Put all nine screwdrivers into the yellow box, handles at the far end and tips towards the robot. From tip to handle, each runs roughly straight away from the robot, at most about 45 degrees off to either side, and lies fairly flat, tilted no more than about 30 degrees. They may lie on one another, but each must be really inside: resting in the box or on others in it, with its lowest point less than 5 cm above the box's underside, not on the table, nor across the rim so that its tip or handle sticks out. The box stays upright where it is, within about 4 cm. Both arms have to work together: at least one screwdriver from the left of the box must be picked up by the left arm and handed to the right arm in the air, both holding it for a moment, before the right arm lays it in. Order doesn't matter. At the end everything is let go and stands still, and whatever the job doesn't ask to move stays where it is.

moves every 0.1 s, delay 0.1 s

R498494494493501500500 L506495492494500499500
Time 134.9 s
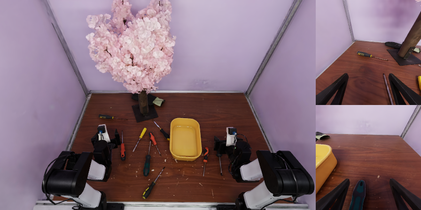C549 R587706369500539592600498501088 L430695372481518597598499519089

R496488489487502500500 L512490484487500497500
R493483481477504500487 L521489471477500495488
R491492473465506500487 L526500462466499493488
R491518458450508500483 L529533448450498493485
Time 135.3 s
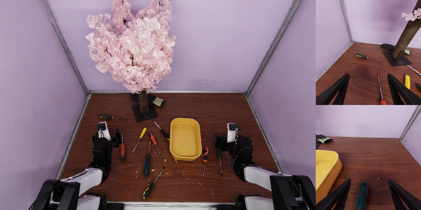C549 R585695369500542591600498501079 L435684369486521597599495516080

R492538445440510500490 L530559434438497494491
R495544438439511500487 L528563427438497495488
R497538438444511500492 L524555425442495496492
R501530445455510500492 L512544436454493498493
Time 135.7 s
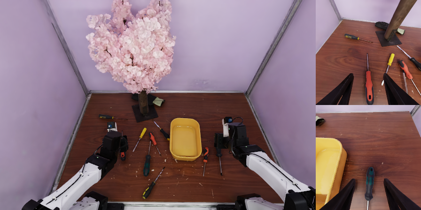C549 R580697361503578563600499496060 L449692358494561579599494512063

R501521454465508500500 L503536448464493500500
R501512468478505500500 L496522464477493500500
R500505480487503500500 L497509479487495499500
R499501488493502500500 L498501489494497499500
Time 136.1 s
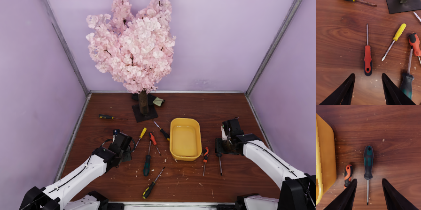C549 R580702350507594535599497490055 L452702345491584554598499518059

R498499494497501500500 L499499494497498500500
R497498497 L499497497
R498497498 L499497498
R499497499 L499497499
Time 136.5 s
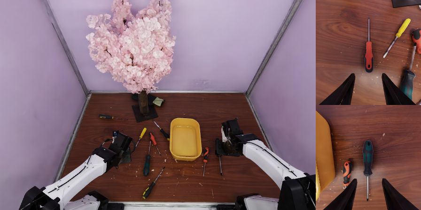C549 R580703348507595531599496489055 L452702343491586551598499519059

R499498500
hold
hold
hold
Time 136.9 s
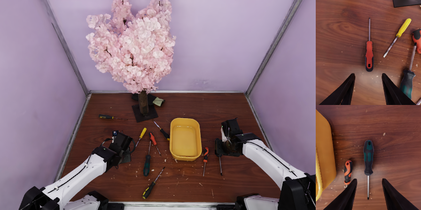C549 R579703347507595531599496489055 L451702342491586550598499520059

hold
R500508503 L500508506
R499517504500499500500 L500517510
R498528508 L499529516
R498537509 L497538518
R499535509 L497535517
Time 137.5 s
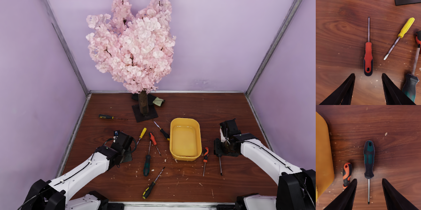C549 R579707349507595530599496489055 L451707345489587549598500521059

R499528511 L500527518503503498500
R500519511503499501500 L502518517504503498500
R501516509503499501500 L501515514503503498500
R501513505 L501513509502503499500
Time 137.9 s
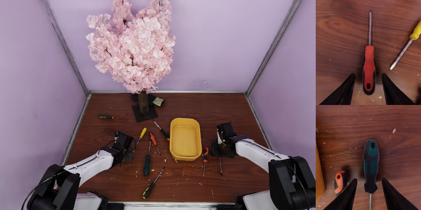C549 R579715352507595530599496489055 L451715350489586549598500521059

R501512502 L500512505
R501510500 L499510501
R501509498 L498508499
R502508497 L498507498
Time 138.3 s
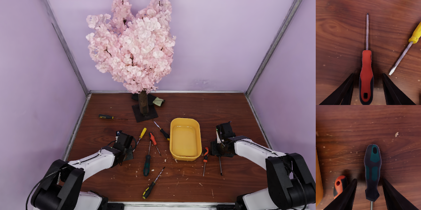C549 R578716353507595531599497489055 L451716352490586551598499521059

R502508496 L498507497
R502508495 L498508496
R502508495 L498507496
R502507496 L499504498
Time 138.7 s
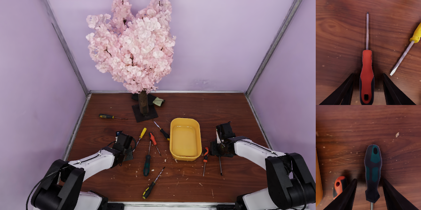C549 R578717353507595531599497490055 L451717352491586551598499520059

R501503498
R501502499 L499502499
R501502499 L499502499
R501502498 L499502499
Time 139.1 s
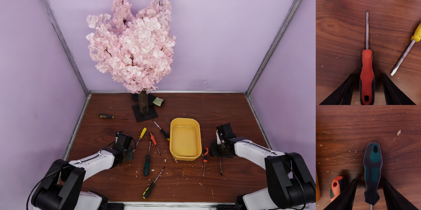C549 R579718353506595531600497491055 L451718352491586551598499519059

R501502498 L499502498
R501502498 L499502498
R501502498 L499502498
R501501498 L499502498
R501502498 L499502498
R501502498 L499502498
R501501498 L499502498
R501502498499500499460 L499502498499500500460
R501502498499500499460 L500502498499500500460
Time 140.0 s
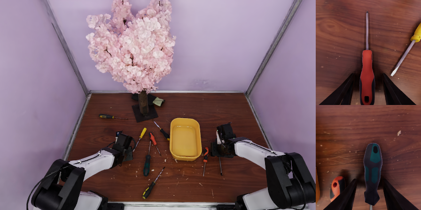C549 R579718353506595532600497491035 L450718352491585552598499519039

R501502497499500499464 L501502497499500500461
R501501497499500499475 L501501497498500500474
R501495497499500499475 L501497497498500500474
R501490497499500499475 L501493497499500500474
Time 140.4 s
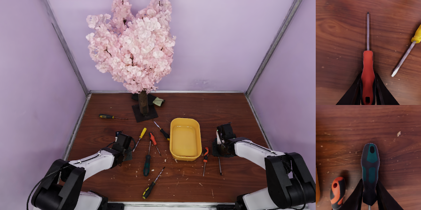C549 R579718353506595532600497491025 L450718352491585552598498519027

R501472497 L501481497
R500455497 L501469498
R494432504 L501452500
R488415514504500500490 L502439505
R465427528503501501490 L503434509505499499490
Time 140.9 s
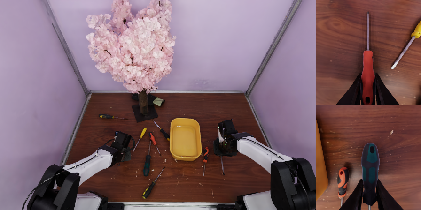C549 R579708352507596527599496491025 L450712349490588547598501519027

R444448533500502501490 L502437507504499499490
R429475536497503501490 L500451503
R426489537496506500490 L500460501
R433494539500508501490 L500471501504499499490
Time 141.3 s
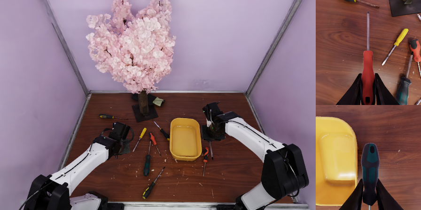C549 R558696365506597523600495495025 L450697351490588546598501519027

R436495541503509501490 L501476504505499498490
R459510529506508502490 L502478507507499498490
R477525519507507501490 L503478510508499498490
R493530510508505501490 L504477511509499497490
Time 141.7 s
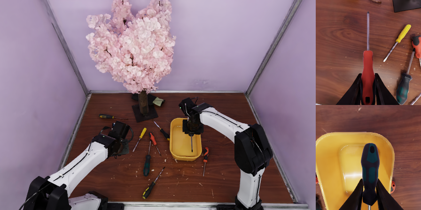C549 R543702373508597521599494491025 L450697349489590543598503518027

R495529512509504501490 L504476512509499497490
R492520516511502503490 L503479511509499498490
R490512519512502504490 L502486508506499499490
R489502519512501504490 L500495504503499500490
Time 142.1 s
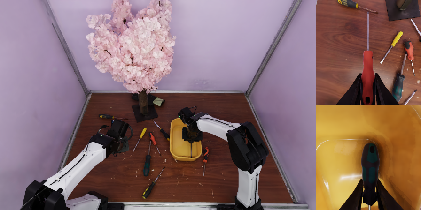C549 R544716371510597522599492488025 L450692351492587549598499519027

R490500516510501503490 L499498503
R491497511507501502490 L499499503
R492496508505501502490 L500499503
R492496507504501502490 L500499502
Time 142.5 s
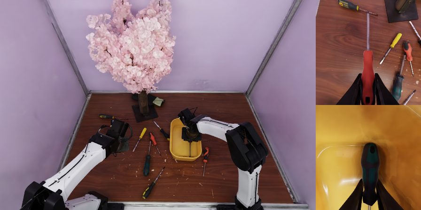C549 R544717374509596527599494488025 L450691351491586550598499519027

R492496507504501502490
R492496507504501502490
R492496507504501502490
R493496506504500501490
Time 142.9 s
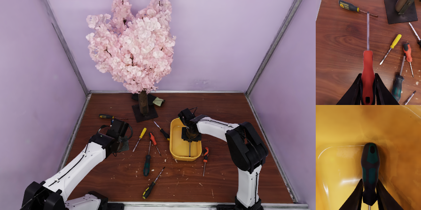C549 R543717374509596528599495487025 L450691351491586550598499520027

R494496505
R497496504
R499496503
R500496502
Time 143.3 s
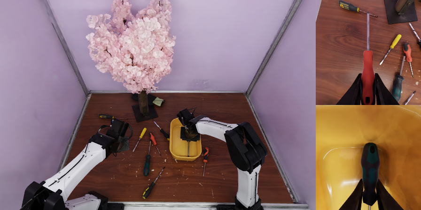C549 R542717375508595529599495487025 L450691351491586550598499520027

R500497502
R500497502
R500497502
R500497502
R499497501
R499497501
R499497501
R500497501
R500497501
R500497501500500501514
R500497501500500501509
R500497501500500500508
hold
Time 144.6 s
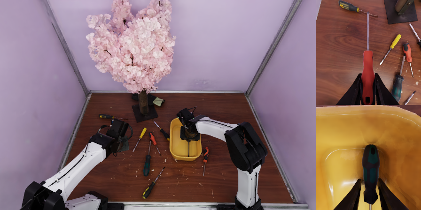C549 R541716376508595530599496487035 L450691351491586550598499520027

R501491498
R501483497
R499462497
R499444497
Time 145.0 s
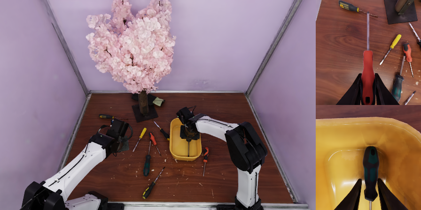C549 R541713376509595530599495487034 L450691351491586550598499520027

R499431491502490502500 L509500499500506504490
R500428482503480503500 L518500498499511507490
R502450470503466503505 L532499497500521514490
R500471467503456505505 L538500496500527520490
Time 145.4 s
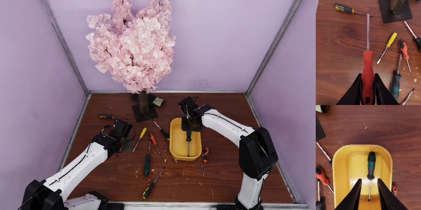C549 R540692376502593537600499496035 L455691351493585552599501512027

R498490465503448506506 L545501494503532525490
R497499469503445508500 L546500494505535528490
R491496473504443512505 L547499495509536529490
R487491472505441515500 L547497499513537528490
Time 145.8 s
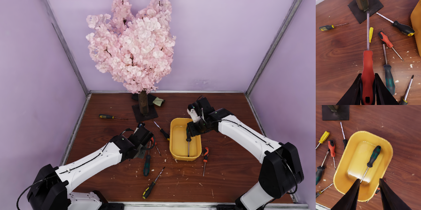C549 R544686367482592536592503539042 L473691348495583556594522476027

R485489469504439517505 L549495501517538526490
R486489464502439518500 L550494503520538525490
R487489459499438518506 L553493504522539522490
R487487458496439519500 L555494504524539521490
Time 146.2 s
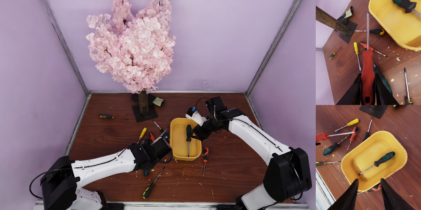C549 R544683361456587521559510580048 L491690345504573568569548445027

R488488459493443518505 L555497503526539519490
R491491456491448517500 L556498502527540517490
R494492458490458515500 L554497501527537513490
R495492463490467514500 L553493502526535509490
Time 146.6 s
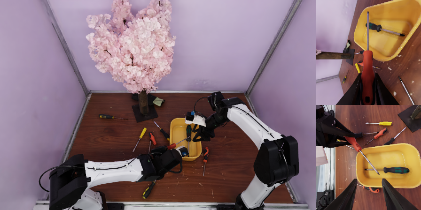C549 R542681356443582492509516598054 L509690344524559577532570437027

R496493471490480511500 L544491502522528505490
R497494479491489509500 L536492501518523502490
R497495484492495507500 L524493500512516500490
R496496489492498507500 L514496499507510499490
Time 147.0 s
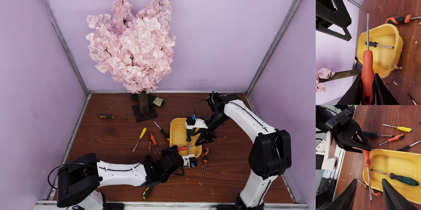C549 R542680351443579477487519597054 L521689344541546579511583446027

R496497491492499506500 L508499499503506499490
R496497492492500506500 L504503498501504500490
R496498494494501505500 L502506498
R497497495496501504500 L501506498
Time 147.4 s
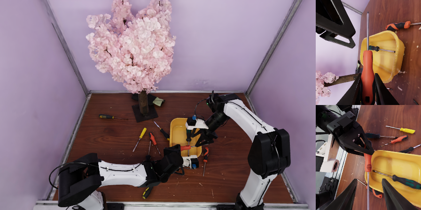C549 R541679349441576473485522596054 L523687344546542578509586449027

R498498497497500503500 L501506499
R499500497 L500505499
R500501499 L500503499
hold
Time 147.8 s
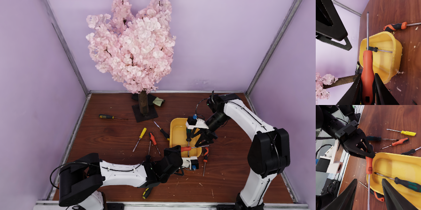C549 R541678348438573471484524596054 L524689344547542577507586449027

hold
hold
hold
R499510497
R497518494
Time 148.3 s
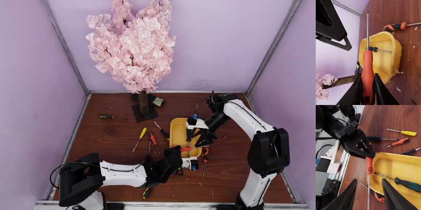C549 R541679348438573471484525596054 L524689344547542577507586449027

R490526491
R484527492
R480520495505501500500
R480513497506501501500
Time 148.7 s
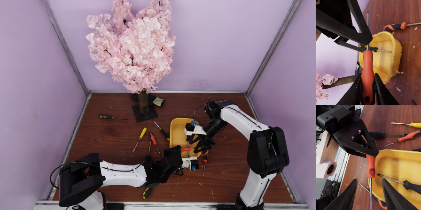C549 R539688344440573467484530594054 L524689344547542577507586449027

R483506501507502502500
R486503502506502502500
R489501502505502502500
R490499501505501502500
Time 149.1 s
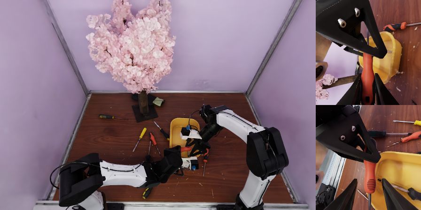C549 R535693343440574469485528595054 L524689344547542577507586449027

R492496500504501501500
R494495500504500501500
R495494500504500501500
R496493500504500501500
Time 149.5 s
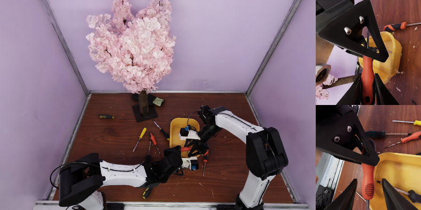C549 R534694343440574469485528595054 L524689344547542577507586449027

R496493500504500501500
R496493500504500501500
R497495499503500501500
R498498500
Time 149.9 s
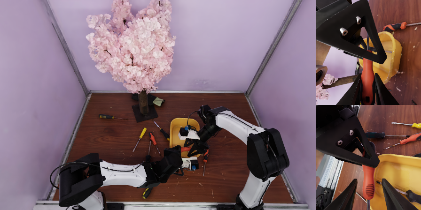C549 R533692344439574472485524596054 L524689344547542577507586449027

R500500500
R500501500
hold
hold
R500501499500500500460
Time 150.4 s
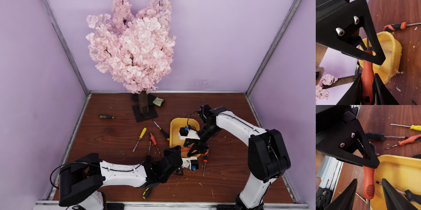C549 R533692344439574472485524596054 L524689344547542577507586449027

R500501499500500500460
R500500500500500500465
R500500501500500500480
R500500501500500500480
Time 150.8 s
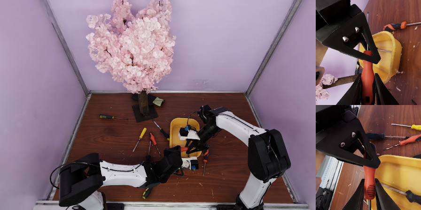C549 R533692343439574472485524596020 L523689344547542577507586449027

R500500501500500500480
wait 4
L501499501500500499521
L501499500500500499521
L501499500500500499519
hold
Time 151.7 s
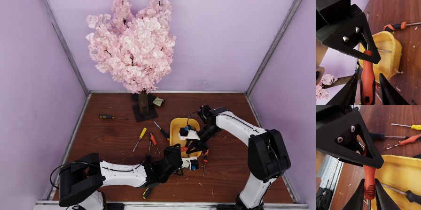C549 R533692343439574472485524596020 L523689344547542577508585449047

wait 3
L500499499
L494494489
L488489480
R499500505501507500490 L469486478498499501500
R499500510502514500490 L452486482495498502500
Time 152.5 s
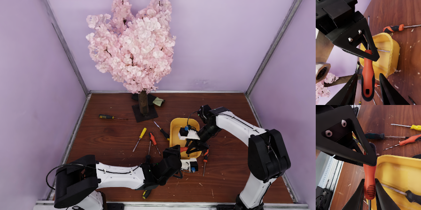C549 R533692344439574472486524596020 L522685338550540577509585449047

R497500518505526500490 L436500506490498505500
R497498524507535500490 L428513528486498507500
R495495535510544499490 L427526541482500510500
R493494544511550499490 L434532537480505512500
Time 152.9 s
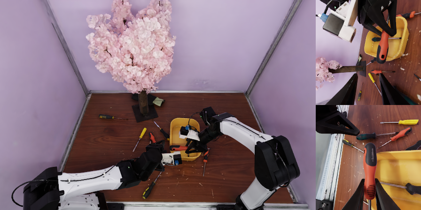C549 R533694345436576487509524597020 L502680346544543579517582445047

R491495550512554498490 L442532530479510511500
R493494553513556498490 L446529528479513509500
R495491556513558497490 L449522530480515507500
R498489558514560497490 L452518533481516506500
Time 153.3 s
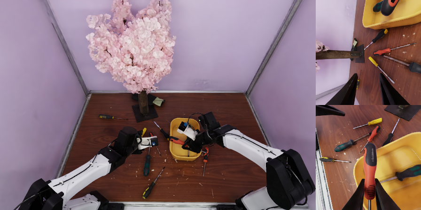C549 R530696353447581524558514581020 L473687364534562571515571431047

R501487558515561497490 L453518532481516506500
R504487557515562496490 L453519530481516505500
R505494557514560496490 L452519530480516505500
R505497555516558496490 L449519530480515505500
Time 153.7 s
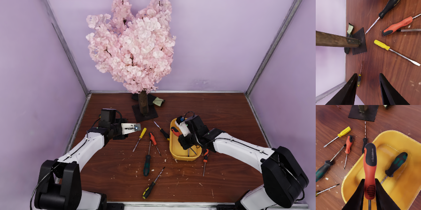C549 R527697364475583550590502543020 L452691381531575559508559420047

R508514542516544498490 L448520530480514505500
R510529529517531500490 L447521527480513505500
R511533519516519501490 L447522526479512505500
R506530516516512502490 L446523524478511505500
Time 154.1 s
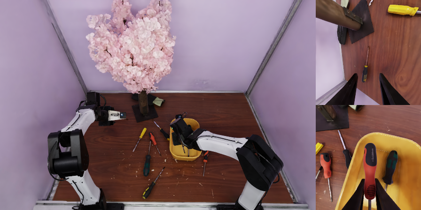C549 R528707370496581559599495514020 L433693397527583548501550413047

R500518517516508504490 L451523519478511504500
R496509518517506505490 L455523512478510504500
R496500517516505505490 L468523500479508502500
R497498515513505504490 L478521492480507501500
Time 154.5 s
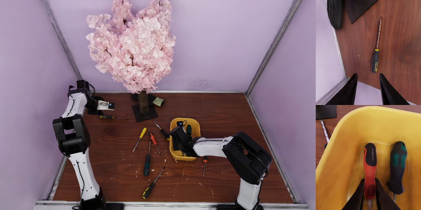C549 R529717371499577564599494509020 L414696413522590538493541409047

R501498510510505502490 L493519481483506499500
R503498508508504501490 L501516478485505497500
R504498506507504500490 L505515476487504496500
R505499505506504500490 L504513481490503496500
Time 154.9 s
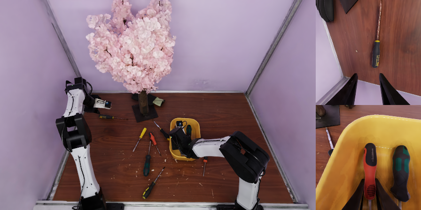C549 R527717373497574567600497508020 L410698414520593531490533406047

R505499505506504499490 L504514484491503497500
R505498505506504499490 L503514486492503497500
R504498504505503499490 L503513488493502497500
R504499503504503500490 L502509491495501497500
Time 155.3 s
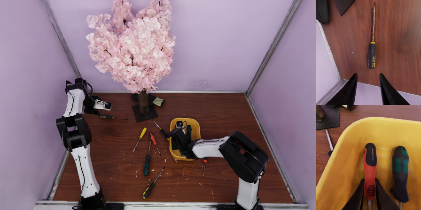C549 R528717373498572569600496507020 L410699412522594526488529405047

R503499502 L502503495498501498500
R501499501 L502498498
L503498500
L502498501
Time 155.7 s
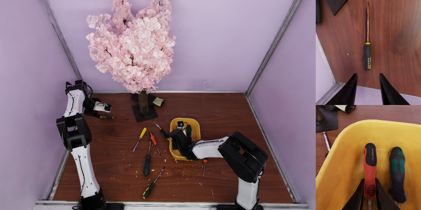C549 R529717374500570572600496504020 L410702410523595522488525404047

L502498501
L501498501
L501498501
hold
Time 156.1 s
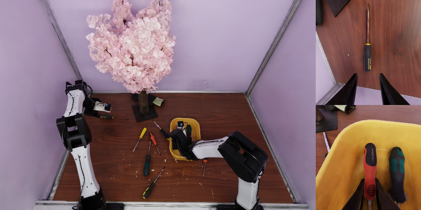C549 R529717374500570572600496504020 L410701410524595522488526404047

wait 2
R499499500499499500514 L504504502501498506500
R499499500499499500512 L507510504502497511500
R499499500500499500510 L507520507503496515500
L508520516506495517500
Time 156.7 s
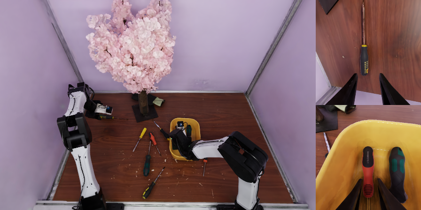C549 R529717374500570572600496504031 L412707408521596519487522403047

R500491500 L501513521508495514500
R501482500 L493509521508495511500
R502462500 L491506518507495507500
R502442501 L491511511504496505500
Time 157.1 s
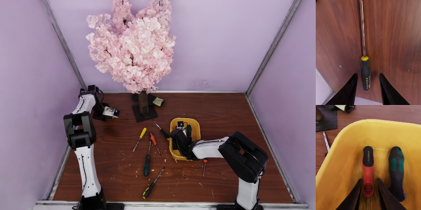C549 R529717373501570571600495504031 L416714412512597522485524404047

R498425497499492501500 L493512507502496504500
R496423490497485500500 L494513505501497503500
R491449474492471497500 L495512503500497503500
R487476463489461493500 L496512501499497503500
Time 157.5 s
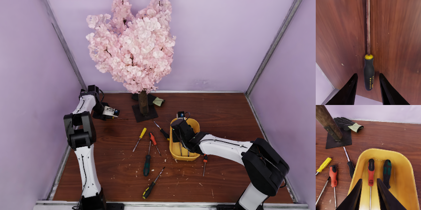C549 R525691372489568572599500515031 L415714414510596526485527405047

R483499455487453491500 L496512500498497502500
R479507452488449490500 L496512499498497502500
R477507451489447491505 L497511499498497502500
R477506450491446492505 L497510500498497502500
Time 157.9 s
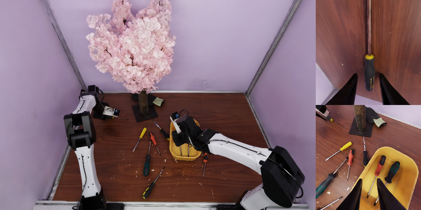C549 R521690363469576557586496551032 L415715414509596526486527405047

R476504450492445492505 L497509499499498502500
R475500452494445493500 L498507500
R473499453495445493500 L499503500
R474506451495445492500 L500502500
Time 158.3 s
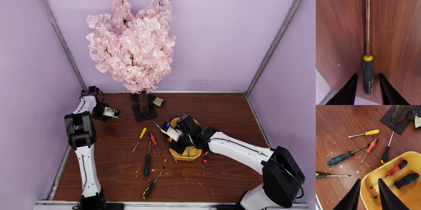C549 R515691352454583532551495586037 L414717414508597525487526404047

R476512447495444490500
R478513445495444490500
R480512446497444491506
R482512446498445491506 L500502500
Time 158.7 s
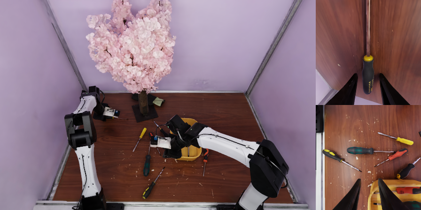C549 R504695339455589502494494600040 L414717414507597525488526404047

R484513446499445491500 L500502500
R485514447499446491500
R489513452499450491500
R493512456499454492500
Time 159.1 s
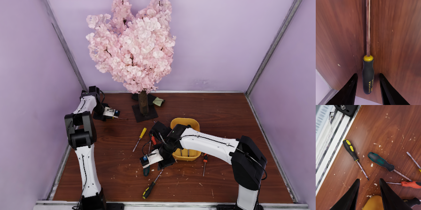C549 R496698328465593486449494586043 L414717414507597525488526404047

R499509465499464493500 L500502500
R503507473499472494500
R507504483498483495500
R509502489497490496500
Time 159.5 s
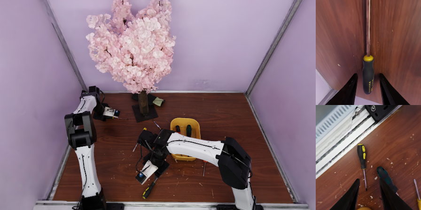C549 R491701319475595479422494563043 L414717414507597525488526404047

R509501493497495496500 L500502500
R508501494497496496500
R507500494496497496500
R507500494496498497500
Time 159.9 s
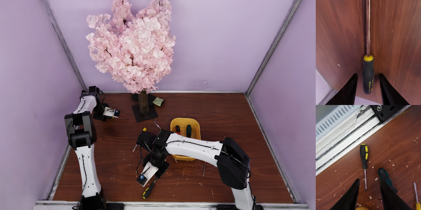C549 R491701319477595478419494559043 L414717414507597525488526404047

R506501494496499497500
R505501494497499498500
R503500496497500499500
R501500497
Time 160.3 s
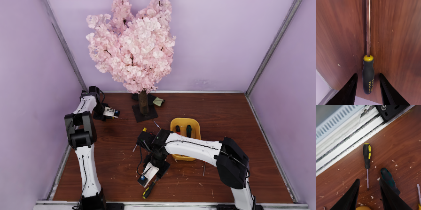C549 R493701318480595476418497557043 L414717414507597525488526404047

R499500498
hold
hold
hold
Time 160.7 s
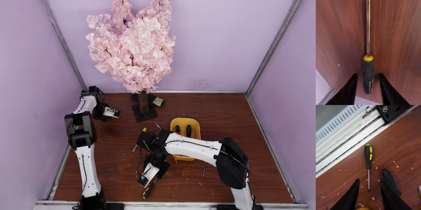C549 R493701317481595475418499557043 L414717414507597525488526404047

hold
hold
R498509498500499500500 L500502500500500500460
R497519495500498500500 L500502500500500500460
R496531492 L500500500500500500474
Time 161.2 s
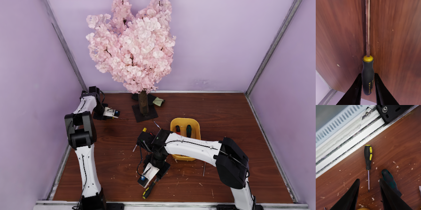C549 R493703317480595475418498557043 L414717414507597525488526404025

R495539487500497500500 L501500500500501500476
R493535488 L500496498500501500476
R491528491501498502500 L500491497500500500476
R491520495502500503500 L500477494
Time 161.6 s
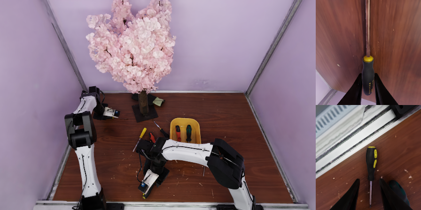C549 R493713313483595473416501555043 L414717414507597525488526404025

R493516496 L499464491
R495513496 L499448490
R496511496 L498432490
R498508497 L497427495504501500490
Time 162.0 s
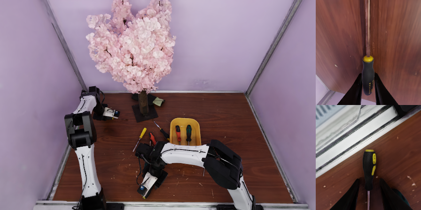C549 R490717313480595474416498554043 L414715411507598520488521403025

R500506497 L497429497505501500490
R502505497 L498446495504501500490
R502505497 L499461493
R503505497 L499470493
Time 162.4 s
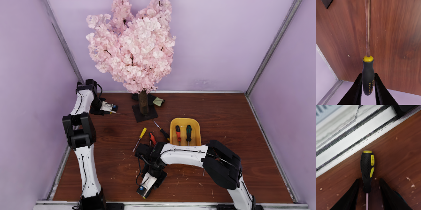C549 R490718313480595474416497555043 L414704412507597523488523404025

R502503498 L498470496504501500490
R501502499 L498469499505501500490
R501502499 L497469500506501500490
R501502499 L498471501506500500490
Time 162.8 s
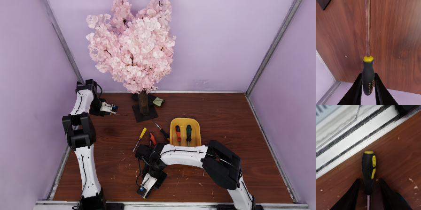C549 R490718312480595474417498555043 L414703411507598521488521403025

R502502499 L499477502505501500490
R502502499 L501488502503501500490
R502502499 L502500501
R502502499 L502507499
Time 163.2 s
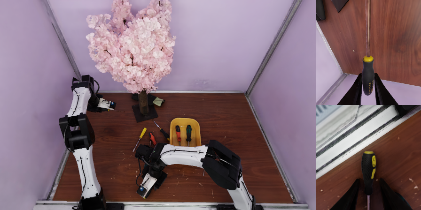C549 R490718312480595474417498555043 L413695411506596527488527405025

R502502499 L502507499
R502502499 L502507499
R502502499 L501507499
R502502499 L501507499
R502502499 L501507499
R502502499 L501506500
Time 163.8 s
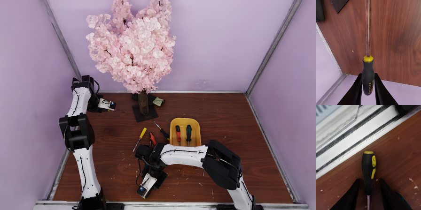C549 R490718312480595474417498555043 L413695411507596525487526404025

R502502499 L501504501
R502502499 L500504501
R502502499 L501504501
R502502499500499499460 L501504501
R502502499500499499460 L500503501
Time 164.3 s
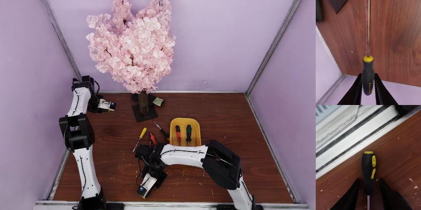C549 R490718312480594474417497555032 L413696410507597525487526404025

R502502500500499498479 L500503501
R503502500500499498484 L500503501
R503496500500499498484 L500503501
R503490500500500498484 L499503501
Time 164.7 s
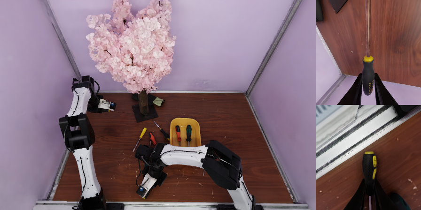C549 R490718312479594474417497555016 L413696410507597525487526404025

R502473500 L500502500
R501457501
R498433504501501501490
R497416506501503503490
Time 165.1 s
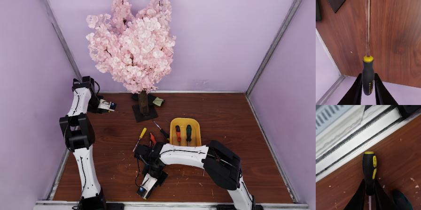C549 R491714311484595473416502555016 L413697410507597524488525404025

R508420518501518502490
R519431529500532501490
R529454538498544498490
R530472546498551497490
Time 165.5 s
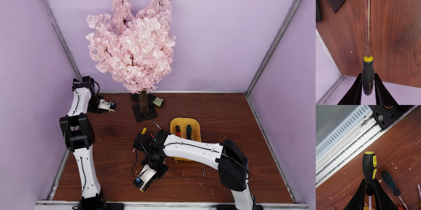C549 R492696315480595476426501567016 L413697410507597524488525404025

R529484546497553497490
R524486545498554499490
R520483548500554502490
R517479551501554503490
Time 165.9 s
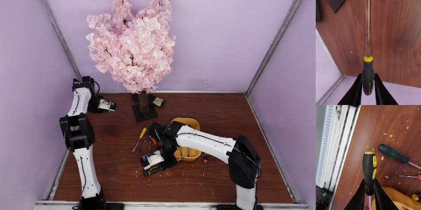C549 R505696326481597482469511594016 L413697410507597524488525404025

R517478552501554504490
R517480553501555505490
R520481552501555505490
R520481552502555506490
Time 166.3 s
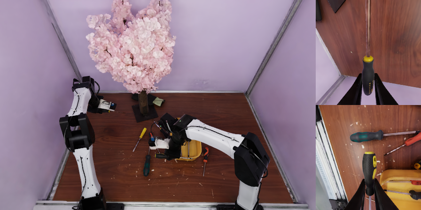C549 R513696338478597491521514597016 L413697410507597524488525404025

R519479554503555507490
R519479554503555507490
R520478556503555508490
R521479556504555508490
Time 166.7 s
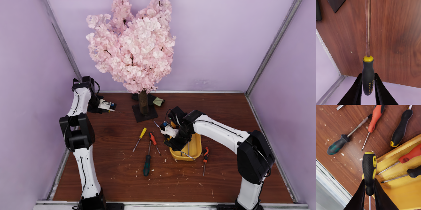C549 R522697351478598501572515567016 L413697410507597524487525404025

R522480557505555508490
R522480557505555508490
R521484556506553509490
R520488557507551508490
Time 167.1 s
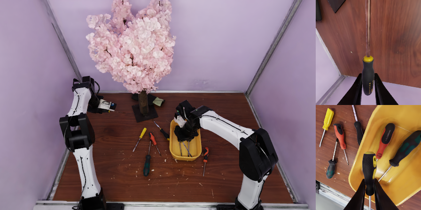C549 R529697361480597509594517528016 L413697410507597524488525404025

R515503550507541508490
R511518543508532507490
R505525533508521506490
R502526527508513504490
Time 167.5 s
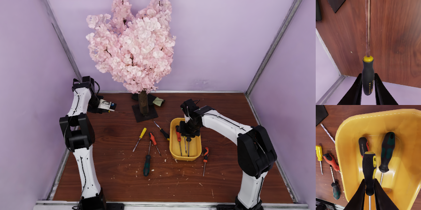C549 R533703369483597516598519491016 L413697411507597524487525404025

R498517526510508504490
R497509527511505505490
R497500526511504505490
R497495525511503504490
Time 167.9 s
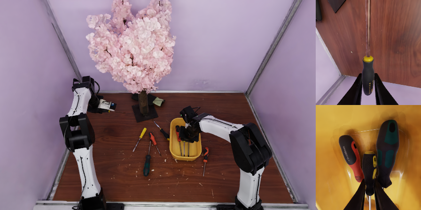C549 R534714369484597516597519485016 L413697411507597525487525404025

R498491524510503504490
R499491521508503503490
R500491519507503503490
R501490518507503502490
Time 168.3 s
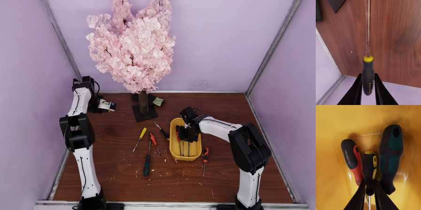C549 R533715371482597519597521485016 L413697411507597525487525404025

R501490518507503502490
R501490517507503502490
R501491516506502502490
R501492513505502502490
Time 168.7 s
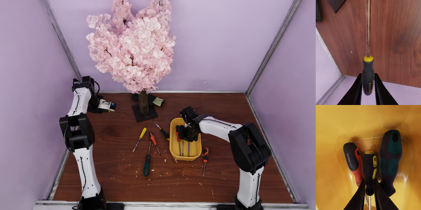C549 R533715373482596521596522485016 L413697411507597525487525404025

R500493508503501501490
R498494505
R498495503
R498495503
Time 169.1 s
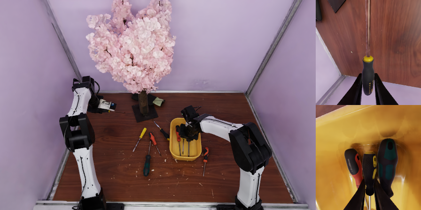C549 R534714375482595524596523484016 L413697411507597525487525404025

R498495502
R499497501
R499498500
hold
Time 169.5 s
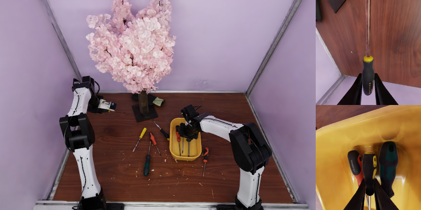C549 R533713376481595525596523484016 L413697411507597525487525404025

hold
hold
R500500498
hold
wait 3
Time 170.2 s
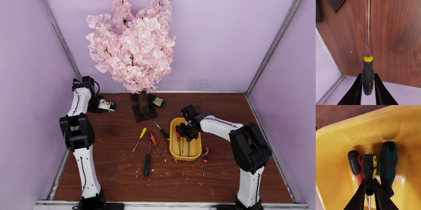C549 R533713375481595525596523484016 L413697411507597525487525404025

hold
R500499500500500500514 L508498491502502498490
R500499500500500500511 L517496482504503496490
R500499500500500500509 L532493466507506493490
L544486461512509490490
R502492499 L555483458516512488490
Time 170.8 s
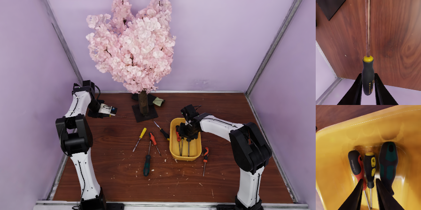C549 R533713376481595525596523484027 L420697398512596524486525404025

R504483499 L561482459519513487490
R508464499 L564486459520513487490
R511447499 L565489458519513487490
R506437489504490506500 L566490459519513488490
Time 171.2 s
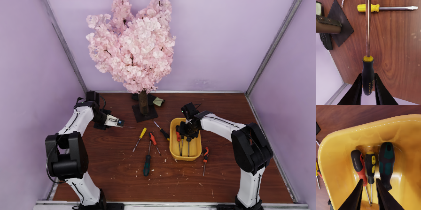C549 R534708376482595524596523483027 L436692381523591534477539411025

R499437476505480510500 L567491460519511489490
R485458459504469516507 L568492460519508490490
R474477451503461520507 L568493460518506490490
R466495446500456523510 L567494463519503492490
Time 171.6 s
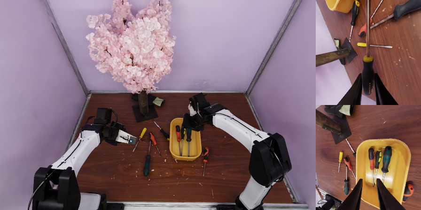C549 R533686369463589527593537506033 L462689360538580545466558426025

R461497448499454526506 L564495466519499493490
R457491449498454529508 L557497472518495494490
R456484448497454531505 L549497479517491494490
R459484449494457530507 L534496491515488494490
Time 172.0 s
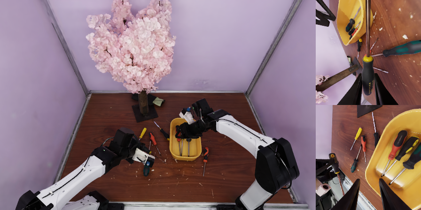C549 R523685356437578504573557539043 L485689343547571552459570441025

R463489449490460527505 L523495499513487494490
R469493456489467521500 L509494509510487494490
R475492462490473517500 L503495512507489495490
R485492473492482512500 L499498512504491496490
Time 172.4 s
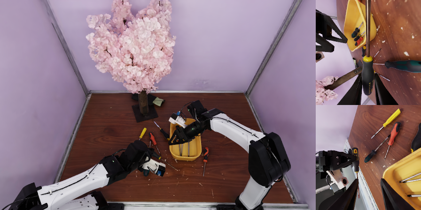C549 R514683346427564476545572553048 L491688341545565561464576446025

R492494482494489509500 L500501508502493496490
R496498487495493506500 L501502507501495497490
R496500490495495505500 L502503506501496497490
R496501492495496504500 L502503505501497497490
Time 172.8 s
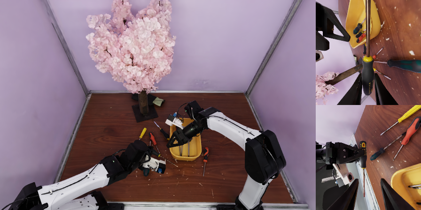C549 R513682343426560470538574555048 L490687342543564564467577445025

R496501493496497504500 L502501503
R497501494497497503500 L501499502
R498500495498498502500 L501498501
R499501496
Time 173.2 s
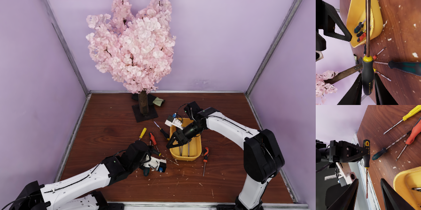C549 R512681342425557467535577554048 L490688343543562565470578445025

R500502498
hold
R500502500
R501502500
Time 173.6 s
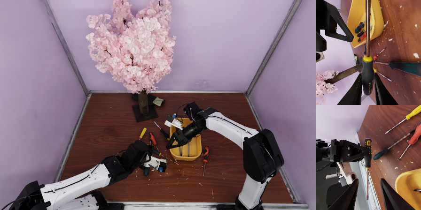C549 R512681341424556466533578553048 L490688343543562566470578445025

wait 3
R493505496
R485508491499502499500
R476514487
R471515488501503499500
R474510495503504500500
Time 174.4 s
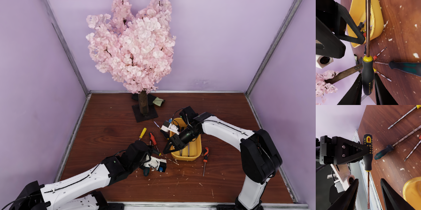C549 R507686336426556462534579551048 L490688343543562565470578445025

R477506502505505500500
R482503506505505501500
R485503507505505501500
R489504506504504500500
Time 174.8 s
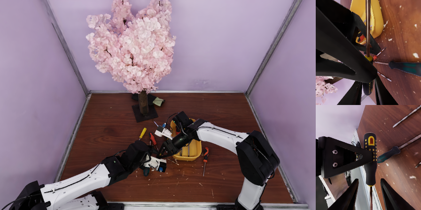C549 R500689333426556463534579551048 L490688343543562565470578445025

R492503506503504500500
R495502507503503500500
R497502507503503499500
R498503506503503499500
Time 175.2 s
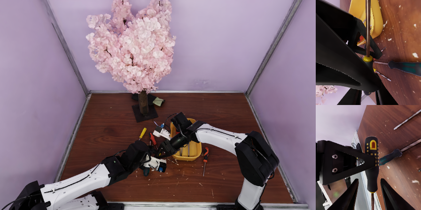C549 R498689333425555464534579551048 L490688343543562565470578445025

R498503506503502499500
R498503506503502499500
R499502504
R499502503
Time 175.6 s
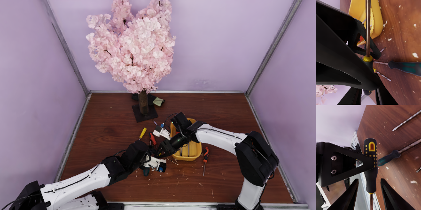C549 R498690334425557466535578552048 L490688343543562565470578445025

hold
hold
hold
hold
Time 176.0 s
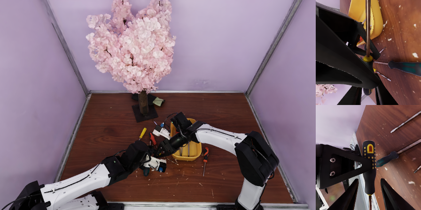C549 R498690335425557467536577553048 L490688343543562565470578445025

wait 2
R501499499499500500460
R501500499499500500460
R500499500499500500471
R501500500499500500483
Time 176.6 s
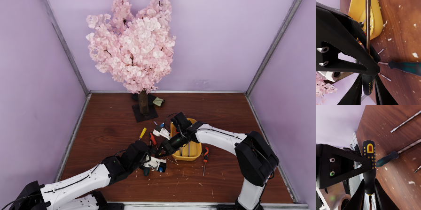C549 R498690335425557467536577553018 L490688343543562565470578445025

R501500500499500500483
R501500500499500500483
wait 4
L501500500500500500518
L501500500500500500518
L500500500500500500516
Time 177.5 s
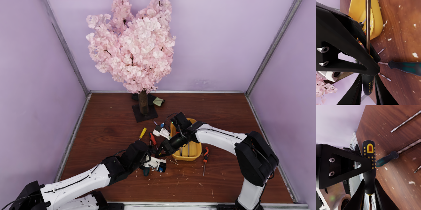C549 R498690334425557467536577552017 L490688343543562565470578445033

R499497500
R499496500
R499495500
R499495501
R499496500 L500500500
R499496500 L494492491
R499496500 L489484482
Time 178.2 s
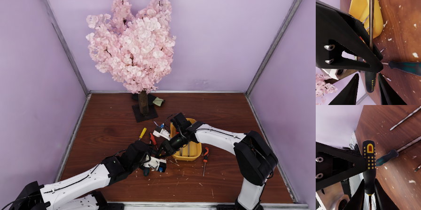C549 R498691334426558466537578551017 L490688343543562565470578445041

R504497507505504499490 L476478478495491501500
R509497514509509497490 L465477480489482502500
R517498526515517491490 L459491499481468502500
R524499538520523487490 L455506512476459502500
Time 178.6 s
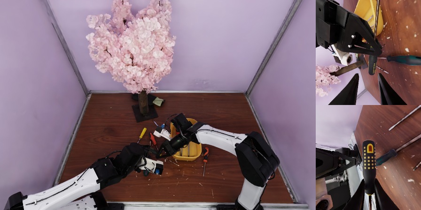C549 R499691334426560470539576552017 L485679338540563567475578442041

R531500551524529481490 L453520521472453499500
R536504557525533477490 L454524522471451496500
R540507560524536473490 L457519520474450490500
R543508560523538471490 L463512519478451485500
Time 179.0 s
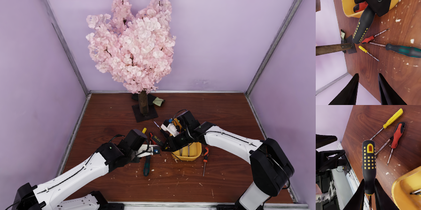C549 R508691347435576504566554553017 L471683347508581559513558419041

R546507561521538468490 L467511519481451480500
R547503561519539467490 L469513518482452478500
R545501560518537468490 L471513518485452476505
R543508555516535468490 L474512519488452475505
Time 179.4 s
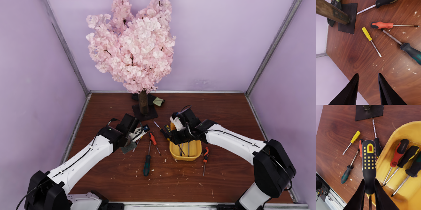C549 R518692360461586532589527536017 L461686355498588548556541428043

R537526540515529473490 L476512519492452473500
R530536529516524479490 L476511520495452473500
R520537519518516487490 L480509521499455474500
R511535516519511492490 L483506523502458476500
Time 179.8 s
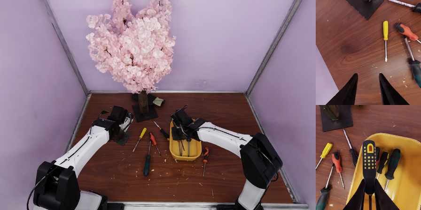C549 R526701369490588547599503515017 L450690361498592540591519462046

R505524517518508496490 L490503521504467481500
R500514519518507499490 L492502517504474485500
R498505519516506500490 L497502511502483490500
R500502516513505500490 L499503507500490494500
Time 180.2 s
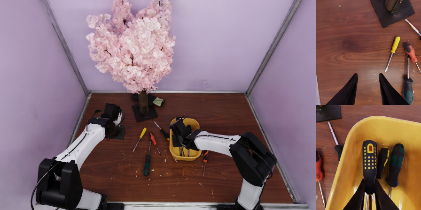C549 R527712370496583556599497512017 L446690367500590544600502495046

R501499513510505499490 L500505503499494496500
R503499511508505498490 L499504502498496497500
R504499509507505497490 L499504501498497498500
R505500507506505497490 L499504500498497499500
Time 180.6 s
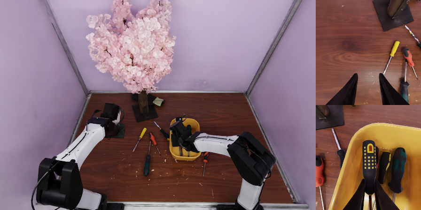C549 R526712372494580560599499511018 L446691368501589545600500498046

R506501506505505497490 L499503500
R506501505505504496490
R506501505504504497490
R505500504503503497490
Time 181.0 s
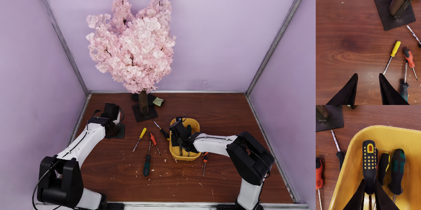C549 R526712373496579562600498510018 L446692368501590544600499501046

R504499503502502498490
R502499502
hold
hold
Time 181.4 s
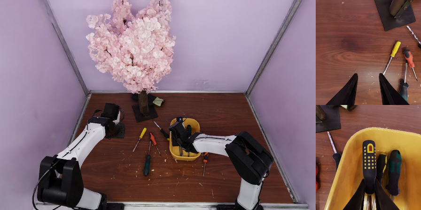C549 R528712374499577564600495507018 L446691368501590544600499501046

hold
hold
R499500499500500501514
R499500499500500501511
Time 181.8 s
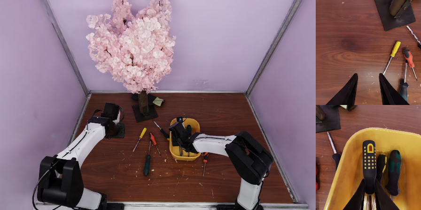C549 R528712374499577564600495507018 L446691368501590543600499501046

R499500499500500500509
hold
R501492498 L511499501503496497500
R502483499 L522499501506492494500
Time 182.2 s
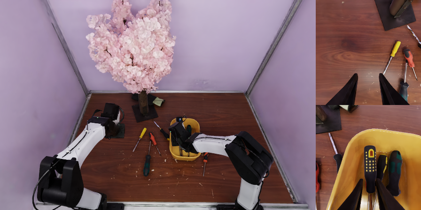C549 R527712374499577564600496507028 L446691368501590543600498502046

R504462499 L541498504510484489492
R504439501 L554499505513478486492
R527431502498501502500 L562499511512472484488
R553438500494502501500 L564500518510467482492
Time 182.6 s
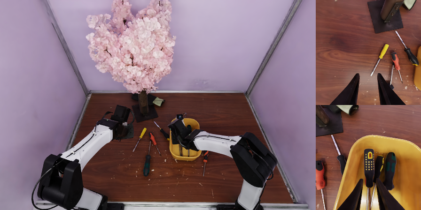C549 R527703374499577564600495507028 L460692368504587549599489511037

R580468495487503498509 L564505526505466480489
R590491491483502497509 L564505532503466479493
R587504487481499497510 L557504532502470479491
R584509483481496498505 L551504530500475480495
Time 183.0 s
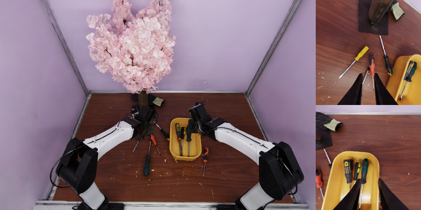C549 R552690377504581559600497497038 L483695374506586551589473536023

R574508483482495500507 L537504522499481483495
R564505484484494501500 L530504516499486486500
R544503485487493502500 L518503506499492491500
R529498489491492502500 L512501502500496495500
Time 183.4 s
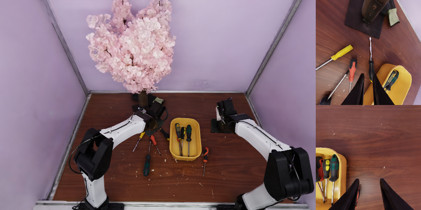C549 R582693374509590543600494492045 L494697382510585551575460553017

R512494494495492503500 L507500500500498497500
R501494496497493503500 L506500500
R496495497498494503500 L505501499
R497496497499496502500 L505502499
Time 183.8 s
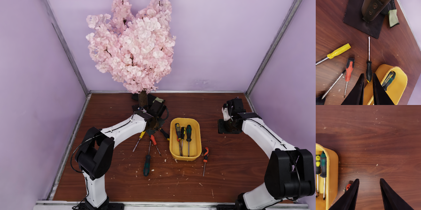C549 R585693373507591540600494496045 L495696382510585551573458555017

R498495498499497502500 L504502499
R498495498499497502500 L503502500
R499495499
R500496500
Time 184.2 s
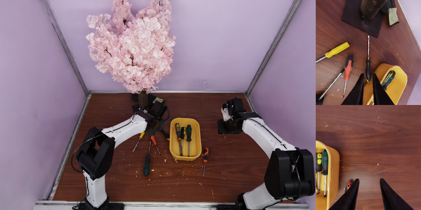C549 R584692372505592539600495499045 L496697382511585551573458554017

R500498499
hold
hold
hold
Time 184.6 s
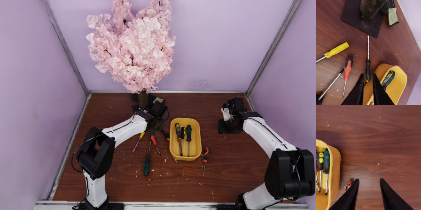C549 R584692372503592538600496500045 L496697382511585551573458554017

hold
L501512505
L504523511
L506536519
L508543522
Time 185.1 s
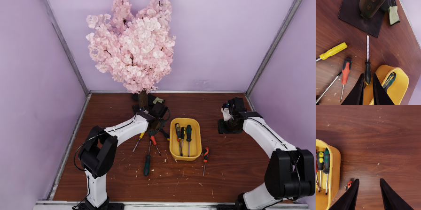C549 R584692372503592538600496500045 L498701384511585551573458555017

L507536523
L505524523503500499500
L504512522504500498500
L504509519504500498500
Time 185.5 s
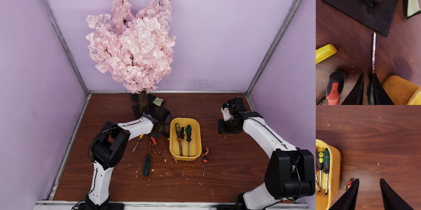C549 R584692372503592538600496500045 L500714388509586550573460556017

L502509513
L500508509
L498503506
L497502505
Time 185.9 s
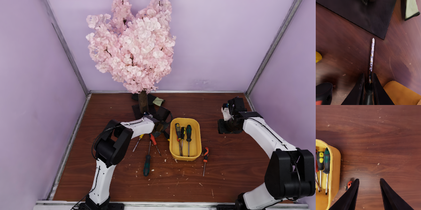C549 R584692372503592539600496500045 L501717392511585552572457555017

L497502503
L497502503
L496502503
L496502503
L497502502
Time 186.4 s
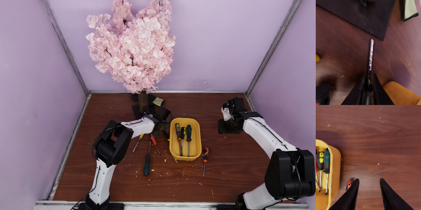C549 R584692372503592539600496500045 L501717392511585552571457555017

L498502501
L499502499
L499502498
L499502498
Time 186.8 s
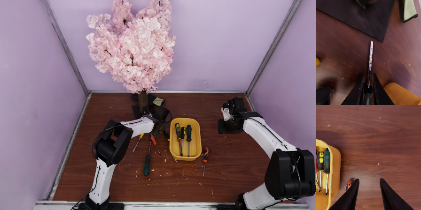C549 R584692372503592539600496500045 L501717393511584552572457554017

L499502498
L499502498
L499502498
L499502499
L499502499
L499502499
L499502499499500501483
L499502499499500501483
hold
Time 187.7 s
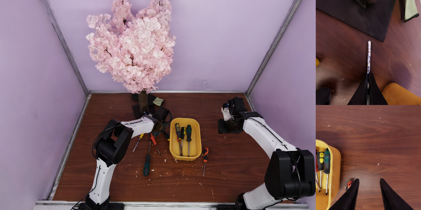C549 R584692372503592539600496500045 L501717393511585552573457554005

hold
L496496498
L493491497
L486477491
L478464486
L478448467
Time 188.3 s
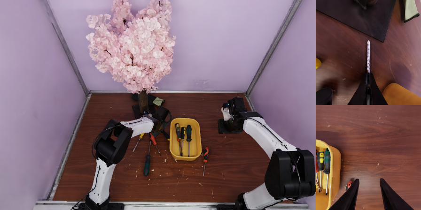C549 R584692372503592539600496500045 L497717391509586550573460556005

L485434454502500498496
L495430449504501497496
L500435449505501497496
L500453459504500498496
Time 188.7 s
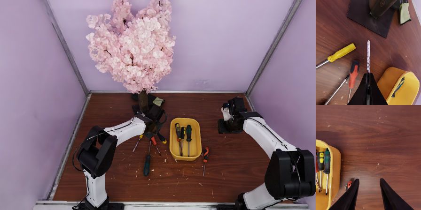C549 R584692372503592539600496500045 L493702379510586549573460555005

L495468468502498500496
L494480482502497500496
L494485491503497500496
L496485496504497499496
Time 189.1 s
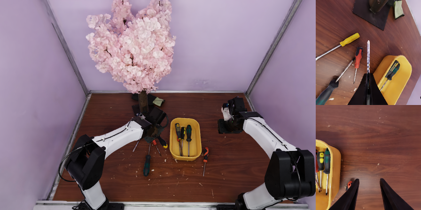C549 R584692372503592539600496500045 L494695370511587548574461554005

L498483498505498498496
L499482499505498498496
L500482500505498497496
L500484501505498498496
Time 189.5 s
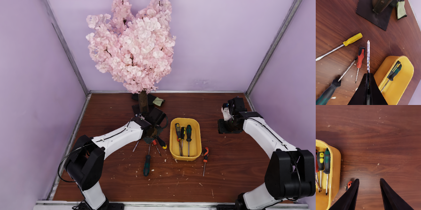C549 R584692372503592539600496500045 L493694369509587548574461555005

L500490501504499498496
L501497500
hold
L502500502
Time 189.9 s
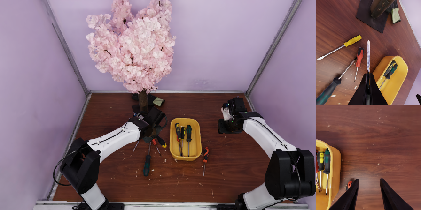C549 R584692372503592539600496500045 L492691369510585551572459555005

L502499502
L502499502
hold
hold
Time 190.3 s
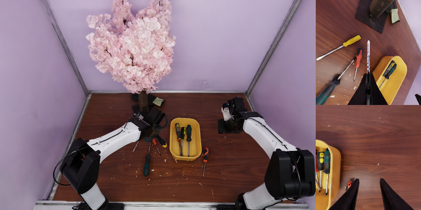C549 R584692372503592539600496500045 L492691369510585552572458555005

hold
hold
R491499497500497506500 L501501497497507503496
R483498495501494511500 L503501495496513506496
R467496490500488521500 L505501490493524512496
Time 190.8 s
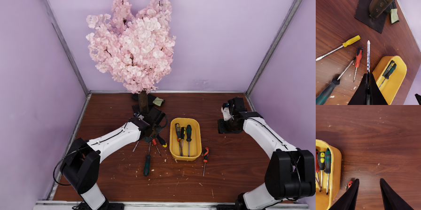C549 R583691372501592539600498501045 L492691369511585552573458554005

R456496486499484528500 L508500486491533516496
R445499480495479535500 L510502483491542521496
R438501476493476540500 L509507479490547525496
R433499473490474543506 L508510476491550528496
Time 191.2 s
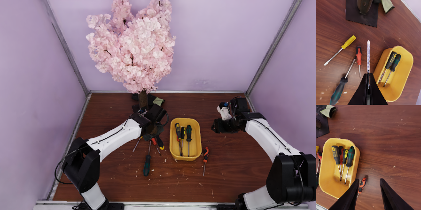C549 R572688370473588539596524514045 L495688367513588546590470532005

R431500471487474544506 L507510476493551529496
R430500470482474544500 L505508476497552530496
R430497469480474544500 L504507478500552530496
R434493470479475541500 L503505481505551529496
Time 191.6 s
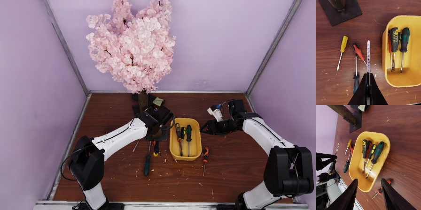C549 R554687365434572521574560529051 L498689361510592538599495485005

R439487472480477538500 L503504484508550528496
R453485478483482531500 L502504485512550527496
R465488480485487525500 L502500486516550524496
R479491484489492517500 L504493489520550520496
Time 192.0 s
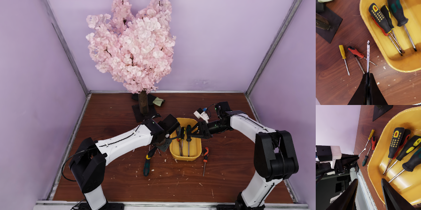C549 R538686360413549495545584529051 L500692354506591540578521441005

R488495488491495511500 L508489492523550516496
R494498492493497507500 L512489494525550512496
R495501493493497505500 L515490495526550510496
R496503493493498504500 L518489495528550506496
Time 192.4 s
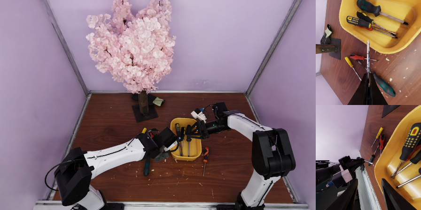C549 R535684359409541490537589528051 L501692347516584552536544418005

R496504493494498504500 L521487495529550503496
R497504493495498503500 L524485494530550498496
R498503494496498502500 L528483492530552495496
R499503495497499501500 L532481490529553491496
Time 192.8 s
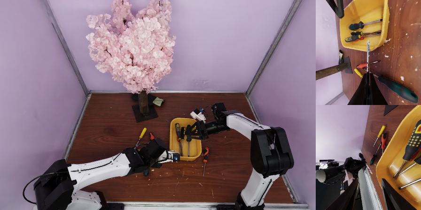C549 R534684358408538488534591526051 L501693343538572558495564424005

R500502497 L533478490529553487496
L546476491528554483496
L558475489527555480496
L573475494522546481496
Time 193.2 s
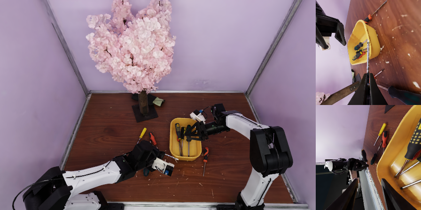C549 R533684357408536486533591524051 L507694341568557547470579447005

L579478497517535484496
L570474501513523487496
L559468504511514488496
L535473504508508490496
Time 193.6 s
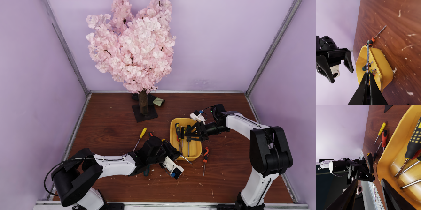C549 R533685357408536486533592523051 L526693341584545529465587466005

L519484502505506494496
L510493501503504496496
L509494500502504497496
L509495500502504497496
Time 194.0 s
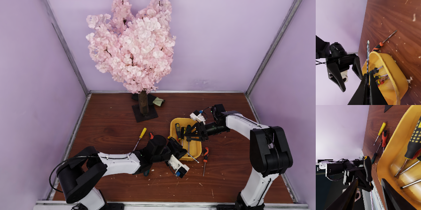C549 R533685357408536486533592523051 L531690341587540529468590471005

L508495500501504497496
L507495500501504497496
L505494500501503498496
L503495501
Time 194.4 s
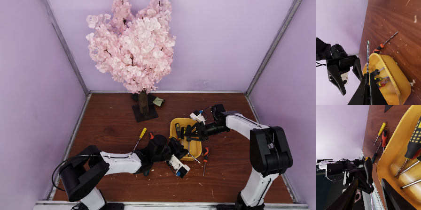C549 R533685357408536486533592523051 L533689341588539526469591472005

L501498501
hold
L498502501
L498502502
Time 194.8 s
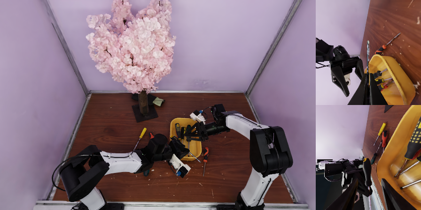C549 R533685357408536486533592524051 L533688341589537525469591474005

L498502501
L499502500
L500502500
L500502500
L499502500
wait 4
R490502497503499501500
R480504494506498502500
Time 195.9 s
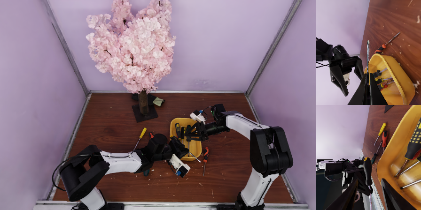C549 R533685357408536486532591525051 L533688341589538526469591473005

R469506492507497502500
R463506496508497503500
R467505503506500503500
R472504507505502502500
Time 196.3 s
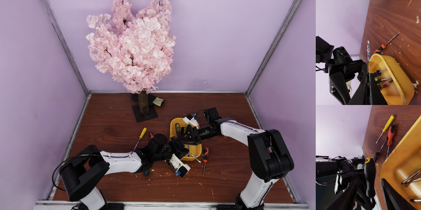C549 R524688351408536483530591530051 L533688341589538525469591473005

R479502511504503502500
R483500511503503501500
R487500509502503501500
R490503507
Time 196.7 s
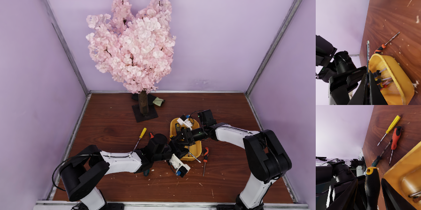C549 R517689352408535484528590533051 L533688341589538525469591473005

R494504506
R497503506
R498503506
R499503505
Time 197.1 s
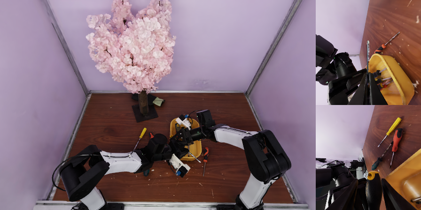C549 R516689352407535485528590533051 L533688341589538525469591473005

R499504504
R499504504
R499504504
R499504503
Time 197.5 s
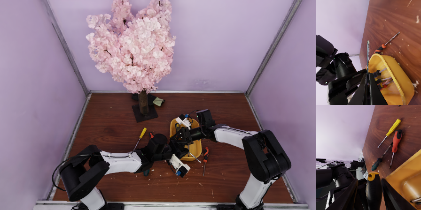C549 R516688353407535486529590533051 L533688341589538525469591473005

R500504502
R500503501
hold
hold
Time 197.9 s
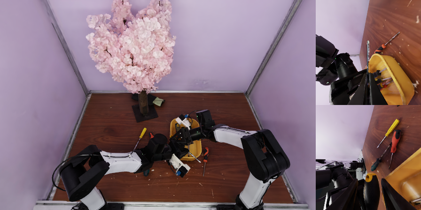C549 R515689353407535486529590532051 L533688341589538525469591473005

hold
R500500500500500500460
R500500500500500500460
R500500500500500500468
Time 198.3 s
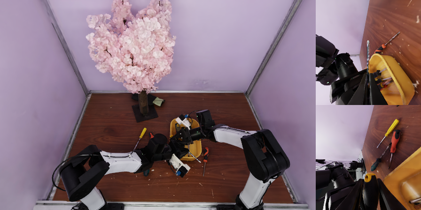C549 R515690353407535487530590532029 L533688341589538526469591473005

R499498499500499501474
R499498499500499501474
R500498499500499501474
R500498499
R499498499
R499498499
R500498499
R500498499
R499498499
R499498499
R500498499
R500498499
R500498499
R500498499
R500498499
R500498499
R500498499 L500500499500500500540
L500500500500500500540
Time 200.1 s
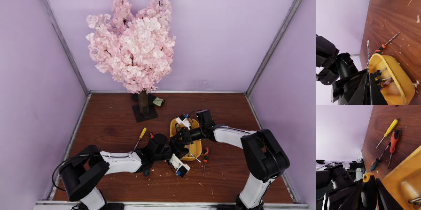C549 R515690353407535486529590532026 L533688341589538526469591473011

L500501499500500500527
R500502503 L500500500
R500502504 L500500499
R500502504
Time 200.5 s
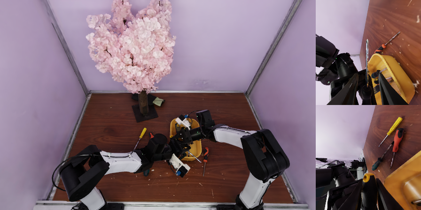C549 R515689352407533484527591532026 L533688341589538526469591473044

R500502504
R500503503
R500503502 L488495495
R500502502 L476491491
R505502507504505495490 L453486491498493502500
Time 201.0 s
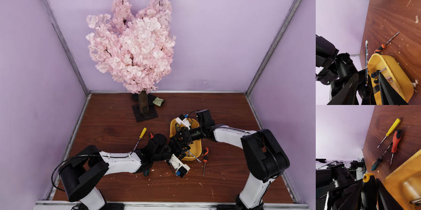C549 R515689353407534486528590533026 L531688340589538526469591473044

R509502512508509492490 L439483494496487504500
R517502521513515485490 L430492503489475508500
R523500528518520480490 L427506513482464512500
R530500533520525473490 L425522519475457515500
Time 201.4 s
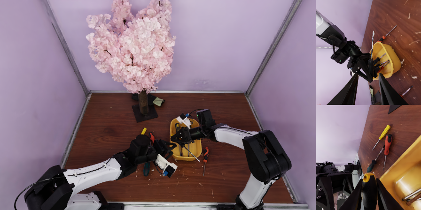C549 R518690358411546499543583537026 L511677340582539542475590465044

R535504538520529468490 L421531521471453515500
R539508540516532463490 L419527521470451512500
R540509542513533460490 L420518521471450508500
R540506542510533459490 L421512519473449503500
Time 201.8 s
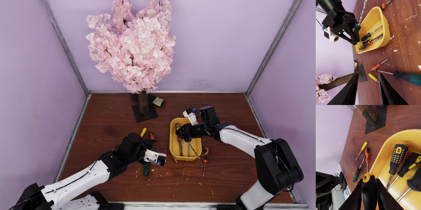C549 R526692369435569531576557532026 L489684348551561560490574433044

R543504542507535459490 L422511517473450499500
R546509539502535460490 L423512514474451496500
R547517533497536461490 L425512513474452493500
R546527524496533465490 L429512512475453489500
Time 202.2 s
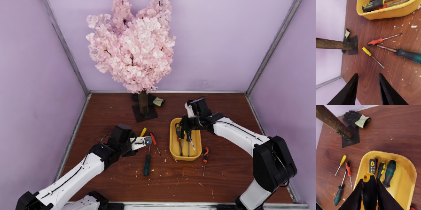C549 R532690380469582549595528514026 L467685355524573563526558423044

R544532518498530469490 L432511511477453486500
R537537509502522478490 L436509510480455482500
R529538505506515485490 L439508510483456480500
R520531502509509491490 L441507511486456477500
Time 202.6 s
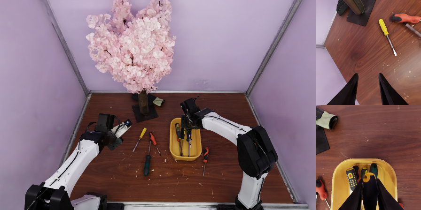C549 R542701385506587550599499489026 L439689362502585552575534442044

R513526504510506495490 L443507513489456476500
R507516507510504497490 L450506513492460476500
R504510508509504498490 L456505512495463477500
R504505507507503499490 L469503509497472481500
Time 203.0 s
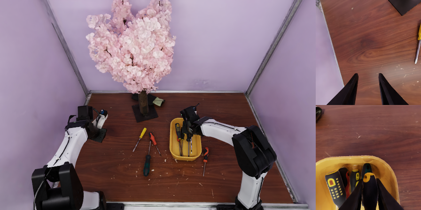C549 R545707385510584554599496487026 L421691366498589545596514477044

R504504504505503498490 L479502508499479485500
R505505502503503498490 L492500505499488490500
R506505500502503498490 L499500503499494493500
R506506499501502498490 L502500502499498496500
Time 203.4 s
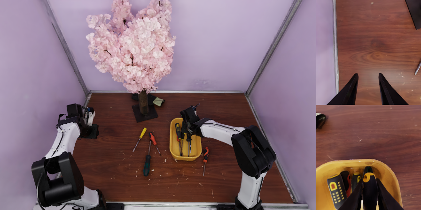C549 R544707386510581557599498486026 L413691368499590544600502499044

R506507499501502497490 L501500501499499497500
R506505499500502498490
R504503500
R502501500
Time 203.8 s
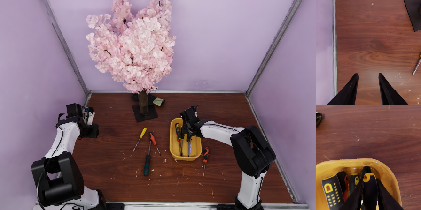C549 R545709386512581557599496485026 L413691368500590545600500501044

hold
hold
hold
hold
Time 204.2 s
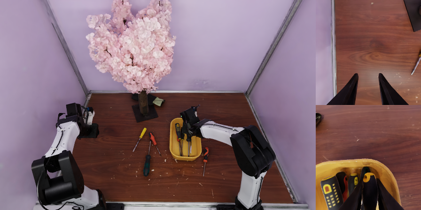C549 R545709386513581558599496484026 L413691368501590544600498501044

hold
R500501499500500500514
R500501499500500500511
R500500499500500500510
hold
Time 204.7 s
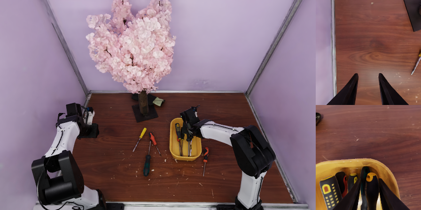C549 R546709386513581558599496484037 L413691368501590544600498501044

R498490500
R498482500
R494460499
R489439500501498501500
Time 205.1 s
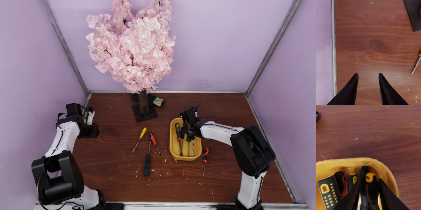C549 R546709386514582556599495484037 L413691368501590544600498501044

R466428492500491501500
R448428479498484501500
R432454465494477500508
R427480456490472498508
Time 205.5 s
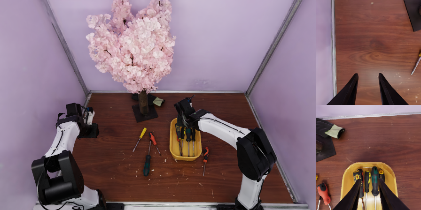C549 R533689386506580560600497493039 L413691368501590544600498501044

R429510455488471496509
R429528460488471496505
R436540466490474496506
R442540470491476497500
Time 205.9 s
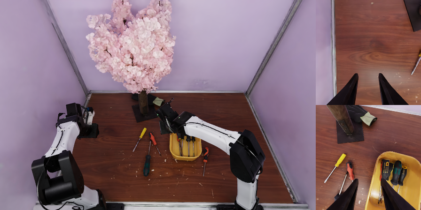C549 R510691373493585553598496521050 L413691368501590544600498501044

R453526480495481499500
R460513489498485502500
R474501496500490503500
R483494500500494504500
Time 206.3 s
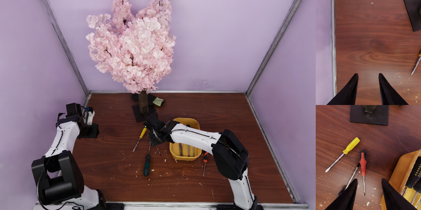C549 R497703366488589545592493538052 L413691368501590544600498501044

R489492501500496503500
R491493501500496503500
R492494500500496502500
R492495500500496502500
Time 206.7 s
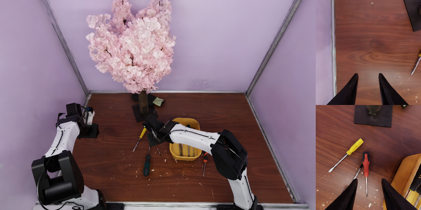C549 R496703366486588545592494539052 L413691368501590544600498501044

R494495500500497502500
R495496500
R498499500
hold
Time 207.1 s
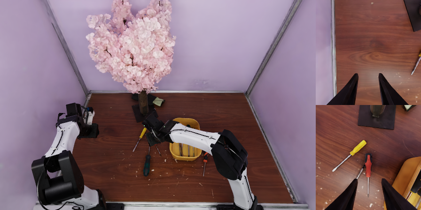C549 R494702366484588544591496542052 L413691368501590544600498501044

hold
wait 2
R497509505
R494517511
R491528517
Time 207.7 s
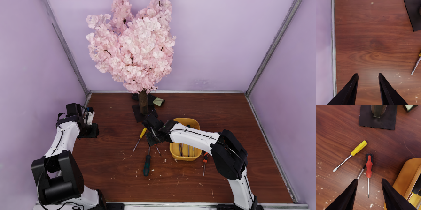C549 R493703367483588544591496542052 L413691368501590544600498501044

R490535520
R491530518
R494523518
R496514516
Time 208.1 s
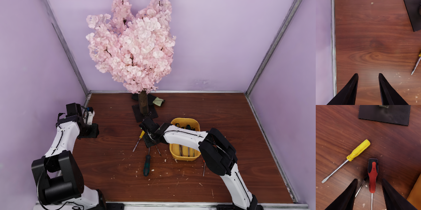C549 R490714370484589543590495543052 L413691368501590544600498501044

R496509515
R498507512
R500507509
R502505506
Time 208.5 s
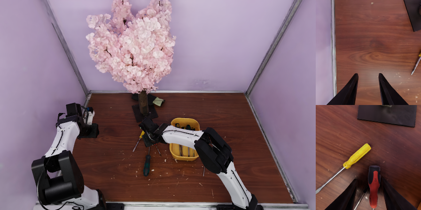C549 R488717373483588544590496543052 L413691368501590544600498501044

R502503505
R503501505
R503502504
R503502504
R504502504
R503502503
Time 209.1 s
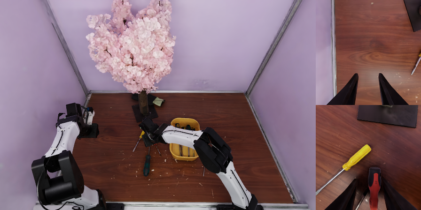C549 R488718374482588544590496543052 L413691368501590544600498501044

R503502502
R501501501
hold
hold
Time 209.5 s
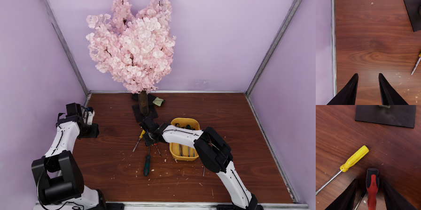C549 R488718375483588544590496543052 L413691368501590544600498501044

R501501500500500499460
R501501499499500499460
R502502499499500499466
R504505496498500498476
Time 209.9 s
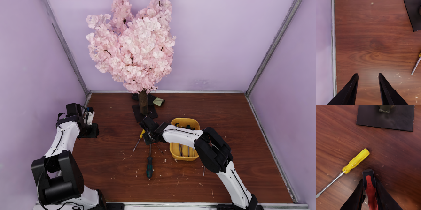C549 R488718376482588545591497542024 L413691368501590544600498501044

R504498495499500499476
R505493493499500498476
R508477487
R511462480
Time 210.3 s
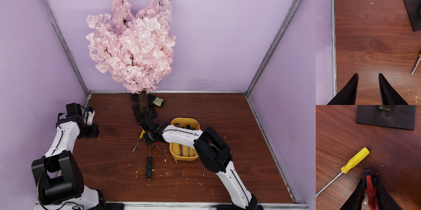C549 R488718375483588544590497542024 L413691368501590544600498501044

R515440472
R515419470
R526414474502506502490
R539419479502511500490
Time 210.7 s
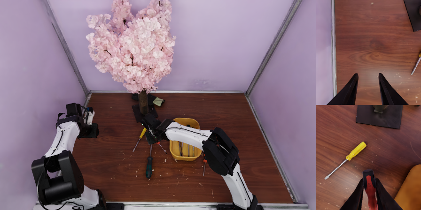C549 R493702369485589542590495543024 L413691368501590544600498501044

R560446499502520497490
R575470514501526494490
R587489528500532493490
R593501531499534491490
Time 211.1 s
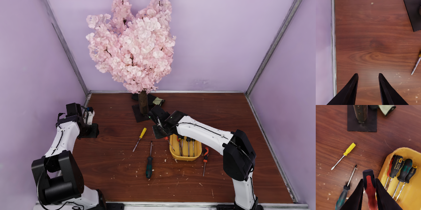C549 R507690370494590544596493528024 L413691368501590544600498501044

R585503527500532492490
R576501524501529493490
R562508519503524495490
R553517515505520495490
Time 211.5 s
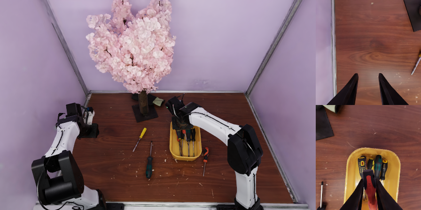C549 R533693380515591540599485497024 L413691368501590544600498501044

R535527507507513496490
R519528505510507497490
R507521507512503499490
R502511511513502501490
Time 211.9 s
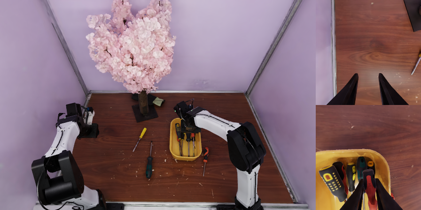C549 R546706380525590537597479485024 L413691368501590544600498501044

R499501512513502502490
R498497511512501501490
R499494508509501500490
R500494504506501500490
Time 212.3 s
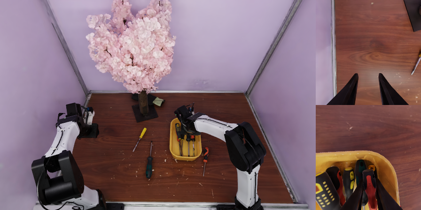C549 R546710383525587543597481483024 L413691368501590544600498501044

R500495501504501500490
R501495500504501500490
R501495500504501500490
R501495499503501499490
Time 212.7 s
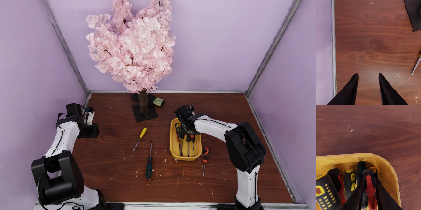C549 R546710384524586545597482482024 L413691368501590544600498501044

R501495498
R501495498
R501496498
R501496498
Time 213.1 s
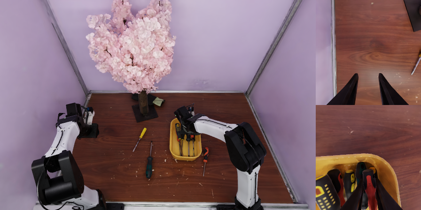C549 R546710383526585546596481482024 L413691368501590544600498501044

R500496499
R499496500
R499496500
R499496501
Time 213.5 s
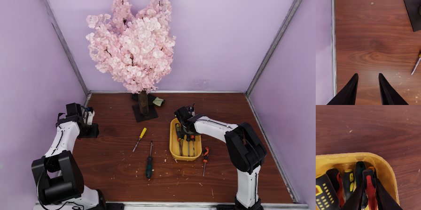C549 R546709383526585546596481481024 L413691368501590544600498501044

R499496501
R499498501
R499499501
R499499502
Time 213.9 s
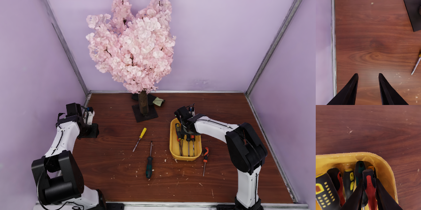C549 R546709383526585546596481481024 L413691368501590544600498501044

R499499502501500501514
R499498501501500501511
R499498501501500501509
R499499501
R497492501
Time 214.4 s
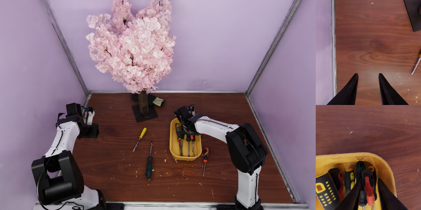C549 R546708383526585547596481481034 L413691368501590544600498501044

R496484501
R490464501500499500500
R486446500500497500500
R479448489498482500500
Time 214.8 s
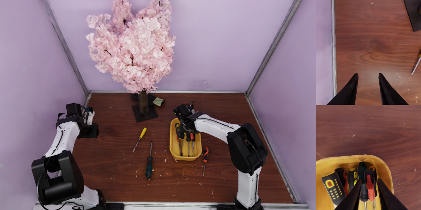C549 R544702384524584548597482481034 L413691368501590544600498501044

R476461477496468498500
R474485467492456496506
R470503465491449495506
R466513467491445495506
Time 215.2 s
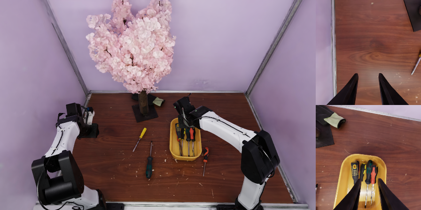C549 R537686380510583554598483507038 L413691368501590544600498501044

R462512470492443496500
R459508471494441498505
R458505471496441499500
R459507468496440499505
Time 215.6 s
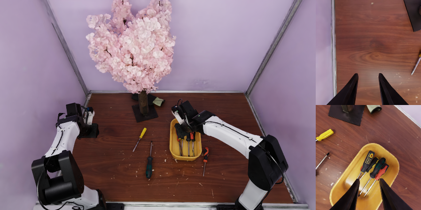C549 R529689371486588545577481560045 L413691368501590544600498501044

R459508467496440499500
R460510465496440498505
R461512464496440498500
R461515464496440497505
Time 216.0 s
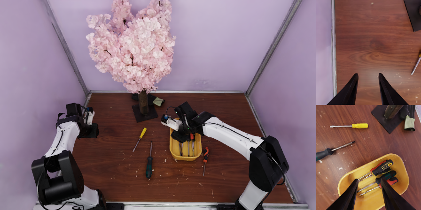C549 R520689365470589534541480589050 L413691368501590544600498501044

R462519463495440497500
R465521461495440496505
R466521459495440496500
R469521458495441497505
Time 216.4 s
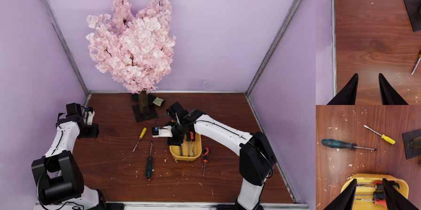C549 R509691358461591515488479597056 L413691368501590544600498501044

R471521458495441497500
R473523457494442496505
R475523457494442496500
R479523458494446496500
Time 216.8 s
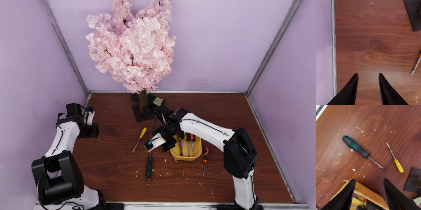C549 R497694351463593496438479575062 L413691368501590544600498501044

R484523459494450496500
R492520465493460496500
R496518470492469496500
R502516477491480496500
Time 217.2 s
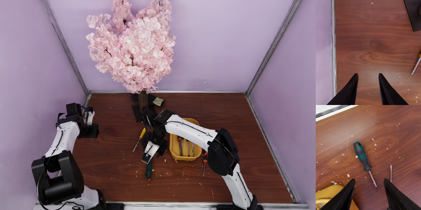C549 R488697343471594484411479540062 L413691368501590544600498501044

R505514482491488497500
R506513485490493497500
R505513486490495497500
R504513487490497497500
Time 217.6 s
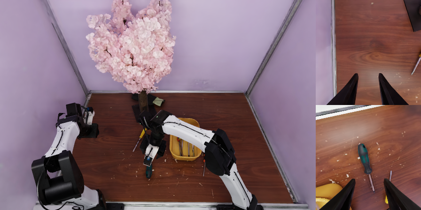C549 R488698342474595482407480529062 L413691368501590544600498501044

R504513488491497497500
R503512489492498498500
R502506492494499499500
R501501495496500500500
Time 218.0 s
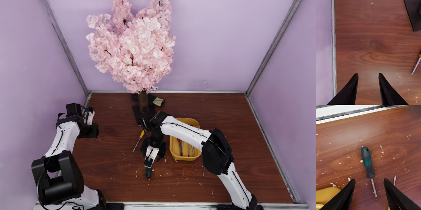C549 R489701339477594475405484528062 L413691368501590544600498501044

R501500498
hold
hold
hold
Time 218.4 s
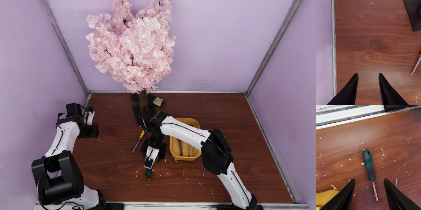C549 R489701338477593472405485528062 L413691368501590544600498501044

hold
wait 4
R499509498
R497518496
R495530493
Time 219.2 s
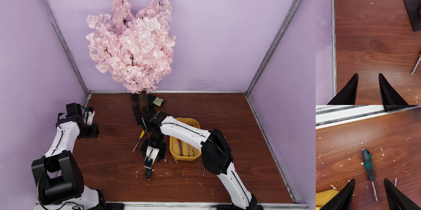C549 R489702338476593472405484528062 L413691368501590544600498501044

R493536490
R490533490
R489528492
R491522496
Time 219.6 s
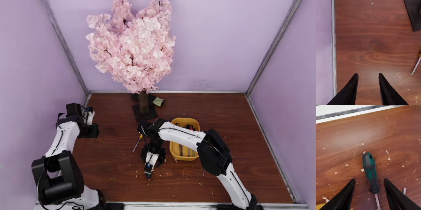C549 R488711335478593471405486528062 L413691368501590544600498501044

R493518497
R495515497
R497513496
R498510496
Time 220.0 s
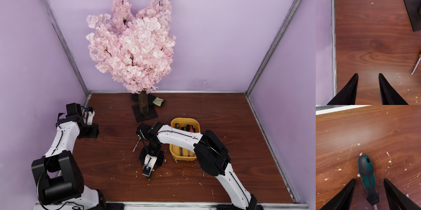C549 R486715335476593472405484528062 L413691368501590544600498501044

R500507496
R500506496
R501506496
R501506496
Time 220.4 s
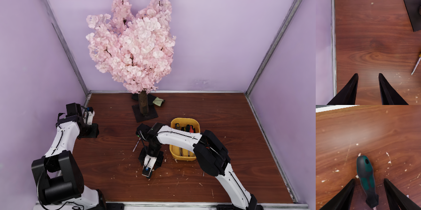C549 R485716335476593473405484528062 L413691368501590544600498501044

R501505497
R500502499
hold
hold
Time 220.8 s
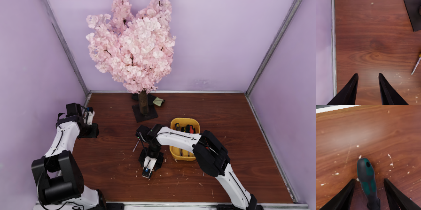C549 R485717334476593472405484528062 L413691368501590544600498501044

hold
R501501500501499499460
R501501500501499500460
R501501500501499500460
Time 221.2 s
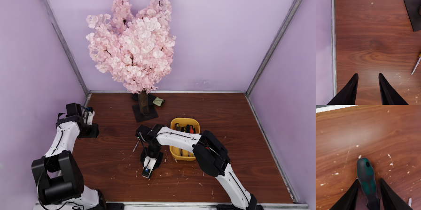C549 R485717334476593473405484528035 L413691368501590544600498501044

R501500500500499500473
R502495499500499500473
R502489499500499500473
R504471499
R506454498
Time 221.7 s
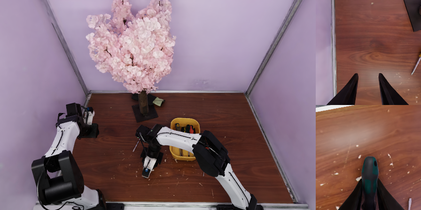C549 R486717334477593473405485528027 L413691368501590544600498501044

R506429500501501501490
R505409503501503503490
R514414511501519503490
R525428518499535502490
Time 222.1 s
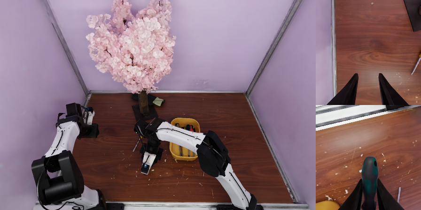C549 R485700335476594474406485531027 L413691368501590544600498501044

R535454524496547499490
R535473532496554499490
R528484535497556501490
R522485537499556503490
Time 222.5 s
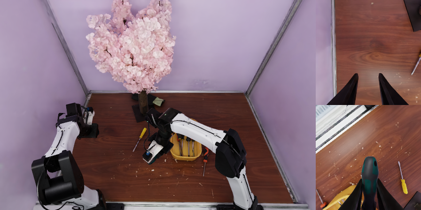C549 R497693340472594481425492566027 L413691368501590544600498501044

R518480540502557506490
R517476543504557507490
R518476544505558508490
R518476545505558508490
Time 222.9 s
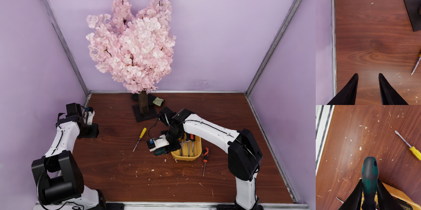C549 R509694348470595497477496597027 L413691368501590544600498501044

R520477546505558508490
R521477547506558509490
R522477547507558509490
R523476547507558509490
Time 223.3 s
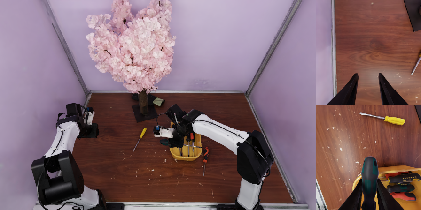C549 R517695356474596513531496595027 L413691368501590544600498501044

R523475548508559509490
R525475548509559509490
R527476547510559508490
R529477546510559508490
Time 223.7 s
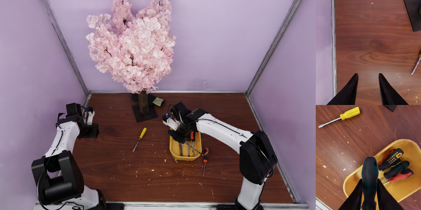C549 R524695364483595525571494570027 L413691368501590544600498501044

R528478546511557507490
R526480547512555507490
R523493543511548506490
R522506536510542505490
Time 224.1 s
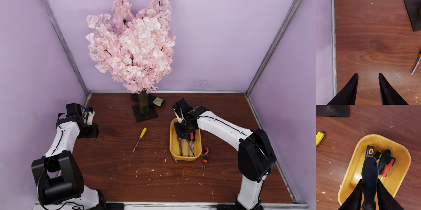C549 R532694373500594535598493519027 L413691368501590544600498501044

R516516528509529504490
R509522523509519504490
R505519519509511503490
R501514520509507503490
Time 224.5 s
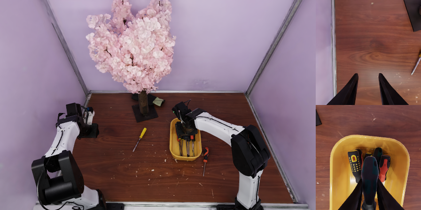C549 R536705375508594533600492499027 L413691368501590544600498501044

R499504522510505504490
R498503521510505503490
R499499520510505503490
R499496520509504503490
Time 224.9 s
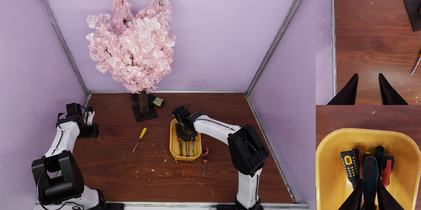C549 R536708375507594534600493498027 L413691368501590544600498501044

R500493519509504502490
R500493519508504502490
R501493518508504501490
R501493517508504501490
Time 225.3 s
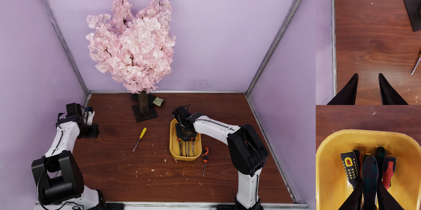C549 R535709376506593536600494497027 L413691368501590544600498501044

R501493516507503501490
R502493512505503501490
R501494506503501501490
R500495502
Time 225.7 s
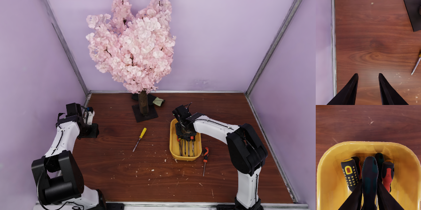C549 R536708380507591541600495493027 L413691368501590544600498501044

R498496500
R499496499
R499496499
R499496499
R499497499
R499497499
R499497499
R499497499
R499497499
R499497499
R499497499
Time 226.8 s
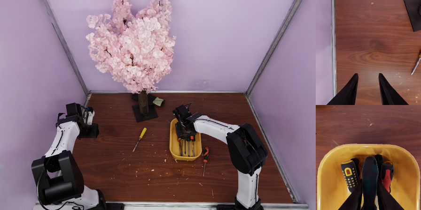C549 R536708380507591541600495493027 L413691368501590544600498501044

R499497499
R499497500
R499498500
hold
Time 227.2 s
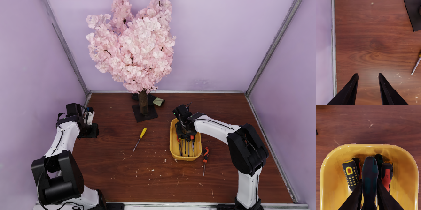C549 R536707380507591542600496493027 L413691368501590544600498501044

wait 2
R500500500500500500514 L512502501501502500500
R500500500500500500512 L524504501503504500500
R500500500500500500511 L543508502506507500500
L558508502508510499500
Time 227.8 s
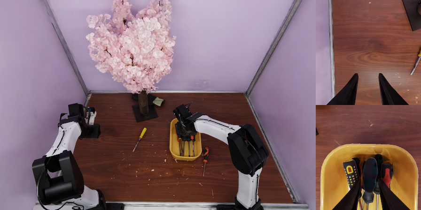C549 R536707380506591542600496493038 L419694368503590543600498496044

R500492500 L568504506512510499500
R499484500 L571503510515510498500
R500465498 L573504511516509498500
R502450495499501501500 L572504512516508497500
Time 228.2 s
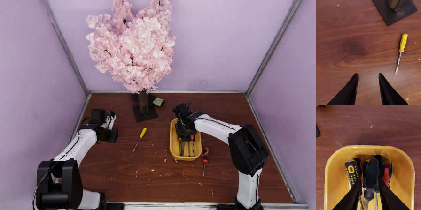C549 R535703381506590542600496493038 L444699367512586549598498479044

R516453472498503504500 L566501514516506496500
R530464449495506507500 L559499515515505495500
R544489429492508509500 L544500514512502496500
R548507425490510510500 L532503512509501497500
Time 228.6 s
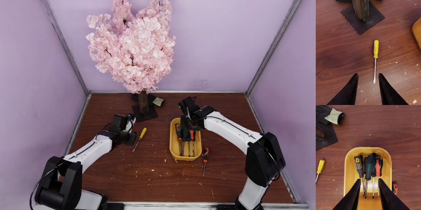C549 R540686373501589545600503492038 L464700369521580556594498467044

R546523427490510511500 L517502508506499498500
R541530430491509512500 L507500506504498498500
R535531438493508513500 L502500504503497499500
R529529446495508513500 L501501502
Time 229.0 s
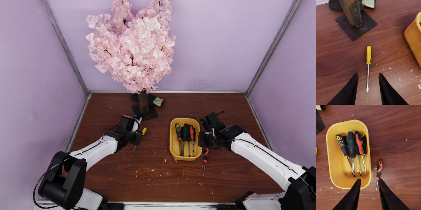C549 R558690346494592539597514482038 L470700371524577560594498466044

R519523462496506511500 L500502501
R513520472496504508500 L500503500
R505516485496503505500 L500503500
R502514491495502502500
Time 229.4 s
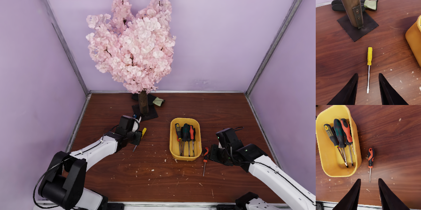C549 R564694335487591540594524477038 L469700371522576561595498468044

R500512495495501501500
R500511496496501500500
R500511497496501500500
R501511497496502500500
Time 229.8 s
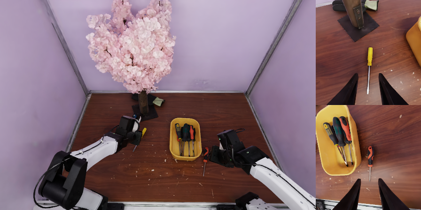C549 R564694335486591539594524477038 L469701372522576562595498468044

R500510497496501500500
R500507499
R500503500
hold
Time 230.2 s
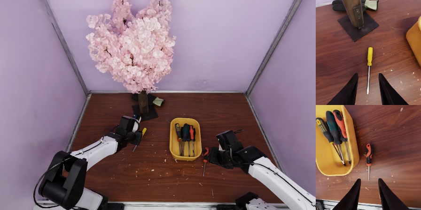C549 R564697334487592536594523476038 L469701371522576561595498468044

hold
hold
R498510506 L504510506500502500500
R496521511500501500500 L507519513500504500500
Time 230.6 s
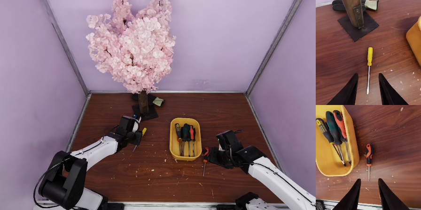C549 R564697334486592536594524475038 L469701372522576561595498468044

R494534517 L511530521500506500500
R492538522 L514532527501507500500
R491530524504501501500 L515523528504507498500
R490522524506501502500 L514511530506505497500
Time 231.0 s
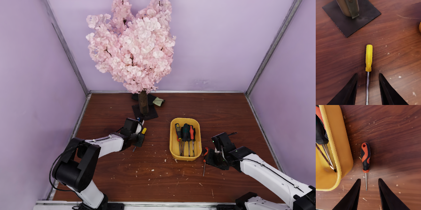C549 R563710336489594531594520473038 L472715374522580556594498465044

R491512522507501503500 L513499530508504497500
R493510519506501502500 L510501525506503498500
R495507514505500501500 L506501518504502499500
R496505511504500501500 L504503512
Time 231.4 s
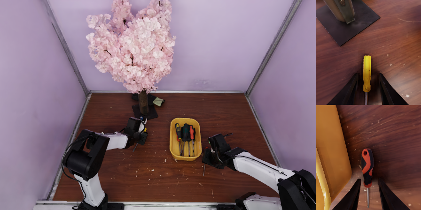C549 R561716341487593534594522473038 L475717382525576559593498463044

R498502507 L502503506
R499501504 L501503503
R500501502 L500503501
L500503501
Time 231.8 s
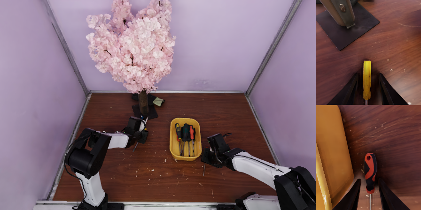C549 R560717343486592537593525474038 L476717383526575561593498463044

L500503501
L499503501
L499503499
L498503498
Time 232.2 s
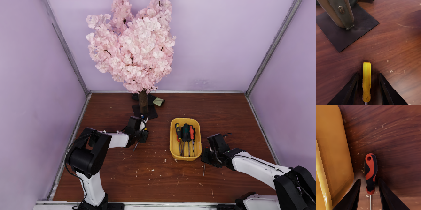C549 R560717344486592537593525474038 L476717384526575561592499462044

L498503498
L498503497
L498503498
L498503498
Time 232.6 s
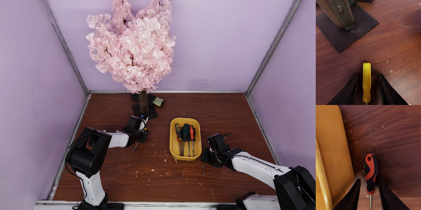C549 R560717344486592537593525474038 L476717384527575561592498461044

R501501499 L498503498
R501501499499500499461 L498503498498500500460
R501502499499500499461 L498503498498500500460
R500499499500500499481 L499503497498500500477
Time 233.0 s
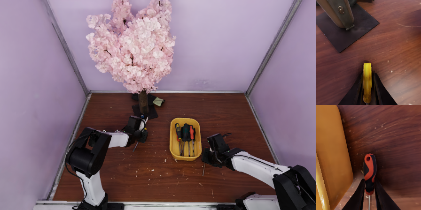C549 R560717344487592537593524474020 L476717385527575561592499461019

R501499499499500499481 L500502497499500500486
R502494499499500499481 L499499495499500500486
R504489499 L498494493499500500486
R506473498 L495482487
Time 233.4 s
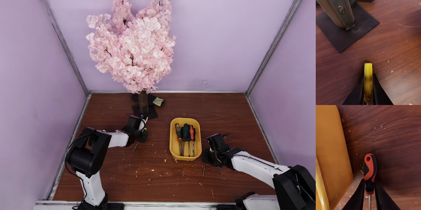C549 R560717343487593536594523473020 L476717385527575560592498461015

R507458499 L493470481
R503438504503499501490 L490453475
R498428506502497501490 L491436478504500498490
R480442520499493497490 L492429482507500497490
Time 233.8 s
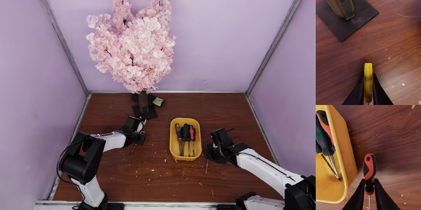C549 R562705344489592537593523472020 L473713377525580555592498461015

R465460532496489494490 L492433483507500497490
R455485540495487491490 L495447488506500498490
R451498541495486491490 L497455493505500498490
R458503538502489492490 L500465501506500497490
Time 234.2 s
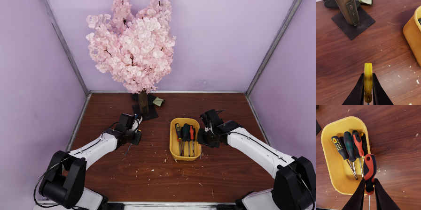C549 R551694357491594532596516479020 L470699369525580555592498461015

R463506537508491493490 L502470506508500497490
R477515525515495495490 L504472510510500496490
R486519520520497497490 L505471512511500496490
R493517516522499499490 L506470513512500495490
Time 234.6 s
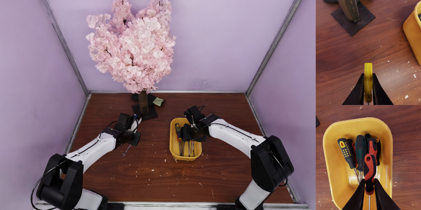C549 R542700365497594533599507487020 L469698367523583551592498461015

R494511515521500501490 L506470514512500495490
R491497518520500503490 L506472514511500496490
R490491517517500504490 L505479512509500497490
R492489513513500504490 L504488508505500498490
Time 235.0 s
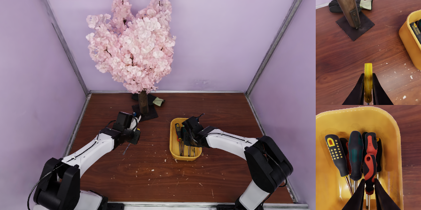C549 R543709366501589546599505488020 L469692369526577558592498461015

R493488510510499503490 L502496504
R493487507507499503490
R493487506506499503490
R493488505506499503490
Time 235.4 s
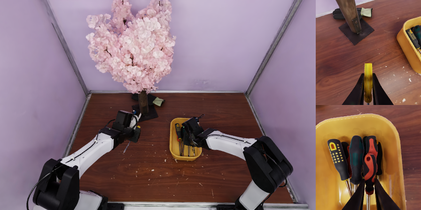C549 R543710367501587549599506488020 L470691370526576560592498461015

R493487505506499503490
R494488504505499503490
R496491503504499502490 L500502499
R498495502 L500502499
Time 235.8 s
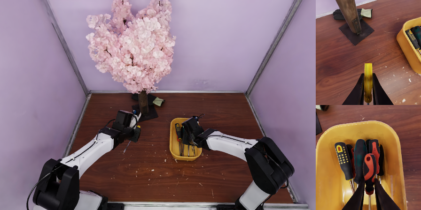C549 R541707368498585553599509488020 L470690370526576560592498461015

L500502499
L500502499
L500502499
L499502499
R500501499499500500514 L499502499
R500501499499500500508 L499502499
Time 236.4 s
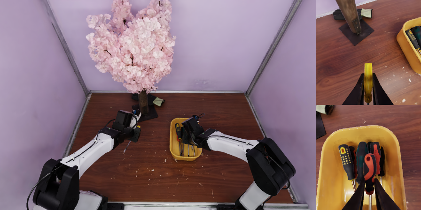C549 R541706369498584554599509489020 L470690370526576560592498461015

R500501499499500500506 L500502499
L500502499
R501492499 L511502501500498500490
R501484499 L523502502500496500490
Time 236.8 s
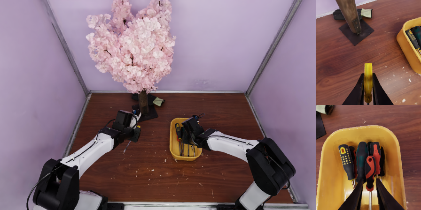C549 R541706368498584554599509489027 L470690370526576560592498461015

R508467500 L543502506501492499490
R512450502499499500500 L554500510502487499490
R537454502496497498507 L562498514504482498490
R561467499492496495507 L564497517504479498490
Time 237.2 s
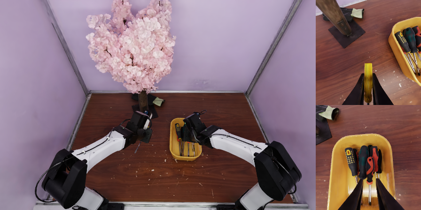C549 R542697369498584555599509490028 L486692370525577559593499462015

R580490494488494492511 L564497517505476498490
R580503490485491491507 L562499516504475499490
R568507489486488493508 L555503513503476500490
R559509489487487494505 L549506511502477501490
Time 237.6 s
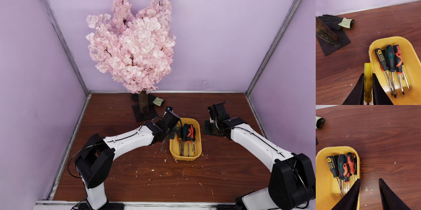C549 R568690370504587549599502488041 L514690375519573566597497475015

R541506490490488496505 L537515508505479502490
R529503492492489498500 L529522507508480503490
R513500495495491500500 L509532504513484504490
R503498498497493501500 L497536504517488504490
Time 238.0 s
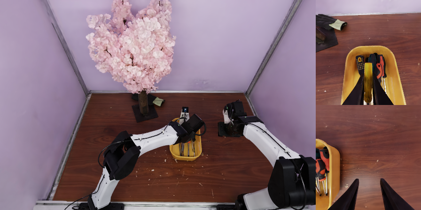C549 R585692368507591541600495494046 L533693377511569572599495489015

R498497500499496502500 L489531505518491503490
R498496501499498503500 L490523508518493501490
R498496502499499503500 L494514510515495500490
R498496502500499503500 L496509508513496500490
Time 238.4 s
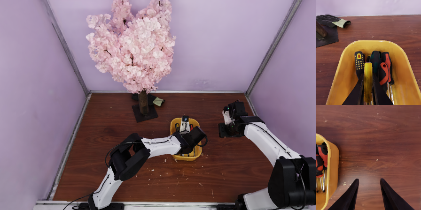C549 R585692367506592539600494499046 L532704377505557582600498496016

R499497502 L496506506509497501490
L495506503506497503490
L493508501503498504490
L492510499501498505490
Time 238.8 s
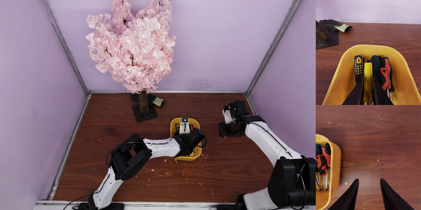C549 R584691368504592540600496499046 L532703378506552586600494497016

L492511499501498506490
L491512499500498506490
L492511498500499505490
L494508498500500504490
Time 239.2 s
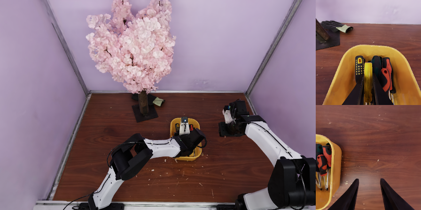C549 R584691368503592540600497500046 L532704378503551586600497498016

L497503499
hold
hold
hold
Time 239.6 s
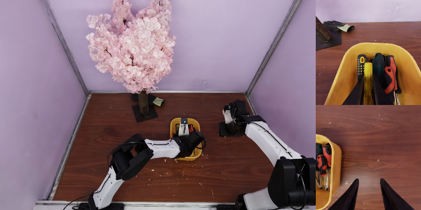C549 R584691368503592540600497500046 L530705378502551586600500498015

L501500500500500499514
L501500500500500499512
L500501500500500500510
L500501499
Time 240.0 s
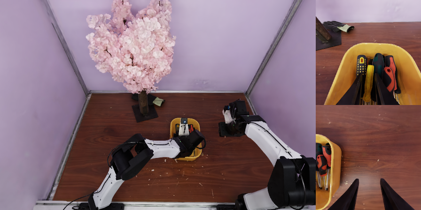C549 R584691368503592539600497500046 L530705378502550586600499498027

L500494499
L500486499
L498469500
L498450501
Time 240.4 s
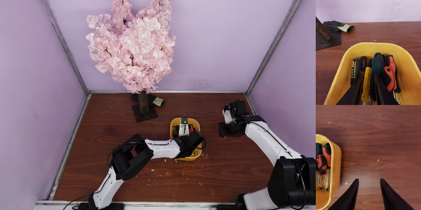C549 R584691368503592539600497500046 L530705378502551586600500498027

L480440496490499498506
L461436489482499496506
L440451481472498496511
L427473477465498497508
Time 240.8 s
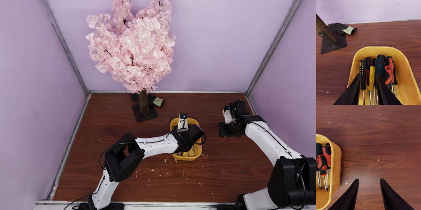C549 R584691368503592539600497500046 L525693376501559581600502497034

L429495473462498499509
L436508467462500500506
L452510466468501499506
L464505468474502498500
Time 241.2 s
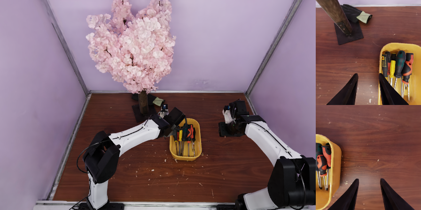C549 R584691368503592539600497500046 L503689374498580559600501502046

L480497475483503497500
L490492482490503497500
L495490487494502497500
L496489490496501497500
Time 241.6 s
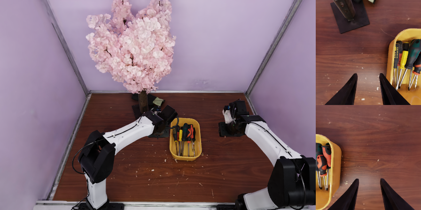C549 R584691368503592539600497500046 L497692369498589546600502501048

L496488492497501497500
L496488493498500497500
L497488495
L498491498
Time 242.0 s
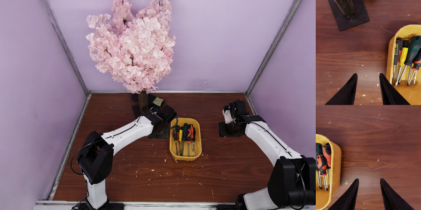C549 R584691368503592539600497500046 L497691367499590543600500500048

L499497499
hold
hold
L501499502
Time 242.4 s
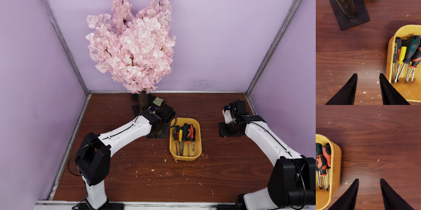C549 R584691368503592539600497500046 L496690367500590543600499500048

L501499502
L501499502
L501499502
L501499502
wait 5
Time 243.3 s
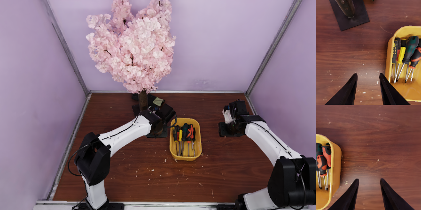C549 R584691368503592539600497500046 L496689367501590543600499500048

hold
hold
hold
hold
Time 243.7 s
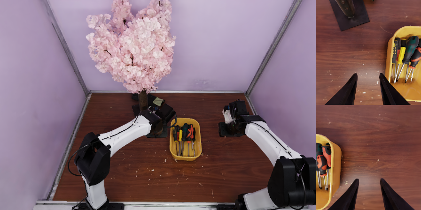C549 R584691368503592539600497500046 L496689367501590543600499500048

hold
hold
hold
hold
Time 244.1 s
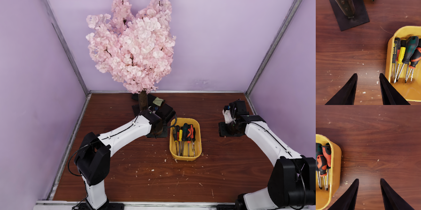C549 R584691368503592539600497500046 L496689367501590543600499500048

hold
hold
hold
hold
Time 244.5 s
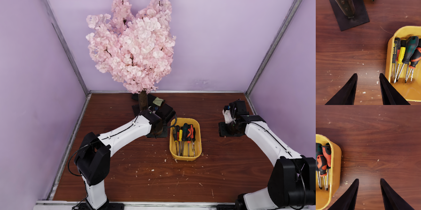C549 R584691368503592539600497500046 L496689367501590543600499500048

done
